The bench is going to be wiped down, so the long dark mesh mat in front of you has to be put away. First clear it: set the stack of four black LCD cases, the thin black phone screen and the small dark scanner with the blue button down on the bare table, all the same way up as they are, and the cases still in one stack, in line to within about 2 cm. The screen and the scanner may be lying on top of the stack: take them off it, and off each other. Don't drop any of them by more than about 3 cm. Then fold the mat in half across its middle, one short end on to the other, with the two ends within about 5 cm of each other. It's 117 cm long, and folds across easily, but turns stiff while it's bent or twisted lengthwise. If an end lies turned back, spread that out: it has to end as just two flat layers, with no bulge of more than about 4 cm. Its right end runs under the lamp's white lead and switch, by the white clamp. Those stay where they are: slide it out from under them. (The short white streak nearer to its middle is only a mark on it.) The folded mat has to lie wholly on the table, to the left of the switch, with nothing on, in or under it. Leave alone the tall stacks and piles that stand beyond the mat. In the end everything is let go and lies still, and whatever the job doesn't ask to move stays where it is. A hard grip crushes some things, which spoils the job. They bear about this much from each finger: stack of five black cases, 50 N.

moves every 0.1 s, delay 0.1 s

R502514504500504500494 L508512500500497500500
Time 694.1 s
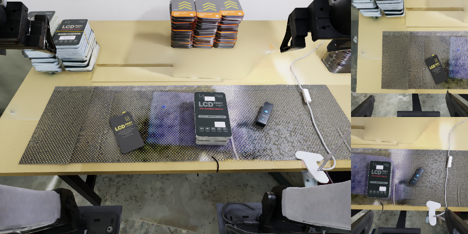C553 R572563342499588547600500503092 L434564340498589545600501503092

R504528508500509500494 L516524500501494500500
R506537509499512501500 L521530497501492500500
R506537507499515501494 L520529494501489500500
R507536507500516500494 L518529494502487501500
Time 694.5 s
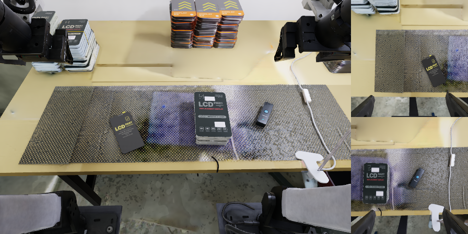C553 R574575346502589546600501496084 L441574341498589546600500505092

R507534507500516500500 L516529495502486501500
R508535507500517500494 L516530496502485501500
R509536508500517500494 L515530497502484501500
R509536507499517500500 L515530496502485501500
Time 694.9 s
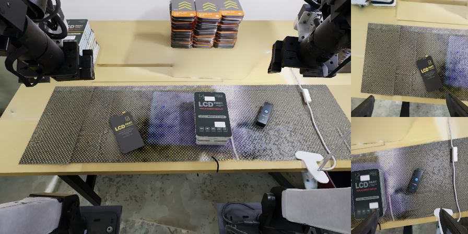C553 R575587349507589545598501482075 L450585340494588546599501513092

R509538507499517500494 L514530497503484501500
R509541509499517500494 L515530497503485501500
R508541508498516500500 L514528497503485501500
R508542508498516500494 L513529498504485501500
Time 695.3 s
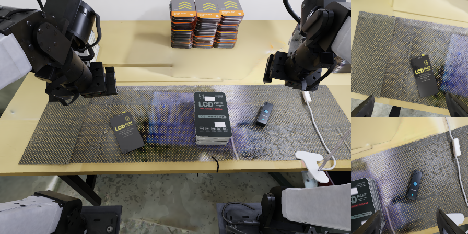C553 R577600353513589543595501469070 L457596340489588546598501522092

R508542508498516500494 L514532499503485501500
R509541507498516500500 L513533499502485501500
R508541505499513499500 L513533499502485502500
R507540504499510499500 L512532500503486502500
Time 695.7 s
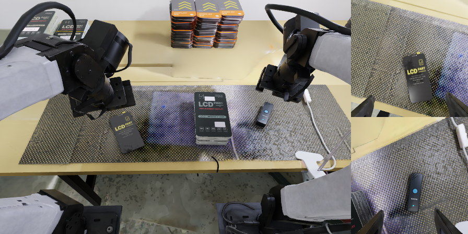C553 R579614357518590540590502457064 L464607339484587546595500531092

R506538502499508499500 L510530500503487502500
R505528501499506499500 L504521499503489502500
R504515499499505499500 L500518500503492501500
R503505499500504499500 L498517502503494501500
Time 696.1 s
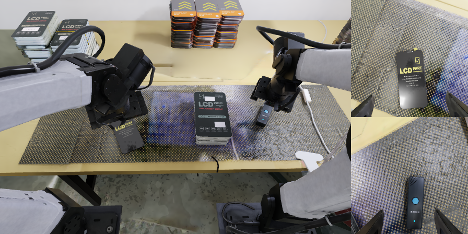C553 R580624357520590538588501453064 L468615339481587546592499540092

R503502500500503499500 L497518501501495502500
R503502500 L497517500500497503500
R503502500 L498513501501497503500
R503501500 L498511500501498503500
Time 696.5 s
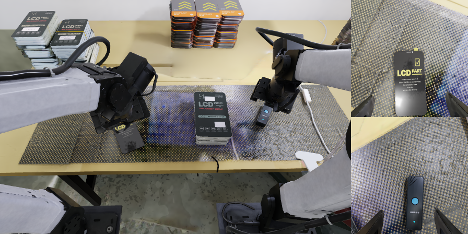C553 R580624357520590538588501452064 L469620340479587546591499542092

R502501500 L497511500501498502500
L497511500501498502500
L497511500501498503500
L497509499501498503500
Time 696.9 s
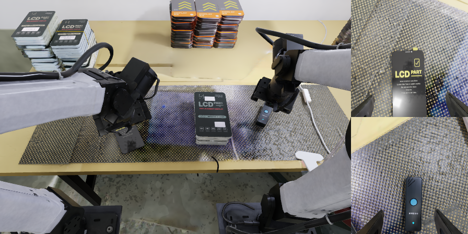C553 R581624357521590538587500450064 L469623341479586546590499543092

L496505499501498503500
L496502499
L497502500
L497502500
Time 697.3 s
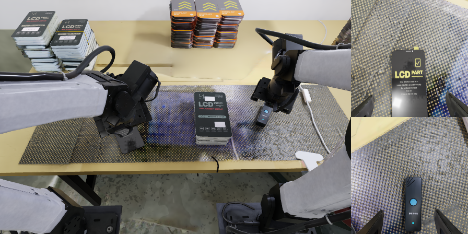C553 R581624357521590538587500450064 L469624340478586546590499543092

L497502500
L497501500
L498501500
hold
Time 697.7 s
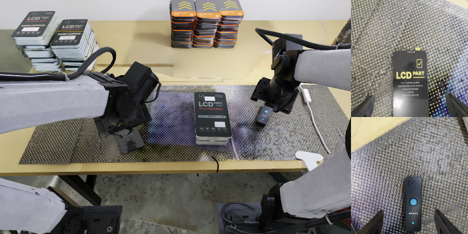C553 R581624357521590538587500450064 L468624340476585546590501544092

hold
hold
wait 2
R501510499 L500512501
R502518498 L500521501
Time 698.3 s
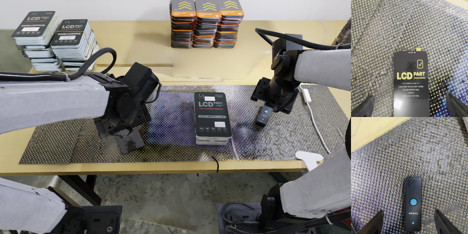C553 R581625358522590539587501450064 L469625341477585548590500545092

R503522495 L498526499
R503519495 L497522499498499500500
R503514497 L498517500
R503509497 L498511500
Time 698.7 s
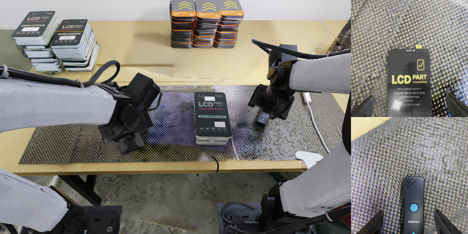C553 R581632357522590538587500450064 L469633341476585547590500544092

R503509497 L499509499
R503508499 L499508500
R503509499 L499508500
R503506498 L499506499
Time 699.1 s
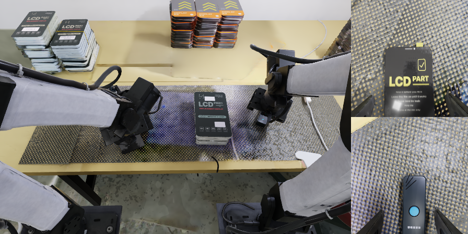C553 R581635357522590538587500450064 L469636341476585547590501545092

R503503498 L499506499
R503501499 L499507500
R503500500 L499508500
R503500500500500500495 L499506499499500500495
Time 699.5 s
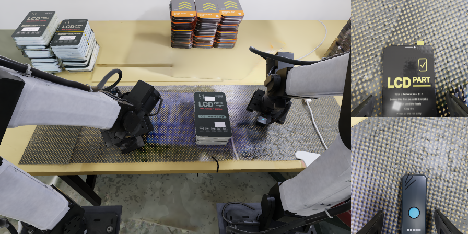C553 R580635356522590538587500450064 L469637341476585547590500545092

R503500500500500500495 L499505499498500500495
R503500500500500500492 L499506498498500500492
R502500500500500500492 L499505498498500500492
R500500500500500500492 L499506497497500499492
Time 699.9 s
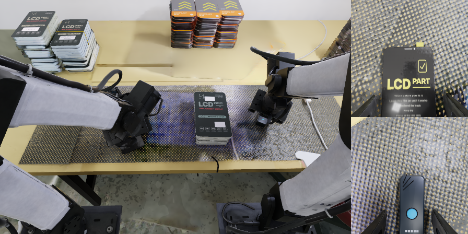C553 R581635356522590538586500450053 L468637342476584548589500545082

R499500500500500500492 L499506497497500499492
R499500500500500500492 L500505497497500499492
R499500500500500500492 L500505497497500499492
R500500500500500500492 L500505497497500499492
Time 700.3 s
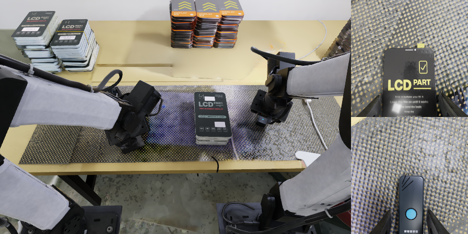C553 R581635356522590538586500450041 L468637342475584548589500545071

R499500500500500500492 L500505497497500499492
R499500500500500500492 L499505497497500499495
R499500500500500500492 L500505497497500499495
R499500500500500500492 L500505497497500499506
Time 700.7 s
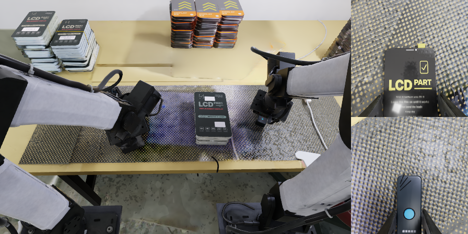C553 R581635356522590538586500450031 L468637342475584548589500545071

R499500500500500500492 L500505497
R499500500500499500495 L499505497
R499500500500499500506 L499505497
L500505497
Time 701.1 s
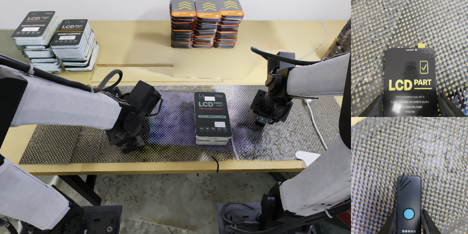C553 R581635356522590538586500450031 L468637342475584548589500545071

L500505497
L499505497
L499505497497500499500
L499505497
L499505496497500499500
L500505496497500499500
L499505497
L499505497497500499500
L499505497
L500505497
L500505497
L500505497
R500488508500499500500 L499492501497501499500
R500476516500498500500 L498479506497501499500
R500471531501496500500 L497471519498502499500
R501469548504495500500 L498465533502503498500
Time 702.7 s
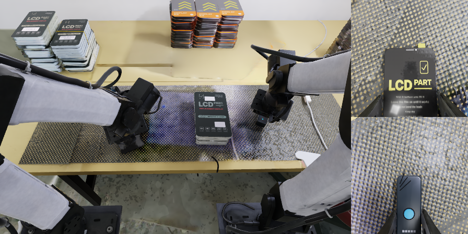C553 R581632358521591535588499452031 L466636341474587542589505546071

R500475546504495500500 L501464539505505497500
R499483544503494500500 L501471544504506498500
R498487546502494500500 L498480544502507500500
R497489548502494500500 L497484546502507500500
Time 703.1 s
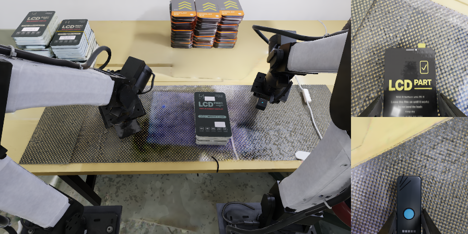C553 R581628371518591538591500458031 L465630353477587544590502544071

R497490549502494500500 L497484548503508500500
R497490549503494500500 L498483552504508500500
R498490549503494500500 L498483553504508500500
R497490548502494500500 L497484553504508500500
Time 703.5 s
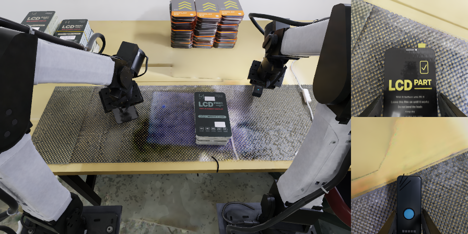C553 R581628386515591539593500464031 L463630366478587544591502541071

R497490549502494500500 L497483553504507499500
R497490550503494500500 L496483553504507499500
R496493549503493500500 L496483553504507500500
R496495547503493500500 L495484551504507500500
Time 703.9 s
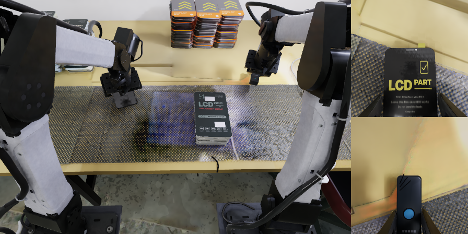C553 R581628400513591540596499470031 L461629382481587545593501537071

R496497545502494500500 L495485550503507500500
R496504543502494500500 L494484550503507500500
R497510542503494500500 L495484551504507500500
R497515538502494500500 L495483550504507500500
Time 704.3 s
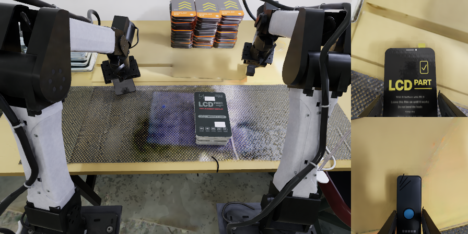C553 R580631413510590542597499477031 L459630396483587546594501533071

R497511525501496501500 L494486549503507500500
R497504514 L494489550504507500500
R497496509 L494491547504507500500
R498497508 L494499542503507500500
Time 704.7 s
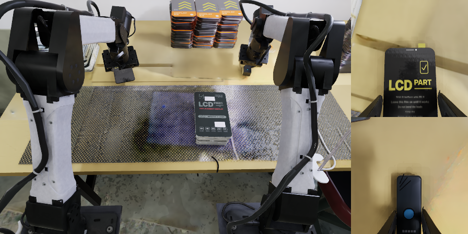C553 R580636417508591541598500481031 L456631410486587547596501529071

R498498508 L495506539503506500500
R498500507 L495509536503506500500
R498500507 L497504524503505501500
R498500506 L498496515504504501500
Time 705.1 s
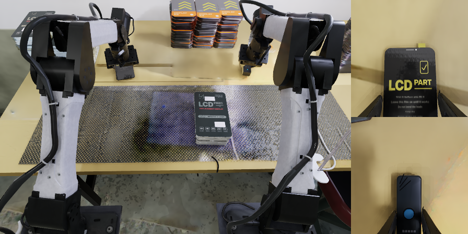C553 R580636418508591542598500481031 L455638420487587547597501525071

R498500505 L499496509503503500500
R498500505 L499498508502502500500
R499499505501501500524 L498498506502502500521
R499499505501501500524 L498498506502501500521
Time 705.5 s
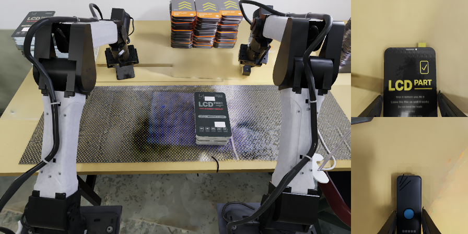C553 R579636419508590542598500481042 L455638421488586549597500524080

R500498503501501500513 L498498505501501501512
R501497502 L498498504
R501497501 L498498504
R501497501 L498498504
R500481496 L499481499
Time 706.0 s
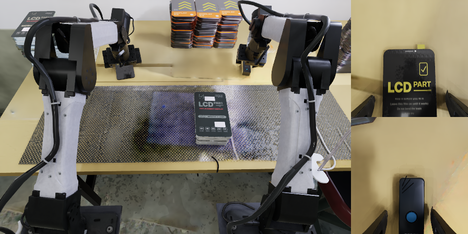C553 R579637419508590542598500481054 L455638422488586549597500523091

R499464491 L501465494
R495449480 L504451483
R493432474504500500500 L508436475504502500500
R488434467505499500500 L512432471506503499500
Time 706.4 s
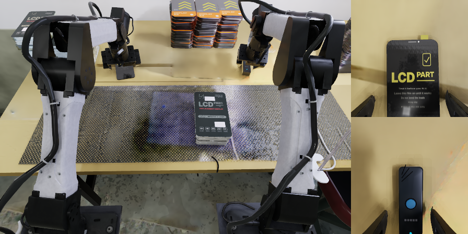C553 R578629414507592539598500481054 L455635416487589544597502523091

R485450461503499500500 L515436469506503499500
R485472461 L518450469504504499500
R483486460498498500500 L520466465502505499495
R483489458498498500500 L520475461501506499495
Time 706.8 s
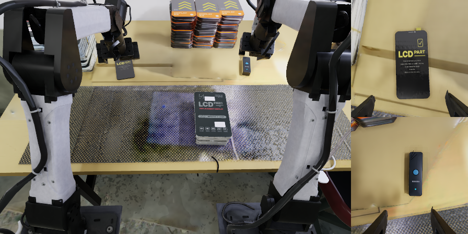C553 R573618403506591541599501483054 L458623406489588545598502520089

R482487457 L520475461501506499494
R481486458500499499500 L521473463503507499492
R481487458500499499500 L522473463504507499493
R481491456499499499500 L522476461503507498500
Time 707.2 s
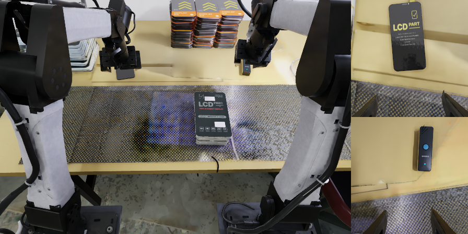C553 R565616391504592539599501486054 L462622392491590542599503515079

R490493468 L517478474503506498500
R490494468500500499500 L516479474503506498495
R488495464499500498500 L517482468503506499495
R484495456 L521482461502507499500
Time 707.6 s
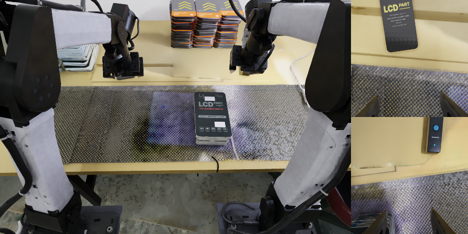C553 R560615381503593537599501488054 L467621382494592540600503509074

R490493468 L517480474504506498500
R492495467499501499505 L515481474504505498495
R490498462498500499505 L515484467502505498495
R485499454497499498500 L520485460501507498495
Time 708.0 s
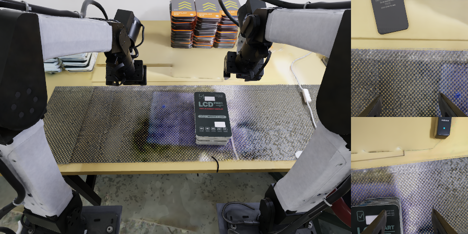C553 R554614372502593537599502490059 L471620372497592539600503503070

R490498465 L515484472502505498500
R492498466 L514486471502504498493
R491501461498501498500 L514489466501504498494
R487501453497500498500 L518490458500505498500
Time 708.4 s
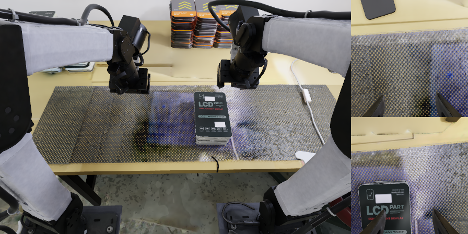C553 R548613362501594535600501493059 L476620362499593537600502496062

R493499466 L513488470502503498500
R494500466 L512490471502502497495
R493503461498502498500 L512494466501502498495
R489504453497501498500 L515495459501503498500
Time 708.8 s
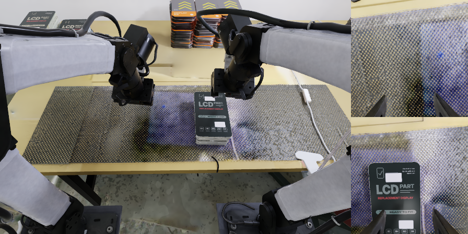C553 R542613351500594534600502495059 L481620352502594535599502490057

R495502467 L511493471
R497504467498502498500 L508499474502499498500
R496507463497502498500 L508507472502498498500
R494508458497501498500 L510511468503498499500
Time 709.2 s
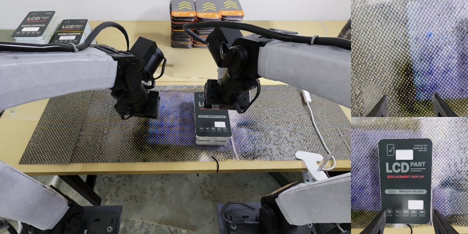C553 R536613341499595531600502497059 L485623342504595532599501486057

R499506469498502498500 L507504478504497499500
R504509474498503497500 L502496490505496498500
R507513475498503497500 L499492499505496498500
R508514475497503497500 L499491500505497498500
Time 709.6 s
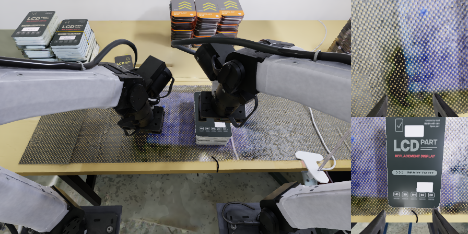C553 R533614333498596529600502498059 L487626337504595532599501487057

R509512478498503497500 L499491500505498499500
R509511481498502497500 L499491500505498499500
R510510483498502497500 L499491500505498499500
R510509484499501497500 L499493500504499499500
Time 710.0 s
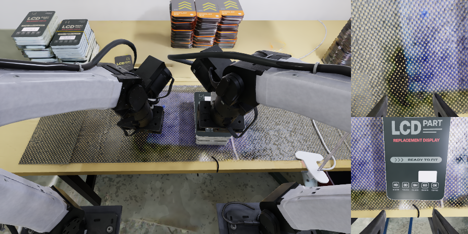C553 R533617329498596527600502497059 L487625337504594534599500488057

R509509484499501497500 L499496500
R509509484499501497500
R509509486499501497500
R510507488499501497500
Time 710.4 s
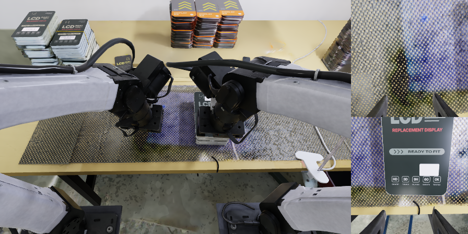C553 R532618326498596526600502497059 L486624337504593536599500488057

R510505491499501497500
R510505492500501497500
R510505492500501497500
R510505492500501497500
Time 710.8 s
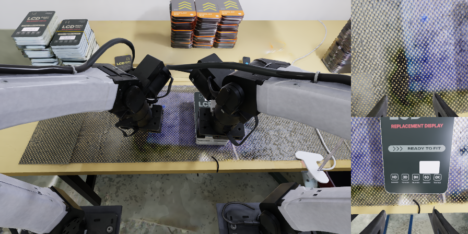C553 R532618325498597526600503497059 L486624337504593536599500488057

R510505493500501497500
R507503495
R505502497
R503501498
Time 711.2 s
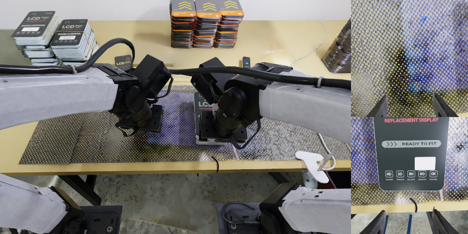C553 R534619324501596526600501496059 L486624337504593536599500488057

R502501499
hold
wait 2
R499515501 L501512500
R499527502 L501521500
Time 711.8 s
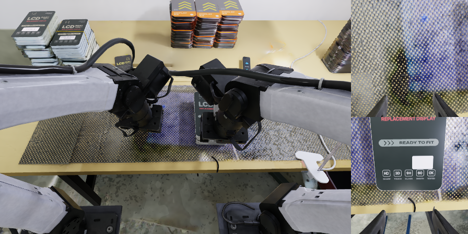C553 R535620324501596527600500496059 L487624337505593537599500488057

R500531502 L499525498
R501529501 L498526497497500502500
R500525501 L498524497497500502500
R500521501 L499520498497500502500
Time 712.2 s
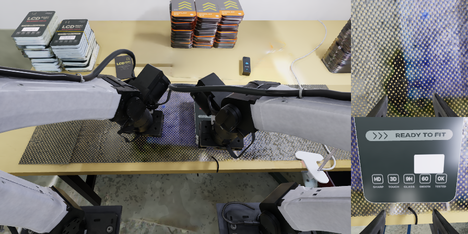C553 R535630324501596527600501496059 L487630337505592538599499488057

R500518501 L498518498497500502500
R500515502 L499515499
R500513502 L499515498
R500512502 L499514498
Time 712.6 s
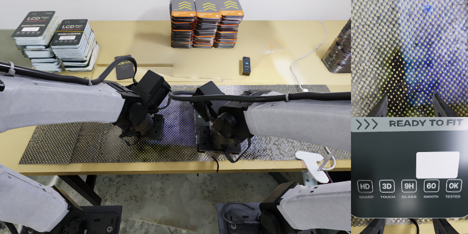C553 R535635324501596527600500496059 L487634337505593537599499488057

R500509502 L498513498
R500509502 L499513498
R500510502 L499513498
R500509502 L499513498
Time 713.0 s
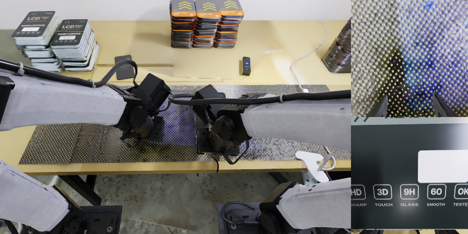C553 R534637324501596527600500496059 L487636337505593537599499488057

R501507501 L498510498
R500505502 L499508498
R500505502 L499507499
R501504502 L499507499
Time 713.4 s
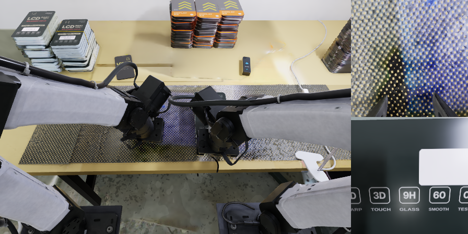C553 R535637324501596527600500496059 L487637337505593537599500488057

R501504502 L499507499
R500504502 L499505499
R500504502 L499505499
R501504501 L499505499
R501504502 L499504499
R500504502 L499505499
R500504502 L499504499
R501504502 L499505499
R501504502 L499504499
R500504502 L499504499
R500504502 L499505499
R501498502 L499504499
R500492502 L499505499
R500493505 L499504499
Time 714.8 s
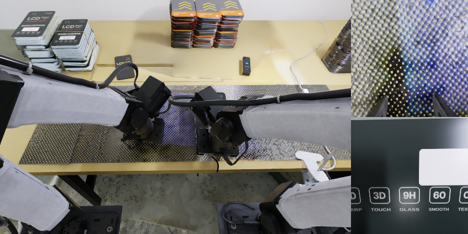C553 R535637324501596526600500496059 L487637337504593537599500488057

R499493510 L499504499
R498494515 L499504499
R497494518 L499504499
R497494521 L499504499
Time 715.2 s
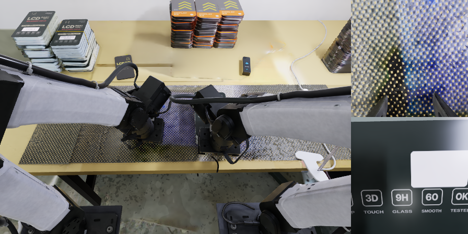C553 R536637325502597525600499495059 L487637337504593537599500488057

R497494524 L499504499
R496494523 L499504499
R496494523 L499505499
R497494525503501501500 L499505499
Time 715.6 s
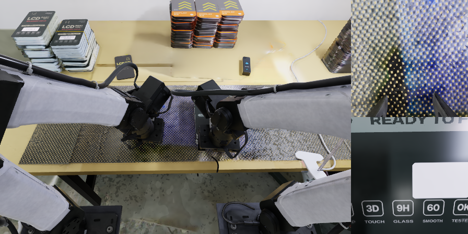C553 R536638326502598522600499496059 L487637337504593537599500488057

R497494527504501501500 L499505499
R497493530506501500500 L499504499
R498493533507501500500 L499504499
R498493534508501500500 L499505499
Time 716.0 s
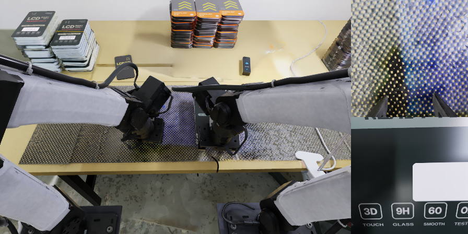C553 R536638327501598517600500497059 L487637337504593537599500488057

R498493533509501500500 L499504499
R498493533510501499500 L499504499
R498493533510501499500 L499504499
R498493533510501499500 L499504499
R498493533510501499500 L499504499
R498493533510501499500 L499504499
R498493533510501500500 L499504499
R498493533510501500500 L499504499
R498493533511501499500 L499505499
R498493533511501499500 L499505499
R498493533511501499500 L499505499
R498493533511501499500 L499504499
R498493533511501499500 L499504499
R500500500500500500500 L499504499
L499504499
R499500497 L499504499
R499500498 L499504499
L499504499
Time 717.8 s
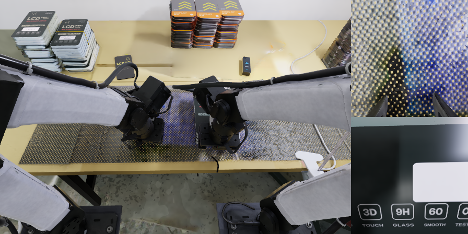C553 R536638327500599517600500497059 L487637337504593537599500488057

L499504499
L499504499
R501490493502500501505 L501493500499500499500
R502479488503500502505 L503481500500500498500
R504466492506500506511 L510475503503502494504
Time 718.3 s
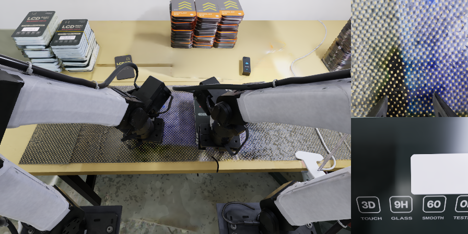C553 R537636324501599517600500497064 L486637336503594535599501488057

R505459499509500509509 L520470507508504488500
R504466501508499508500 L522471510509504487500
R506470509508498511506 L526474507510506484507
R508471514507496515506 L529477505511507482507
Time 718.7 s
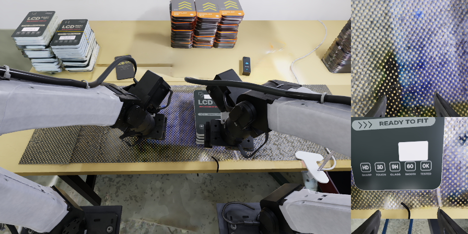C553 R540625323494596527600508495075 L491631339514589543599492486064

R510475521507493520506 L533478502511509480509
R507480524507490523500 L533479500511510480507
R504484528508486525505 L533480500511510480509
R502485529508485526500 L532480499511511480506
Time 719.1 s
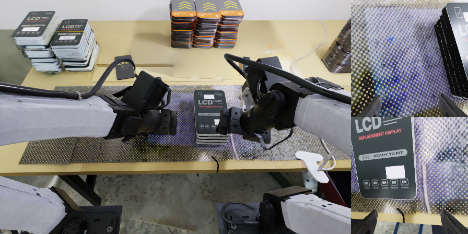C553 R548621331478592533596526491083 L501626342536576554593474476076

R495486520507485519500 L522485496506508486500
R493482522510486519500 L520487495505508488507
R496478526511488519500 L521484498507507487507
R501479528511490518500 L522484499507507486500
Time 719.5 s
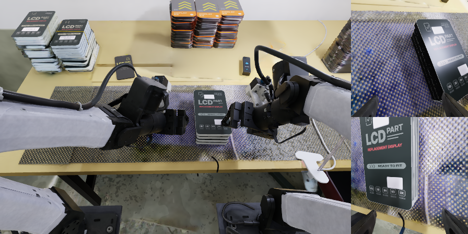C553 R550621335460586533590543498084 L508621343550563559586463466085

R497480522510491514500 L514492496503506491500
R497480520510492512508 L512496495501505493507
R499481520510493511508 L512496496501505493507
R501483520509494510500 L512494497502504493500
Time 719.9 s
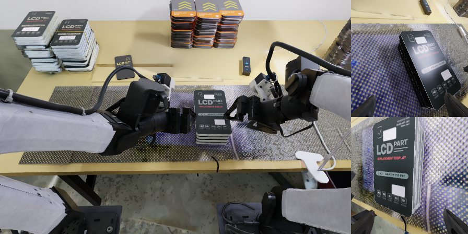C553 R551620339449579533585553502092 L512619343558555560581457460091

R501483519509494510500 L511496497502504494500
R501483519509495510500 L511495497502504494500
R502483519509495509500 L510495497501504494500
R502483518509496509500 L510495497501504494500
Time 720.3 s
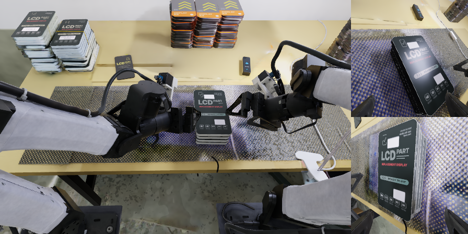C553 R552619341443575534581559505092 L515618344563550560578455457091

R501484516508496507500 L508496496500503495500
R500485513508497506500 L506498496499503497500
R499485512507497504500 L504498496499502498500
R500486511506498504500 L503497497
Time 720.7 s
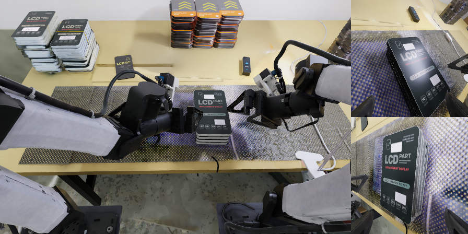C553 R552619343440572534578562507092 L516618344565548560576453455091

R500487511506498503500 L503497497
R500487511506498503500 L503496497
R500490508505498503500 L503497498
R500494505503499502500 L502497499
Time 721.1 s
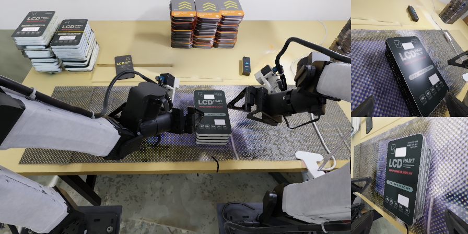C553 R552616345438569537577563511092 L517618343565548559575452455091

R500497502 L501497499
L501497500
L500497500
L500497501
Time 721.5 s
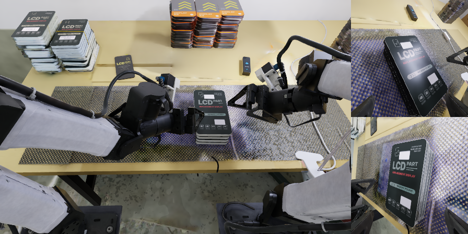C553 R552615345437568537576564512092 L517618343566547558575451455091

L500497501
L500497501
L500497501
L500498501
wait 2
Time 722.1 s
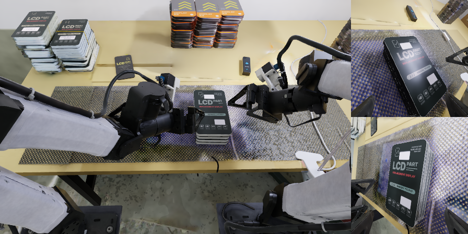C553 R552615345437568537576564512092 L517617343566547558575451455091

hold
R492509508498498503500 L511508507498502498500
R485516514497496505500 L520514512496503496500
R483516513497496506500 L520519511494503498500
R480515506497496507500 L518519508495504497500
R482512504499496508500 L517514507497505495500
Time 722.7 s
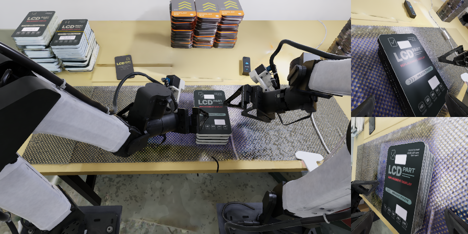C553 R550620350434566534574566514092 L522621345570546555571448454091

R482514501498496508500 L516517505497505496500
R483514498497496508500 L514517503496505497500
R484513495496497507500 L512514504497504497500
R486512493496498506500 L509512504498502498500
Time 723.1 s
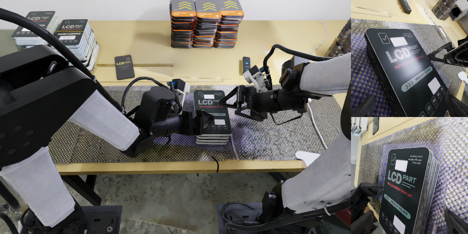C553 R547624353429562533569570517092 L527626345574544550566444451091

R488512492496499504500 L506512504
R490512490496499503500 L504511504
R490513489495499503500 L504511504
R490514489495499503500 L504511504
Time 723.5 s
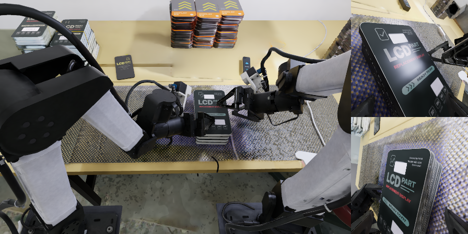C553 R546626354428561533568571518092 L527628346575543550566443451091

R490513489495499503500 L503511504
R490511488495499503500 L503509504
R491508489496499502500 L503506504
R491507489496499502500 L502505504
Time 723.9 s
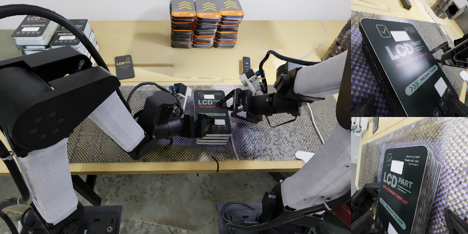C553 R545627353428561532568571518092 L527630346575543550566442451091

R492507489496499502500 L502505504
R492507489496499502500 L502505504
R494505492497500502500 L502505503
R497503496 L501505502
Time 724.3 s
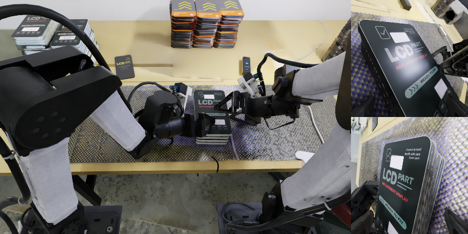C553 R544629351427561530567572517092 L528629347575543550565442451091

R498501498 L500505501
L499505500
L499505500
L499505500
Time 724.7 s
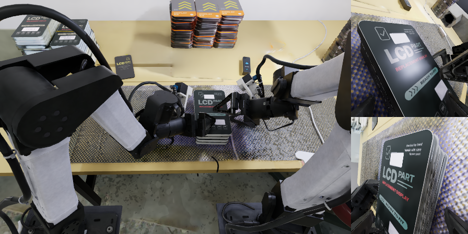C553 R543629351426561530567573515092 L528630347575543550565442451091

L499505500
L499505500
L499505500
L499505500
L499505500
R500502500 L499505500
R500503500 L499505500
R500503500 L499505500
R500503499 L499505500
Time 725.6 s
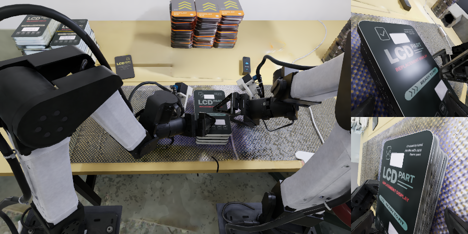C553 R543629351426560530566573516092 L528630347575543550565442451091

R501503499 L499505500
R501503499 L499505500
R501503499 L499505500
R501503499 L499505500
R500503499 L499505500
R501503499 L499505500
R501503499 L499505500
R500503499 L499505500
R500503499 L499505500
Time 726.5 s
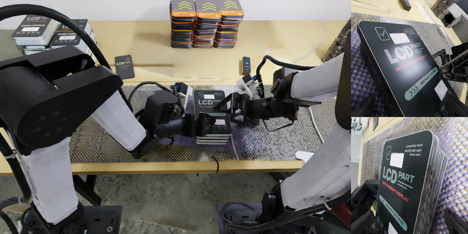C553 R543629351426560531566573516092 L528630347575543550565442451091

R500503499 L499505500
R500503499 L499505500
R501497499 L499499500
R501492499 L498493500
R499493500 L500493500
R498493501 L502494500
R495495502 L504495500
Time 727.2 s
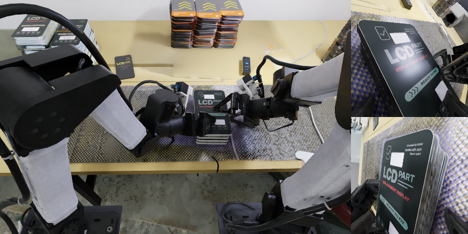C553 R543629351426560530566574515092 L528630347575544549566442452091

R493497501 L507497499
R494497500 L506497499
R496497500 L502499500
R497497499
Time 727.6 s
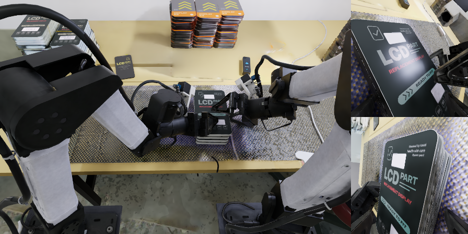C553 R542629351426560530566574515092 L530629346576544548565442451091

R498497499
R498497499
R498497499
R498497499
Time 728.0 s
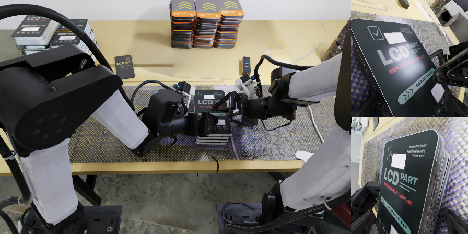C553 R542629351426560530566573515092 L530629346576544549565442451091

R499497500
R501497501
R502497502
R502497502
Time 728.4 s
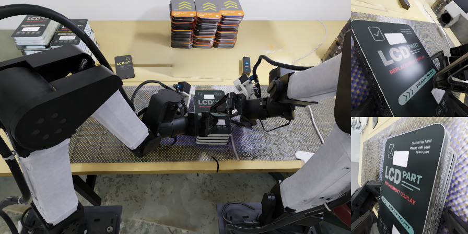C553 R541629350426561529566573515092 L530629347575544549566442452091

R502497502
R502498502
R501498501
L501498500
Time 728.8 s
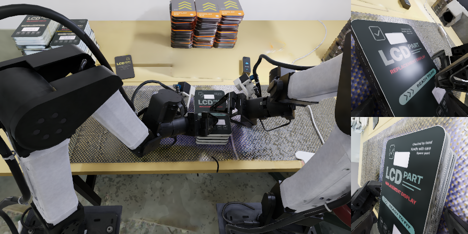C553 R541628351426561530567573515092 L530629347575544549566442452091

hold
L501498500
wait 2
R498500501 L502498500
R496500501 L504498500
R495500501 L506498500
R494500501 L507497500
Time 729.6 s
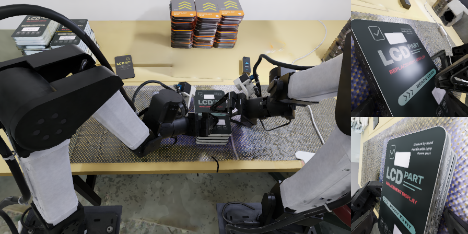C553 R541628351426561530567573516092 L530629347574545550567443452091

R493501500 L509497500
R492501500 L510497500
R492501499 L510497499
R492500498 L510496499500503498500
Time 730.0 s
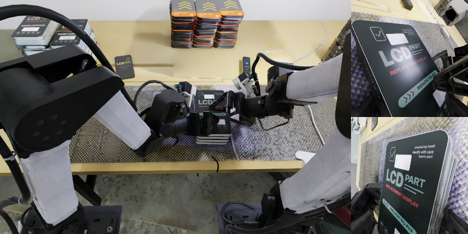C553 R540628352428562531568571514092 L531630347573546552568443454091

R493500497500498502500 L510497498500503498500
R493500497500498502500 L509497498501504498500
R493500497500498503500 L509497498501504498500
R493500497500498503500 L509497498500504498500
R493500497500498503500 L509497498500504498500
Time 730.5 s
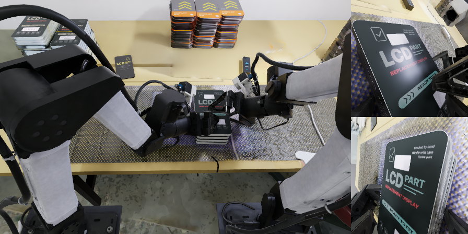C553 R540628352429563531569571514092 L531630347572546552569444454091

R493499497500498503500 L509497498500504498500
R493499497500498503500 L509497498500504498500
R493499497499498503500 L509497498500504498500
R494499497499498503500 L509497498500504498500
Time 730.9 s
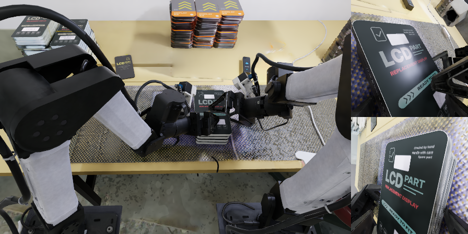C553 R540629352429562532569571515092 L531630347572546552569444454091

R494499497499498503500 L509497498500504498500
R494499497499498503500 L509497498500504498500
R493497497499498503500 L509495498500504498500
R493495498499498503500 L509493498500504498500
R493493498499498503500 L509490497501504498500
R494490498499498503500 L509487497501504497500
R494487498500498503500 L509484497501504497500
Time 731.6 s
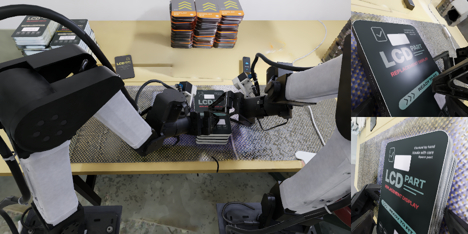C553 R540629352429563532570570515092 L531630348572547552569444455091

R494483499500498504500 L509481497501504497500
R494481500501498504500 L509479496502504496500
R495480503502498504500 L509478497502504496500
R495481505503498504500 L510478497503504495500
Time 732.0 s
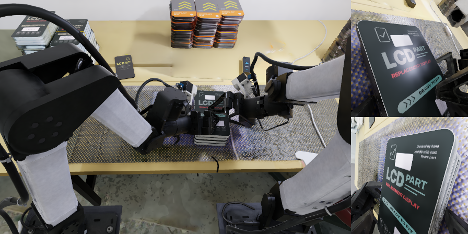C553 R540628350429564529570571513092 L530630347571549551570444456091

R496483507504498504500 L510478498503504495500
R496484507504498504500 L510478498504504494500
R496484507504498504500 L510478498504504494500
R496484507504499504500 L510478498504504495500
R496484507504499504500 L510479498503504495500
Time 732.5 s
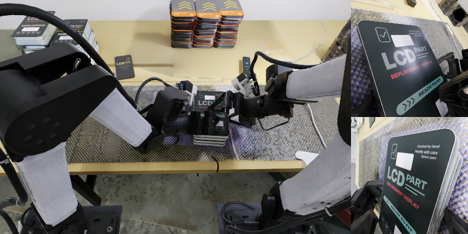C553 R540627350429565529570571512092 L530629347571549551570444456092

R496486505504499504500 L510482498503504495500
R496490503502498504500 L509487496502504496500
R496493500501498504500 L509492496501505497500
R496494500501499504500 L509493496501505497500
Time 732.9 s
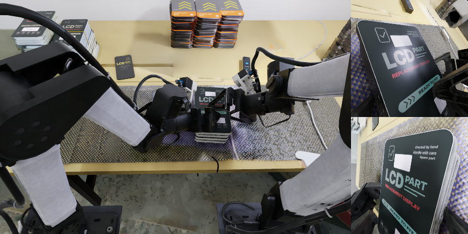C553 R540625351429564530570570514092 L531626348571547552570444455092

R495495500501499504500 L509494495500505497500
R495495500501499504500 L509494495500505497500
R495495500501498504500 L508494496500504497500
R496495500501498504500 L508494496500504497500
R496495500501499504500 L508494495500504497500
R495495500501499504500 L509494495500505497500
R495495500501499504500 L508494496500504497500
R496495500501498504500 L509494496500504497500
R496495500501498504500 L508494495500504497500
R493495507501499504500 L505494501500505497500
R491495513501499504500 L502494507500505497500
R486495525501500504500 L497495519500506497500
R482498533499500504500 L493498528500507499500
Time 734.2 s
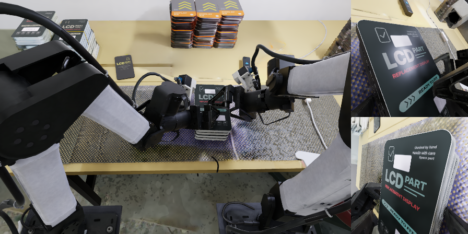C553 R539623355429563533570570516092 L530624352572544553568443455092

R480501536497501504500 L491503532499508500500
R480505535495502503500 L491508532499508501500
R479507534495502502500 L491511531498508501500
R479508534495502502500 L491513530498508501500
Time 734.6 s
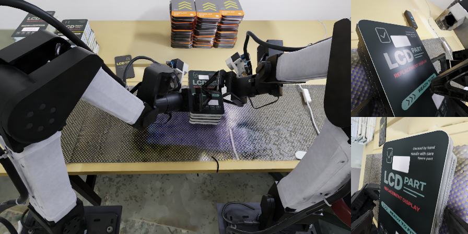C553 R534621369428561534568571517092 L524621365573543552567443453092

R479508534495502501500 L490513531498509501500
R479509534495502501500 L490514530498509501500
R478509535496502501500 L489514531498508500500
R478509536497502501500 L489515531498508500500
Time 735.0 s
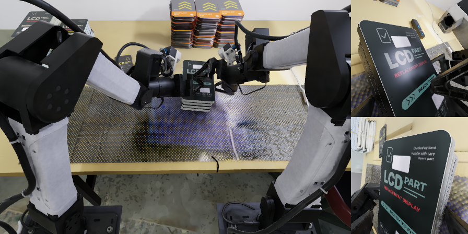C553 R529621382429560535568572514092 L519621379575543550566443451092

R478510536497502500500 L489516530497508501500
R478510536497502500500 L489517530497507501500
R478510537497502499500 L489517530497507501500
R478511536496502499500 L489518529497507500500
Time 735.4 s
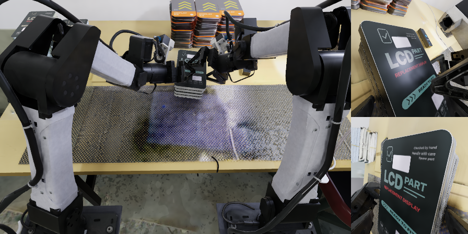C553 R524620395429559537567573513092 L514620392576543549564443449092

R479512535497502499500 L489520527497507500500
R479513535497502498500 L489522527496507500500
R480516532497502498500 L490525523495506501500
R481517530498502498500 L491526520496506501500
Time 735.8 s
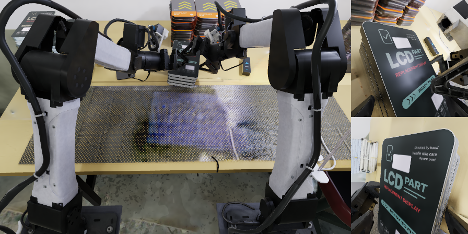C553 R519620408429559537567574511092 L509619405578542547563444447092

R483519527498502498500 L492528517495505500500
R484520525497502497500 L493529515495505500500
R488519517497501497500 L497529506494504500500
R488519515498501496500 L497529504495504500500
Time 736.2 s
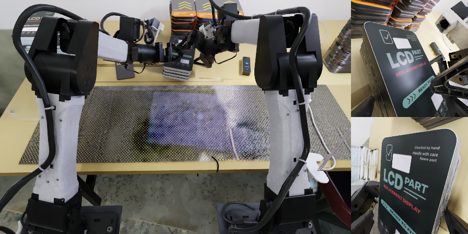C553 R516621416428559537566575509092 L505620414578542546562444445092

R489518515499501496500 L498529504494504500500
R489519516500501496500 L497530505494504500500
R490519512499501496500 L498531501493504500500
R491521509499501496500 L499533497493503501500
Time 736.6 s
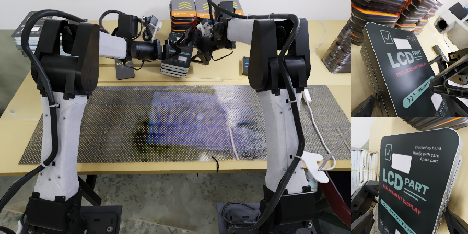C553 R514622420428559537566575509092 L504620418579541546561445444092

R492522507499501496500 L499534496493503501500
R493523507499501496500 L499535496493503501500
R493523506499501496500 L499535495493503500500
R494524504499501496500 L499536493493502500500
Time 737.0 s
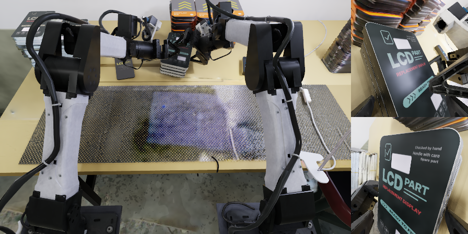C553 R513623421428559537566575509092 L503622420579541546561445443092

R495524502499501496500 L500537492492502500500
R495521503500501496500 L500534492493502500500
R495520503500501496500 L500533492493502500500
R495519502500501496500 L500532492493502500500
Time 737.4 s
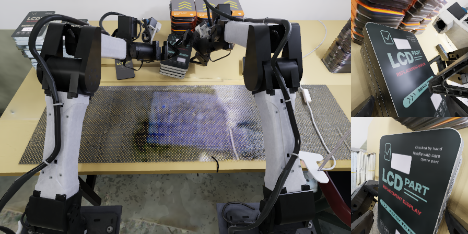C553 R513625421428559537566575509092 L503623420579541545561445443092

R495519502500501496500 L500532491493502500500
R495519502500501496500 L500532491493502501500
R495519502500501496500 L500532491492502501500
R497517501499501496500 L501529491493502501500
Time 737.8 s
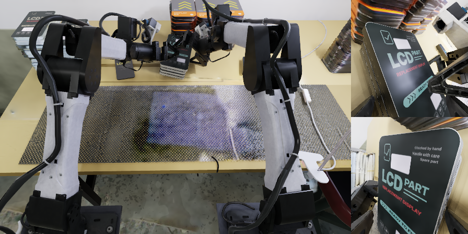C553 R513627422429560537567574508092 L503626420579542545561444444092

R498509501 L502521492494502500500
R499502501 L504512493497502500500
R500502501 L504509493497502500500
R500502501 L504507493497502500500
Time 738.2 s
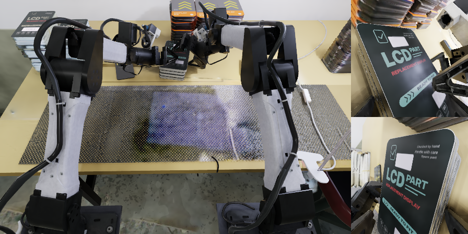C553 R512629422430561537568573508092 L502629419579543544561443445092

R501502501 L504506494497501499500
R501502501 L504504495
R501502501 L504504495
R501502501 L504504495
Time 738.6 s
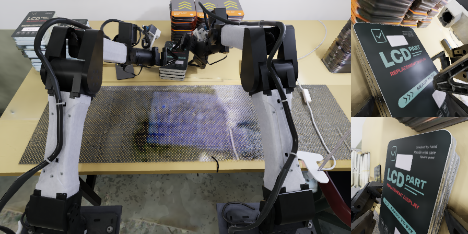C553 R512629422430561537568573508092 L502630419579544543561443445092

R501502501 L504504495
R501502501 L503504495
R501502501 L504504495
R501502501 L504504495
R501502501 L503504495
R501502501 L503504495
R501502501 L504504495
R503500499 L500503498
R505499498 L497502501
R509497497 L493500501
R513496497 L489498502
R521489494 L481492501
R528482491 L474486501
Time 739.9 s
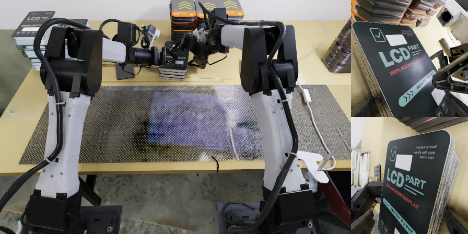C553 R512629421430561536568573509092 L501630418581543540559440445092

R534471483499505493500 L465472495502492506500
R540459478499509487500 L457458491505484513500
R545448478501513480500 L449447490507476519500
R548445479503515475500 L442440497511471523500
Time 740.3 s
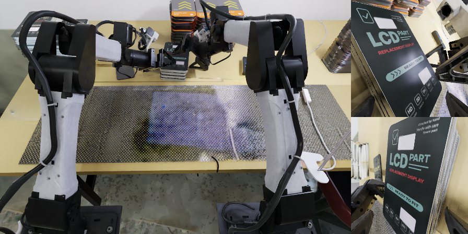C553 R514622412434568532573569505092 L500623407581546536559438448092

R549454478503515475500 L438451499510470525500
R551465478503515475500 L435466498507469525500
R551478482501515478500 L437481500505472523500
R553480480501513480500 L435490497503474523495
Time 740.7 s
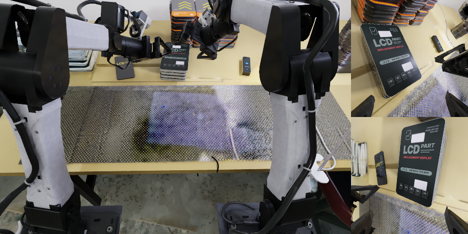C553 R519608403449578537584554501092 L493609400568555548573449455092

R554479476501512482500 L433493492501475523495
R553477475502510483500 L433493490501476523500
R553473475504509484500 L431493489502478523492
R555474473504508485500 L428496486501479523495
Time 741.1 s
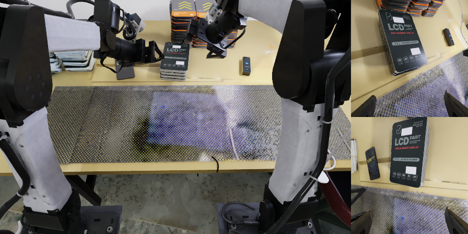C553 R524601395459582539589545500092 L487609391557565550582455465083

R556477470503507485500 L427500482500479523500
R557477470502507485500 L424501482500479523492
R559478471502508485500 L424502481499480524495
R559478471503508486500 L425502480498481524500
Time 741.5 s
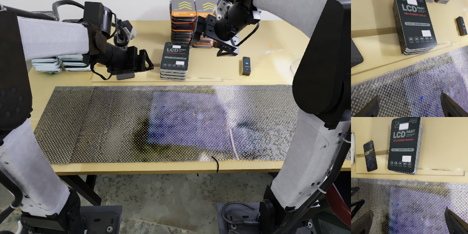C553 R531593385465585540593537502092 L478611380546575548589462473075

R551486479502508488500 L434500490501483521500
R551486478502507488500 L434500489501483522492
R552487473501507487500 L432503482499483523495
R556484467501507487500 L427504475497482524495
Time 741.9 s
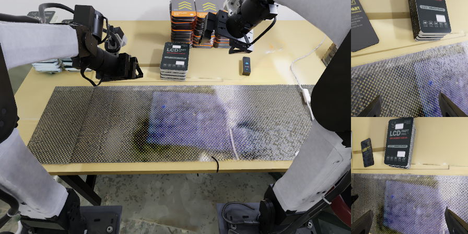C553 R537588378470586541595532503092 L471613372537581544593469479070

R549485477502507488500 L435500485500484522500
R548485476502507488500 L435501485500484522495
R549488472500507487500 L433504479498484523493
R554484466500507487500 L427506471496484524495
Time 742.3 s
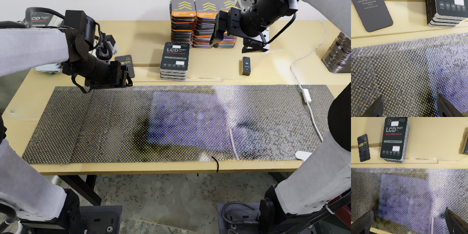C553 R543582370474587543596527505092 L463615365529587541596475485063

R555479464502507486495 L425505472497484525493
R554479464502506486495 L425505473497485525494
R552481464502506486500 L426507472496486525500
R551482464502506486500 L425511478497487523500
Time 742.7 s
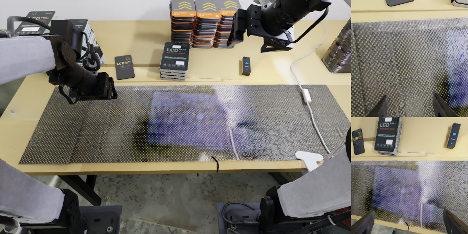C553 R552575360480587544598520506088 L453618355518591537598484492056

R550481464502506486500 L423514484499489521500
R548481465501506486500 L425515488499490519500
R542485474501506488500 L437511490499491518500
R538485479502506489500 L450507492498493516500
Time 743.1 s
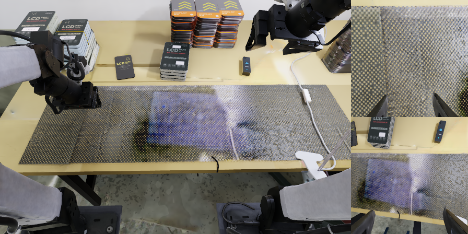C553 R559570351485588545599513507088 L441622353512592537599489496056

R537486479502506489500 L459505492498493515500
R536486478502507490500 L461504492498492515500
R534486479502507490500 L462503492498491514500
R531488481501507491500 L462503492498491514500
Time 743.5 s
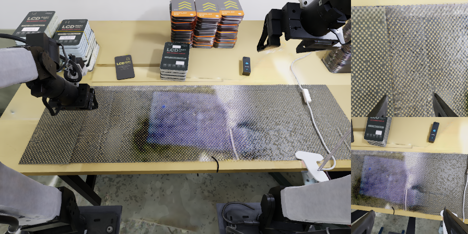C553 R563567347488588546599509508088 L440622353512592537599490494056

R530490483501507491500 L461503493498491514500
R529492483501508492500 L466502494498492514500
R529492483500508492500 L473500495498493512500
R528492482500508492500 L480500496499495510500
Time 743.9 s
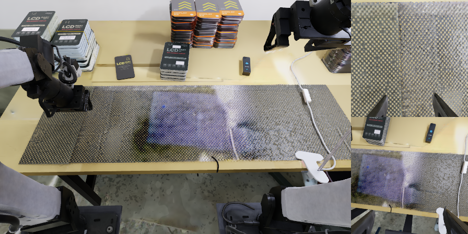C553 R565565345489588547599507509088 L435623352506593537600494498056

R528492483501508492500 L484499497499496508500
R526494485500508492500 L488499498499497507500
R524495487500508493500 L492497499500498505500
R523496488500508494500 L495497500500499503500
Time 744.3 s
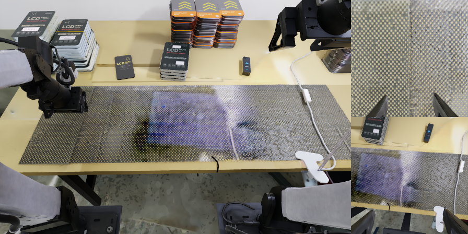C553 R566563344490587548599505510088 L431624351499594535600501501056

R523497488500509494500 L498497500
R523497488499509494500
R523497488499509494500
R519497491500507495500
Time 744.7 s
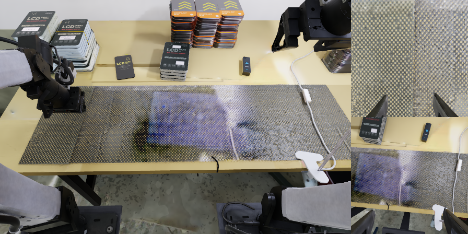C553 R569563342494588547600504506088 L431623351497593536600502502056

R512498495500504496500
R507500497500502497500
R503501499 L501499501
L501499501
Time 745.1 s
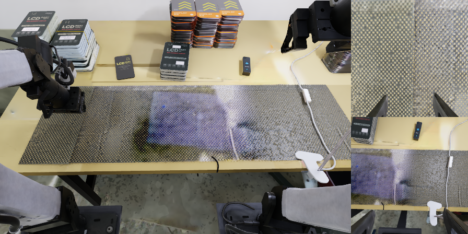C553 R572562341499588548600500503088 L431624350497594535600502502056

hold
hold
hold
L498511501
L497521501
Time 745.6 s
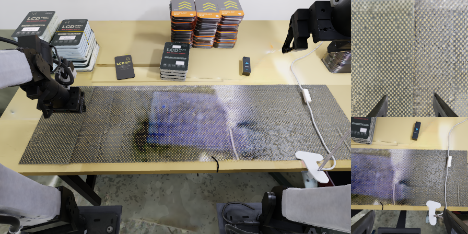C553 R572562341499588548600499503088 L430623351497593536600503502056

L498524499
L500531492496500498500
L501531493496500498500
L501530492496500498500
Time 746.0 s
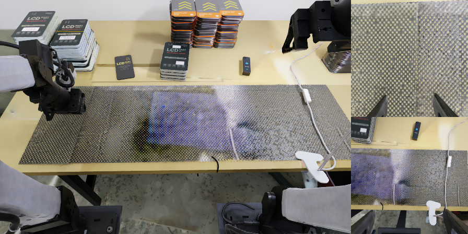C553 R572562341499588548600499503088 L429627353496592540600504503056

L502528492495500498500
L502524492496500498500
L503522493496500498500
L503522493496501498500
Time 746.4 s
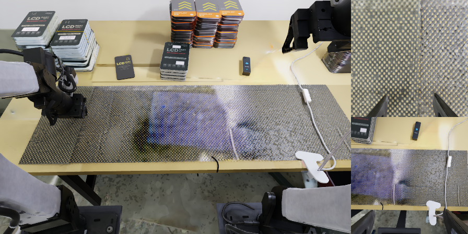C553 R572562341499588548600499503088 L429632352496592539600504503056

L503521493496501498500
L503521492496501498500
L503521492497500498500
L503520492496500498500
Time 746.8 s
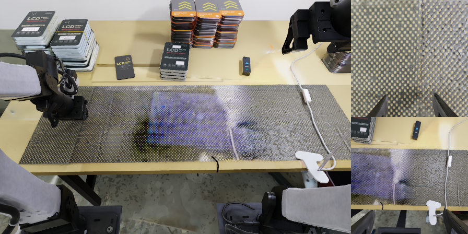C553 R572563340499588548600499503088 L429634353495592539600504502056

L504518491496500498460
L504515492496500498460
L503513493497500498466
L503513493496500498483
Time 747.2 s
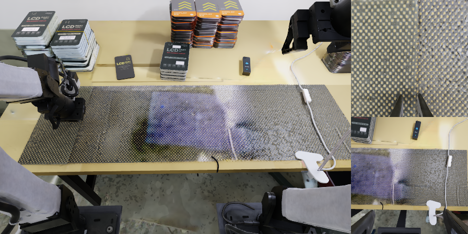C553 R572563340499588548600499503088 L429635352496592539600503502009

L502513493496500499492
L502511493497500499492
L501507495498500499492
L502506495
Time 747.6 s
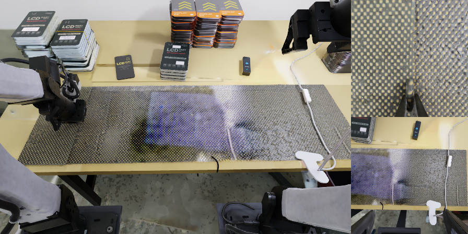C553 R572563341499588548600499503088 L429637352497593538600503502009

L501506495
L501505495
L501505495
L502505496
L501505496
L501505496
L501505496
L501505496
L501505496
L501505496
L501505496
L501505496
L497490498498500500492
L493476501498500501492
L481459506499499505492
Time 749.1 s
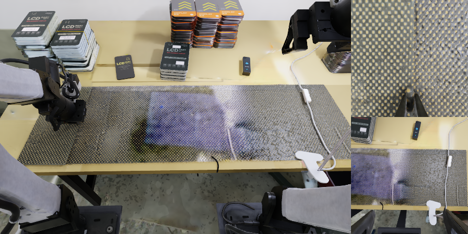C553 R572563341499588548600499503088 L429637350498594534600501502009

L470443514504500509492
L456433521508502513492
L459445521509502514492
L448446519509502519492
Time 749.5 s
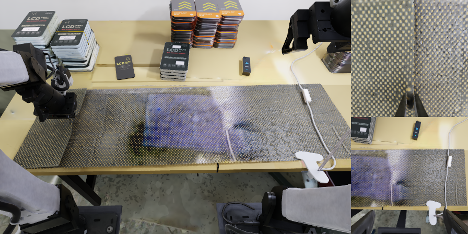C553 R572563341499588548600499503088 L423627350499595530600500502009

L447450514507501518492
L441449512507500519492
L441452510506500519492
L443456507504499518492
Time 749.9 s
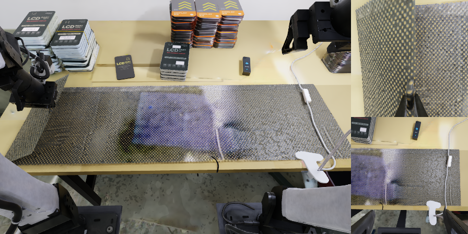C553 R572563341499588548600499503088 L411618352491594534600509501009

L444458506503499518492
L444462505502499517492
L444465504501499517492
L443468503501499517492
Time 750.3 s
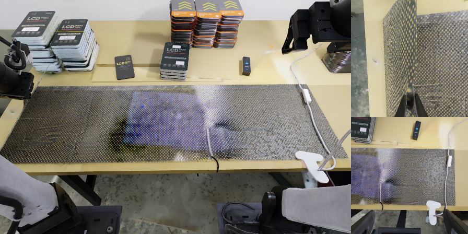C553 R572563341499588548600499503088 L397609353482591536598519501009

L443471501500499517492
L441476500499499517492
L441482500498500517492
L444487500498500515492
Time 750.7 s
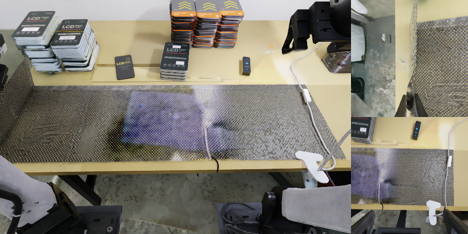C553 R572563341499588548600499503088 L381602353469587538595533502009

L448491500497500513492
L452491500498500512492
L452489500498501512492
L452484500498501512492
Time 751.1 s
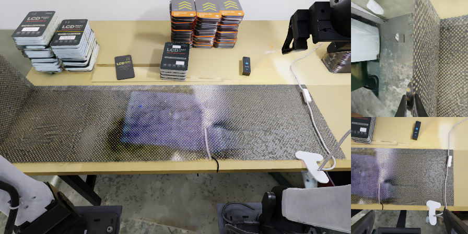C553 R572563341499588548600499503088 L366603353461584536591542502009

L450479500499501514492
L449474501500501516492
L448469503501501517492
L446465504502501517492
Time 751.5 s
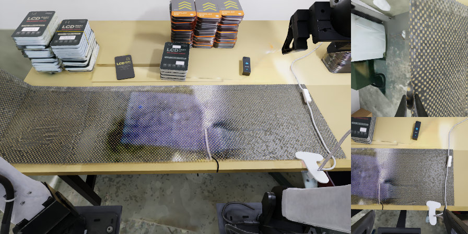C553 R572563341499588548600499503088 L352605352455582534588548501009

L446464504502501518492
L446462504502501518492
L446461504502501518492
L446460503502501518492
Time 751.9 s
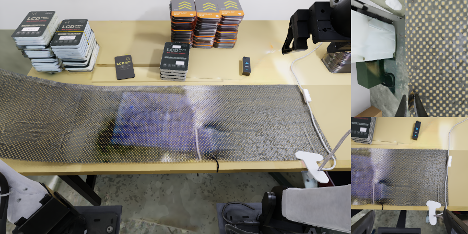C553 R572563341499588548600499503088 L337603352447577534583556500009

L446458503502501519492
L447455503502501519492
L449454503501500518492
L451450502502500519492
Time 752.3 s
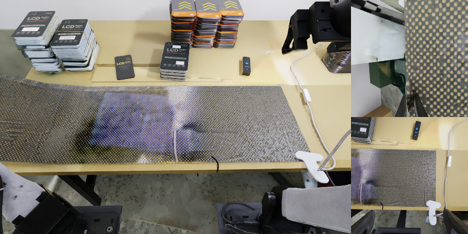C553 R572563341499588548600499503088 L322600352439571535576565500009

L453448502502500519492
L456447501502500518492
L466452501501500515492
L461449499501499516492
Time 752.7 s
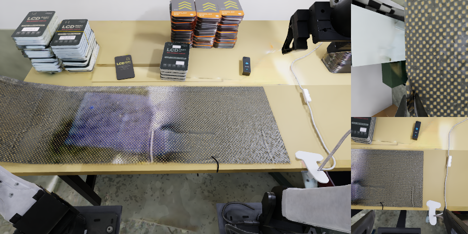C553 R572563341499588548600499503088 L309593352431563536568574499009

L452443499501499519492
L461449498502499517492
L479460496501499513492
L494466498501499508492
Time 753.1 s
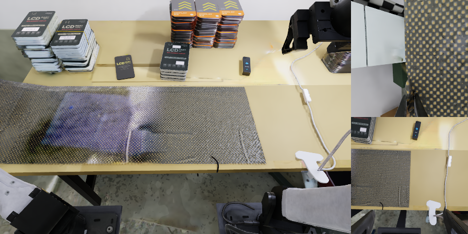C553 R572563341499588548600499503088 L297588352426557536560580499008

L498466501502499508492
L498467501502499508492
L498468501502499508492
L499470501502500507492
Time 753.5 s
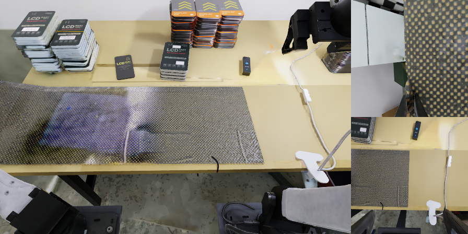C553 R572563341499588548600499503088 L296586352424555535559581499008

L500475502502500506492
L501482501502500504492
L502486500
L502487499
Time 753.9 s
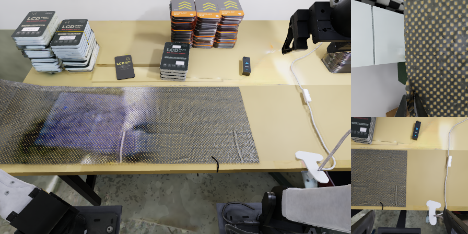C553 R572563341499588548600499503088 L296583352423552535556583499008

L502488499
L502488499
L502489500
L501493500
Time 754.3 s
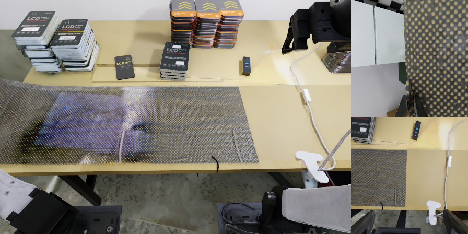C553 R572563341499588548600499503088 L296580352422551536554584500008

hold
hold
hold
hold
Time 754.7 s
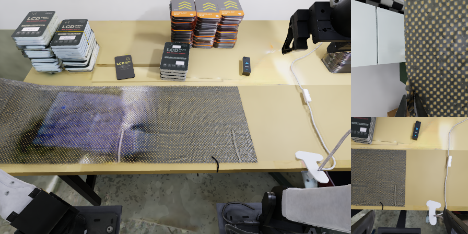C553 R572563341499588548600499503088 L296579352421550536554584500008

L500503500
L500504500
L500504500
L500504500
L500504501
L500504500
L515503500500500494492
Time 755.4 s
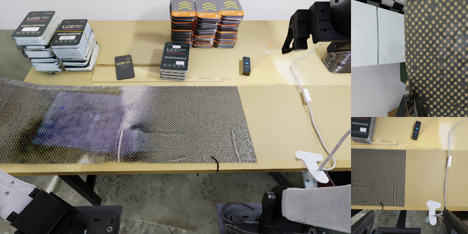C553 R572563341499588548600499503088 L296579352421550536554584500008

L530503501500500489492
L543499501500500486492
L536493504501500490492
L536493504502500490492
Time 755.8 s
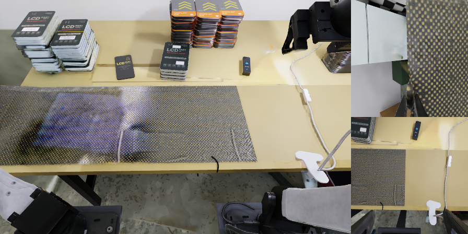C553 R572563341499588548600499503088 L306578351427559535563577500008

L539501503501500488492
L545506503501500485492
L535505504501500488492
L536503504501501488492
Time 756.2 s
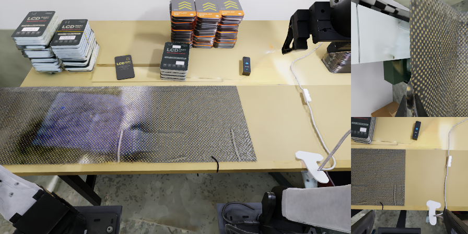C553 R572563341499588548600499503088 L318576351434567534572570501008

L540506503501501486492
L547506504501501484492
L537504504501500487492
L536503504502500487492
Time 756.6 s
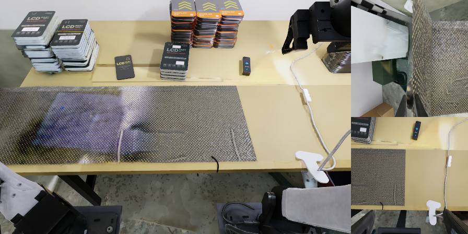C553 R572563341499588548600499503088 L330575351444575534580559501008

L539505504502500486492
L546501505502500485492
L537499504502501488492
L537501504502500487492
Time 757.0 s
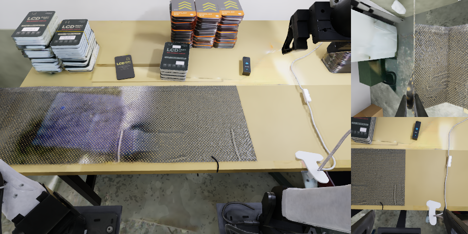C553 R572563341499588548600499503088 L342575351454582534588548501008

L540503504502500486492
L547501506502500484492
L537498505503500488492
L537498505503500487492
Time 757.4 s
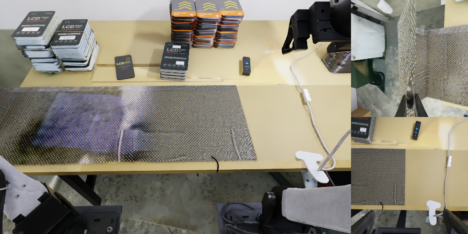C553 R572563341499588548600499503088 L354575352465588534593536501008

L541499505502500486492
L548500506502501483492
L537497506503500488492
L536495505504500488492
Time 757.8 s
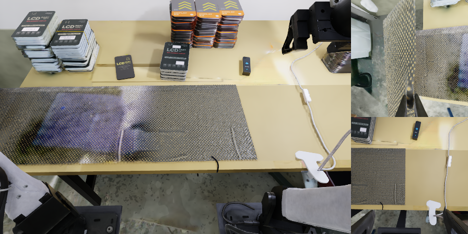C553 R572563341499588548600499503088 L366575352478592533597523502008

L542496505503500487492
L551499506502501483492
L541502506502501485492
L541503506502500485492
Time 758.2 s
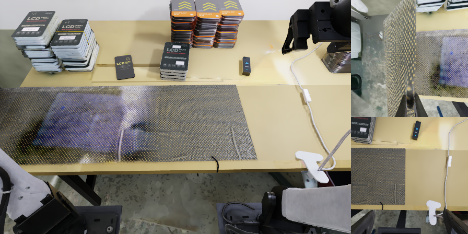C553 R572563341499588548600499503088 L378571352486593535599514502008

L545504505501500485492
L553503505501500483492
L542502504501500486493
L541501503501500486493
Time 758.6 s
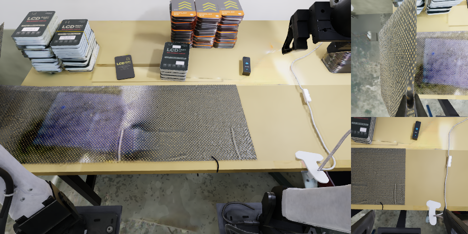C553 R572563341499588548600499503088 L390570353496593536600504502008

L545502503501500485493
L552502503500500484493
L542502503501500486493
L542501503501500486493
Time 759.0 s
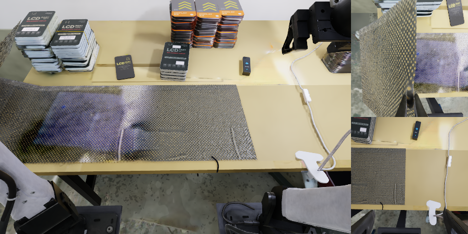C553 R572563341499588548600499503088 L402569353504593537600495502008

L545502503500500485493
L552502503499500484493
L543502502500500486493
L543501501500500485493
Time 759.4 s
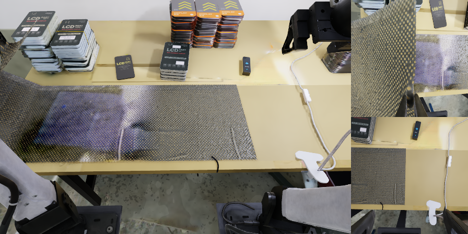C553 R572563341499588548600499503088 L414568354513592537599486502008

L545501502499500484493
L551500503499500483493
L541501502499500485493
L541497501499499484493
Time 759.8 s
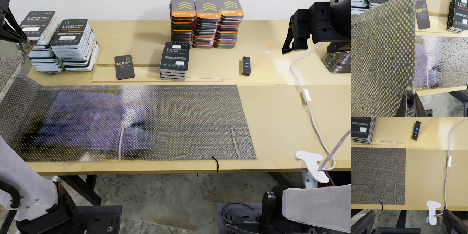C553 R572563341499588548600499503088 L426566354522590538597476502008

L543494501499500483493
L550492501498500481493
L538494501498500484493
L537490501498500483493
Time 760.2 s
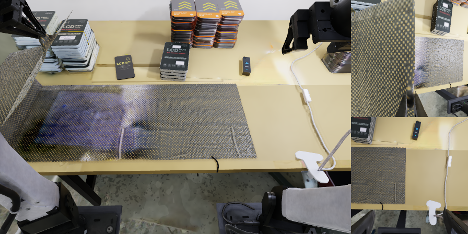C553 R572563341499588548600499503088 L438563354532587538593464502008

L539485501499500482493
L546479500499501480493
L535482500499501483493
L535481500499501483493
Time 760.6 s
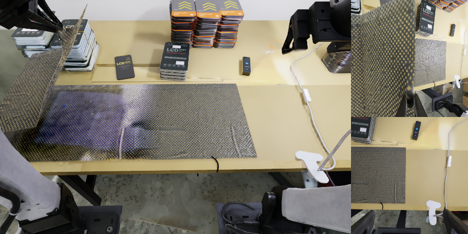C553 R572563341499588548600499503088 L448559355543581539588452503008

L538479501498501483493
L545476501498502481493
L535482500498502484493
L536484500497502485493
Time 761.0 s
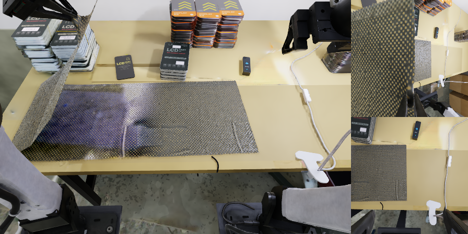C553 R572563341499588548600499503088 L458552355553575540581441502007

L540484501497502485493
L547481501498502484493
L536486501497501487493
L537486499497501488493
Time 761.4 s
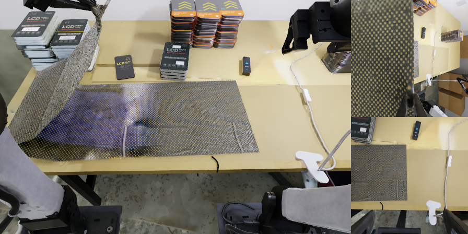C553 R572563341499588548600499503088 L469548356561569539575433502007

L540486499498501489493
L547485498498501488493
L534491497497501491493
L534501497495501492494
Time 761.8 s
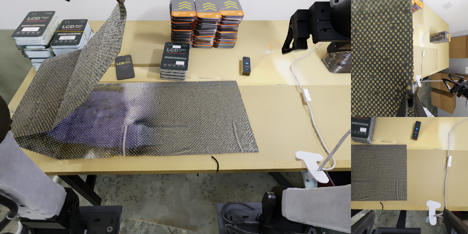C553 R572563341499588548600499503088 L482541356567562541568427500007

L537510500494501494494
L545514499494501494494
L529514499494500497494
L527518498493498498494
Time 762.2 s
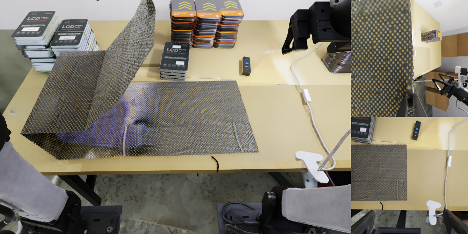C553 R572563341499588548600499503088 L494541356571558540563423498000

L531522501494498499500
L539527500494499500500
L528527501493499501500
L525531502494498502500
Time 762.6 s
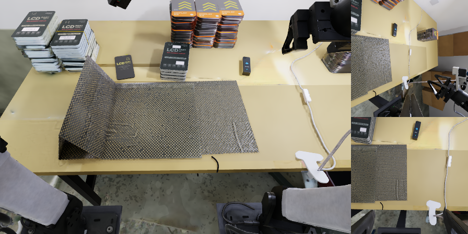C553 R572563341499588548600499503088 L505545356573556539561421499000

L527534503496498503500
L533539501495499504500
L522533500495499504500
L518537502495498505500
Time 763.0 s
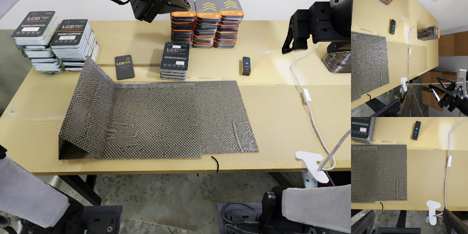C553 R572563341499588548600499503088 L515550355573556539561421499000

L520544504496498506500
L524551502496499507500
L518544501496499507500
L517547502495499508500
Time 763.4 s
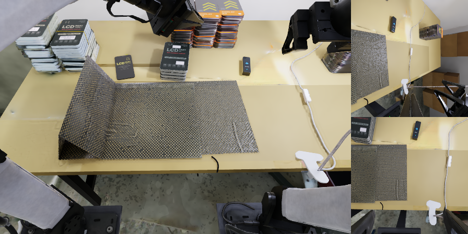C553 R572563341499588548600499503088 L521558355571558539563423500000

L520551504496499508500
L524560504495500509500
L518556503494500509500
L517556503495499509500
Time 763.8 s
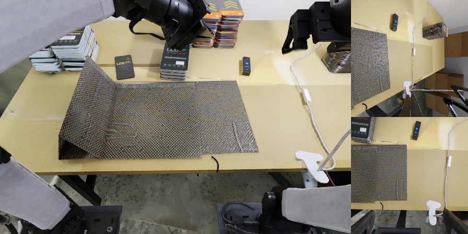C553 R572563341499588548600499503088 L528568356569561539566425500000

L520555502496499509500
L524561501496500510500
L517556501495500510500
L516557501495500510500
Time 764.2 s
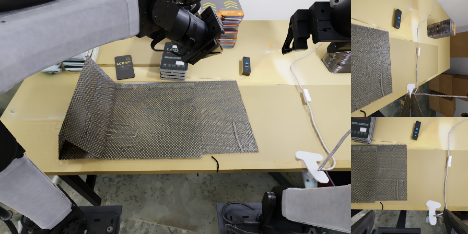C553 R572563341499588548600499503088 L535578356566564539569428500000

L518556501496500509500
L521560499496500510500
L515558498495500510500
L512553498496499509500
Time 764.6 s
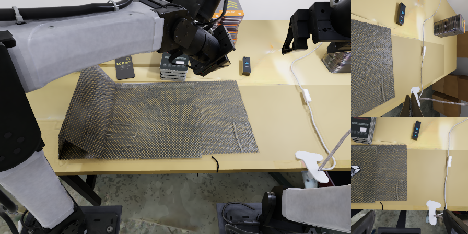C553 R572563341499588548600499503088 L542587357564566539572430501000

L510547499497499508500
L510546498496500508500
L508546497496500509500
L506542498496501508500
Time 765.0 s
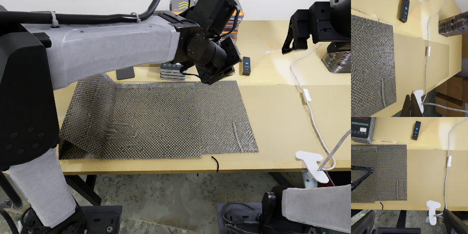C553 R572563341499588548600499503088 L545593357562568540574432502000

L506537498497501507500
L505534498497501506500
L505533497498501506500
L505532497498501506500
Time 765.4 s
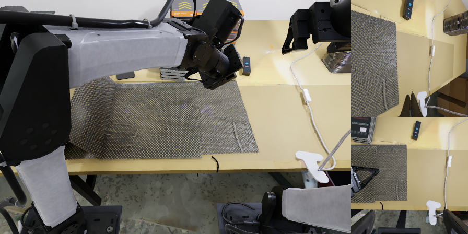C553 R572563341499588548600499503088 L547597357561569539575433502000

L505534497497501506500
L503533497497501506500
L501530497497501506500
L500527497497501506500
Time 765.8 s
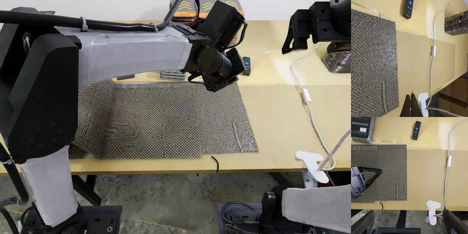C553 R572563341499588548600499503088 L548599357560570540575434502000

L500526497497501506500
L500526497497501505500
L500525497497501505500
L500521497498501505500
L499515497499501503500
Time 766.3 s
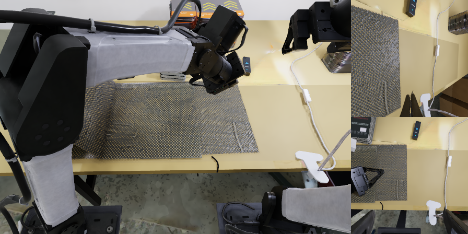C553 R572563341499588548600499503088 L549603357558572538577436503000

L498509497
L498505499
hold
hold
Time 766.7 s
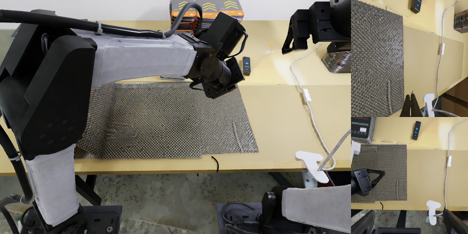C553 R572563341499588548600499503088 L548605356557573537578438503000

hold
hold
hold
L487492498500500504514
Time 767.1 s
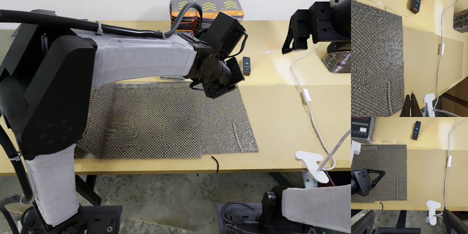C553 R572563341499588548600499503088 L548605356557573537578438503000

L475483496500500507508
L467473496501500508500
L466455501504500505504
L465445504506499504507
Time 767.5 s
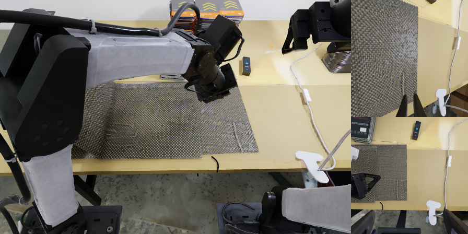C553 R572563341499588548600499503088 L539607352547583531586450505009

L467444506507499503500
L466447505508500504507
L464450504507500505507
L464453503507500505500
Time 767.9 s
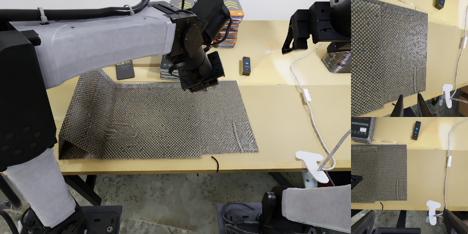C553 R572563341499588548600499503088 L527598351538587531591459505019

L463455503508501504507
L460458502508501504507
L459460502508501504500
R491512503499500501495 L460462501509501504507
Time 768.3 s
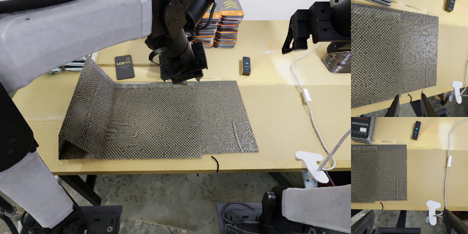C553 R572563341499588548600499503088 L514591350531590532594467503026

R483523507498500501495 L459464501509501504507
R476533507497501501500 L457466499508501505500
R484523504497503501500 L469474499506501504500
R485523502498504501495 L469476499506502504507
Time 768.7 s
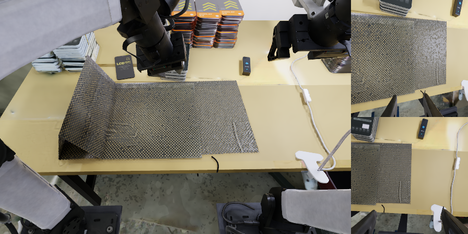C553 R566572343497589545600500506083 L502585349525590536596473501032

R482524506499504501495 L465477498506502505507
R477532506497504501495 L457473497507501506500
R485523503497504501500 L468476497506501504500
R485524504497505500494 L468478496506501504507
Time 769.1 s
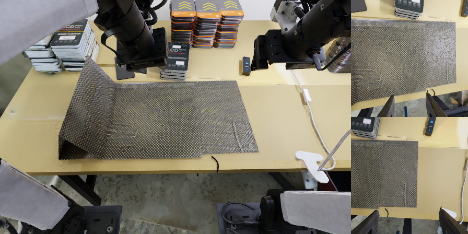C553 R560580345497590544600501506076 L492581348520590538598479499039

R482528508498504500495 L464480495505501505507
R477536508496504500500 L457478494505501506500
R486528504496504500500 L468480495505501505500
R486528504496504500495 L469481495505502505508
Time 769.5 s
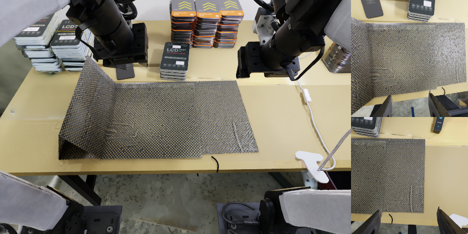C553 R553588348497590543600501505071 L482578347515591540599485498045

R483529507497504500495 L465481494505502506508
R477537508496503500500 L457478493506502507500
R485529504496504500500 L469479494506502505500
R485528504496504500495 L469480494505502505507
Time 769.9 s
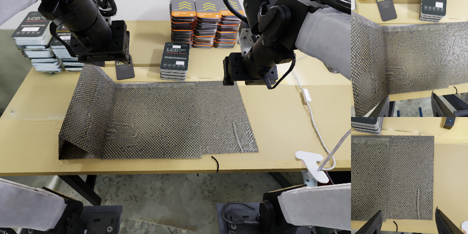C553 R546597351496591541600502505067 L471575346509591542600492496053

R482529507497504500495 L465480494504502506507
R476537507496503500500 L458477493505502507500
R485530502495503499500 L471476495507503505500
R485528502496504499495 L486479496507503502500
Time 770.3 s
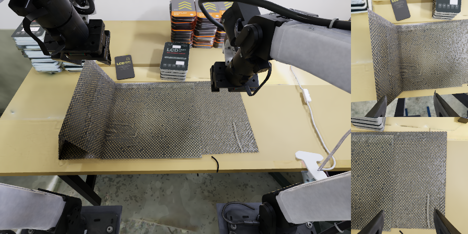C553 R540606353496592539600503505062 L460574345503591541600499495059

R481529505498503500495 L495483496505502500500
R477534505497503500500 L496485497504500500500
R484529500496503499500 L497485497504499499500
R485522499497503499500 L497485497504499499500
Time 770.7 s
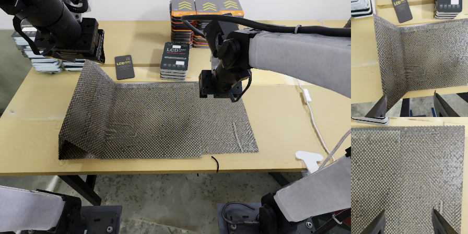C553 R533614355495593538600504504058 L459572345503591542600500492059

R485517499498503499500 L497488498504499499500
R485517499498503499500 L498492498
R488516499499503499500 L500496499
R490513500499503499500
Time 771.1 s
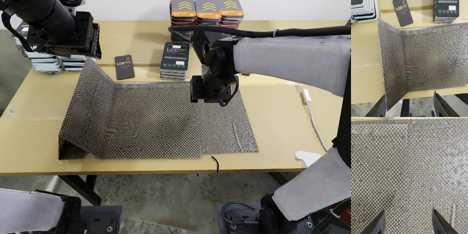C553 R528618356495593537600504504058 L458569344503589546600500493059

R492512499499503498500
R493512499499502498500
R493510500
R494510499
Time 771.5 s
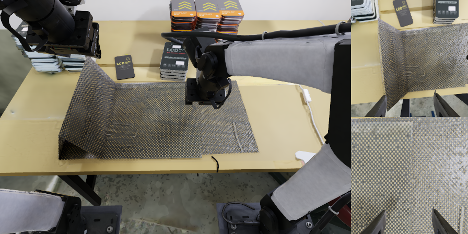C553 R525620356495593537600504503058 L458569344503589546600500493059

R494511499
R496509499
R498508498498502498500
R499506498
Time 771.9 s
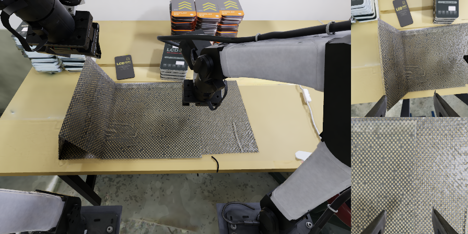C553 R524622356495593537600504503058 L458569344503589546600500493059

R499505499
R500504499
R500504499
R500503499
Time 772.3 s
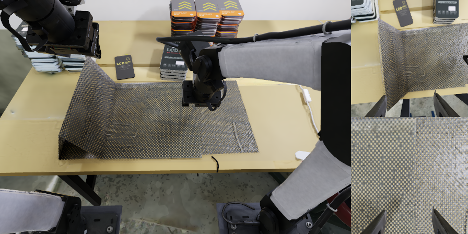C553 R524623356496593536600503502058 L458569344503589546600500493059

hold
hold
hold
hold
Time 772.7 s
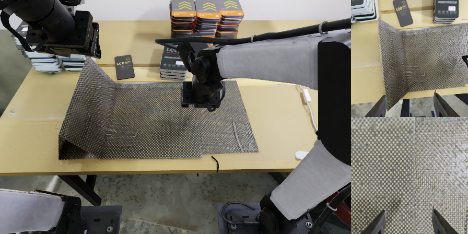C553 R524623355497593536600502501058 L458569344503589546600500493059

hold
R499511501
R499521501
R500527499
R502528495
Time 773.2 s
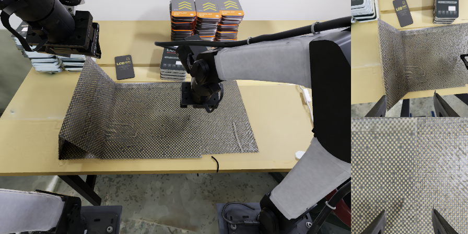C553 R523627357497593537600503501058 L458569344503589546600500493059

R502523496
R501518497
R502515496
R501514497
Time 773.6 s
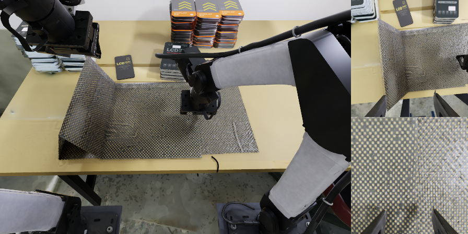C553 R523633356497593536600502501058 L458569344503589546600500493059

R502513497
R502511497
R502510496
R502511497
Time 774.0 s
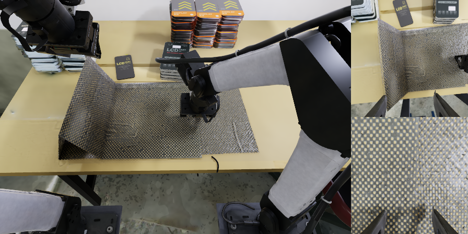C553 R523635356497593536600502501058 L458569344503589546600500493059

R502510497
R502508496500500500460
R502505497500500500460
R503505496500500500465
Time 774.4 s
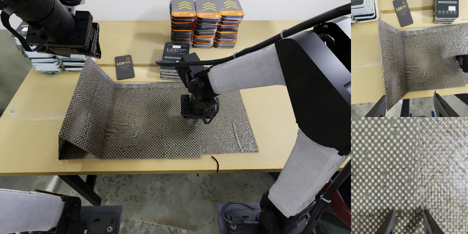C553 R523637357497593537600502501019 L458569344503589546600500493059

R502505496499500500481
R501505496499500501492
R500505496498499501492
R500505495498499501492
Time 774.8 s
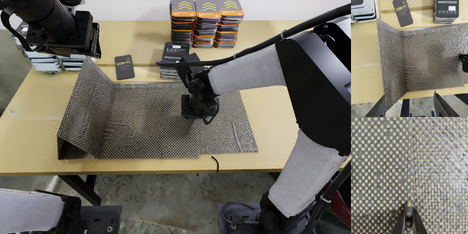C553 R523637357498593538600502501009 L458569344503589546600500493059

R500505496
R500504496
R501504496
R501504496
R500504496
R500504496
R500504496
R500504496
R500504496
R501504496
R501504496
R500504495
R500504495
R503494497
R506484497
R516475497
R525466501
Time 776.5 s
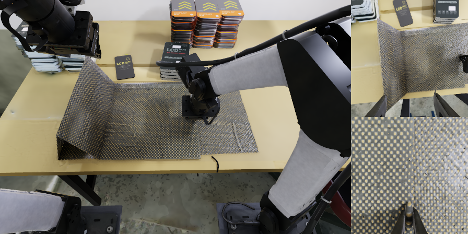C553 R526636354500594534600500500009 L458569344503589546600500493059

R532464505503499503492
R536467504504498502492
R526478502503498501492
R529487500
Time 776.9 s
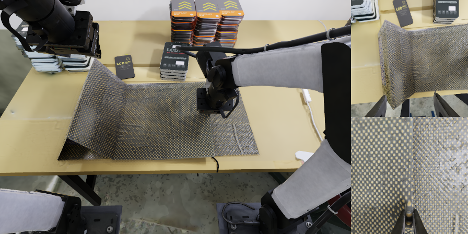C553 R536628355498594535600502500009 L458569344503589546600500493059

R534492499
R531492499
R531491500502498501492
R534492499502498501492
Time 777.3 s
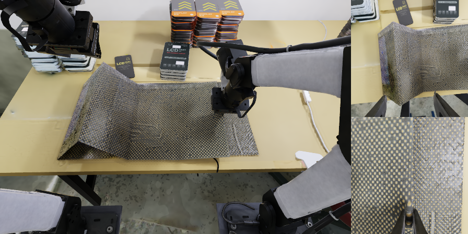C553 R546628354498594534600502499009 L458569344503589546600500493059

R529493500503498501492
R527496501503497500492
R526498502503497501492
R521497501503498500492
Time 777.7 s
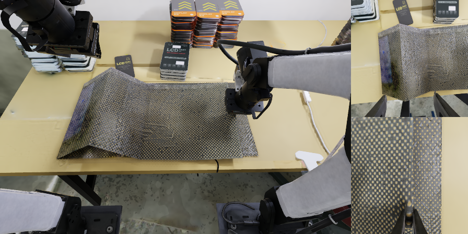C553 R556629354498594534600503498009 L458569344503589546600500493059

R518500501503497500492
R516501503503497500492
R518502502502498500492
R512501502
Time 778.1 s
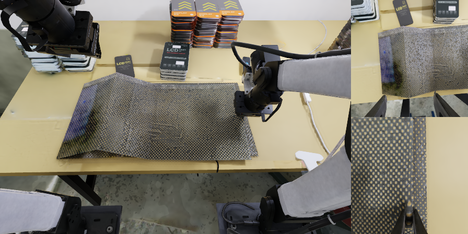C553 R562631354498593536600503498009 L458569344503589546600500493059

R510502501
R509503501
R510504501
R510504501
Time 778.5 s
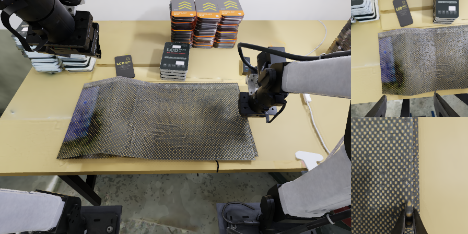C553 R564632354498593536600503498009 L458569344503589546600500493059

R510504501
R510504501
R509503500
R507501500
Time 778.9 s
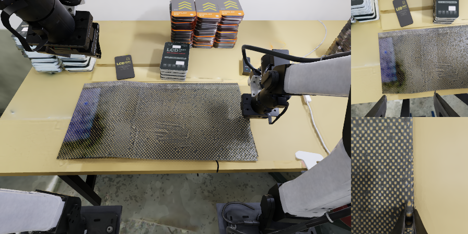C553 R567634354498593536600503498009 L458569344503589546600500493059

R505500500
R504499501
R504499501
R504499501
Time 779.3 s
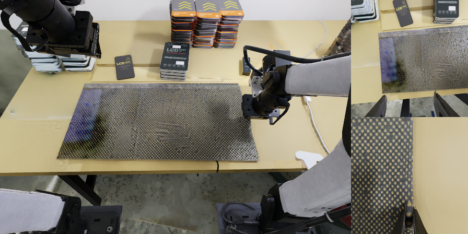C553 R567634354497593536600503498009 L458569344503589546600500493059

R504499501
R503499501
R502499501
hold
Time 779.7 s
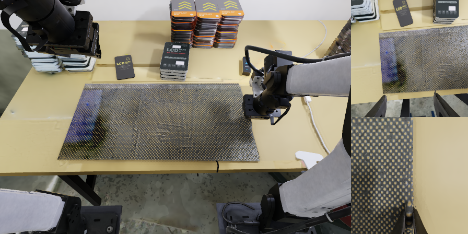C553 R568634354497593536600503499009 L458569344503589546600500493059

hold
hold
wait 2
R500503501
R500507501
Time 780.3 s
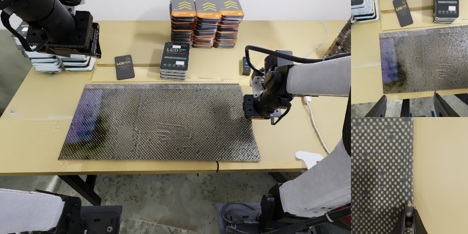C553 R568634354497593536600503499009 L458569344503589546600500493059

R500507500500500500516
R499505497499500500516
R499503497499500501512
R499502498
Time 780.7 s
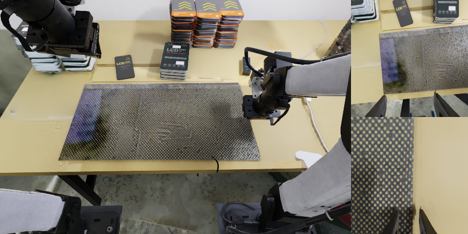C553 R568635355497593537600502501024 L458569344503589546600500493059

R500502498
R499502498
R499485497
R499468498
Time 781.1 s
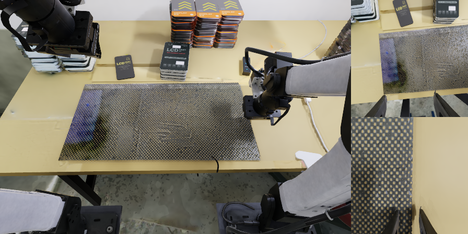C553 R568636353497594534600503501024 L458569344503589546600500493059

R500447501503501500500
R502428512510501499500
R504423508512501499509
R505424503511500499509
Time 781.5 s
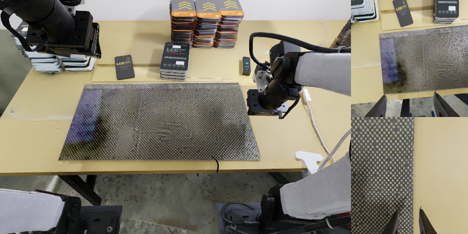C553 R568621350497595532600503500029 L458569344503589546600500493059

R506423499510500499511
R505421497511499499507
R504421496511498499510
R504421494511498499507
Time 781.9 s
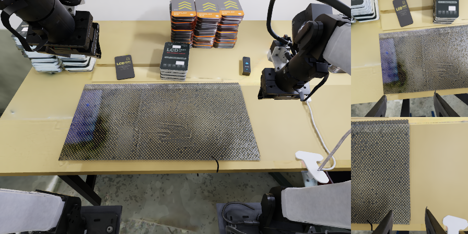C553 R570599346498593536600502500043 L458569344503589546600500493059

R503421493511498499510
R503422491511498499507
R503422489511498498510
R503422488510498498507
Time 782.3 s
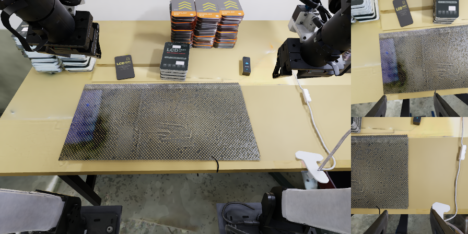C553 R572576342499591541600501500057 L458569344503589546600500493059

R501446494508498499500
R500472501506498500500
R498492500
R498494499
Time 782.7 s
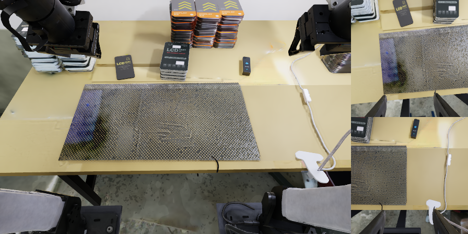C553 R573565341500589546600499501060 L458569344503589546600500493059

R498493498
R498492498
R498493499
R499494500
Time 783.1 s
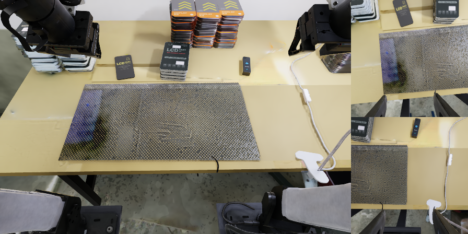C553 R573563341499588547600500502060 L458569344503589546600500493059

R499497499
R499498499
hold
hold
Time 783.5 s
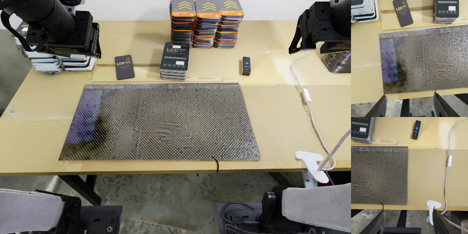C553 R572563341499588548600500502060 L458569344503589546600500493059

hold
hold
hold
hold
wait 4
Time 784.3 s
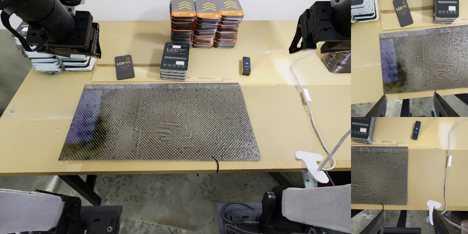C553 R572563341499588548600500502060 L458569344503589546600500493059

hold
hold
hold
hold
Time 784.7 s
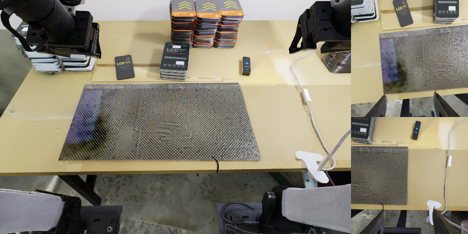C553 R572563341499588548600500502060 L458569344503589546600500493059

done
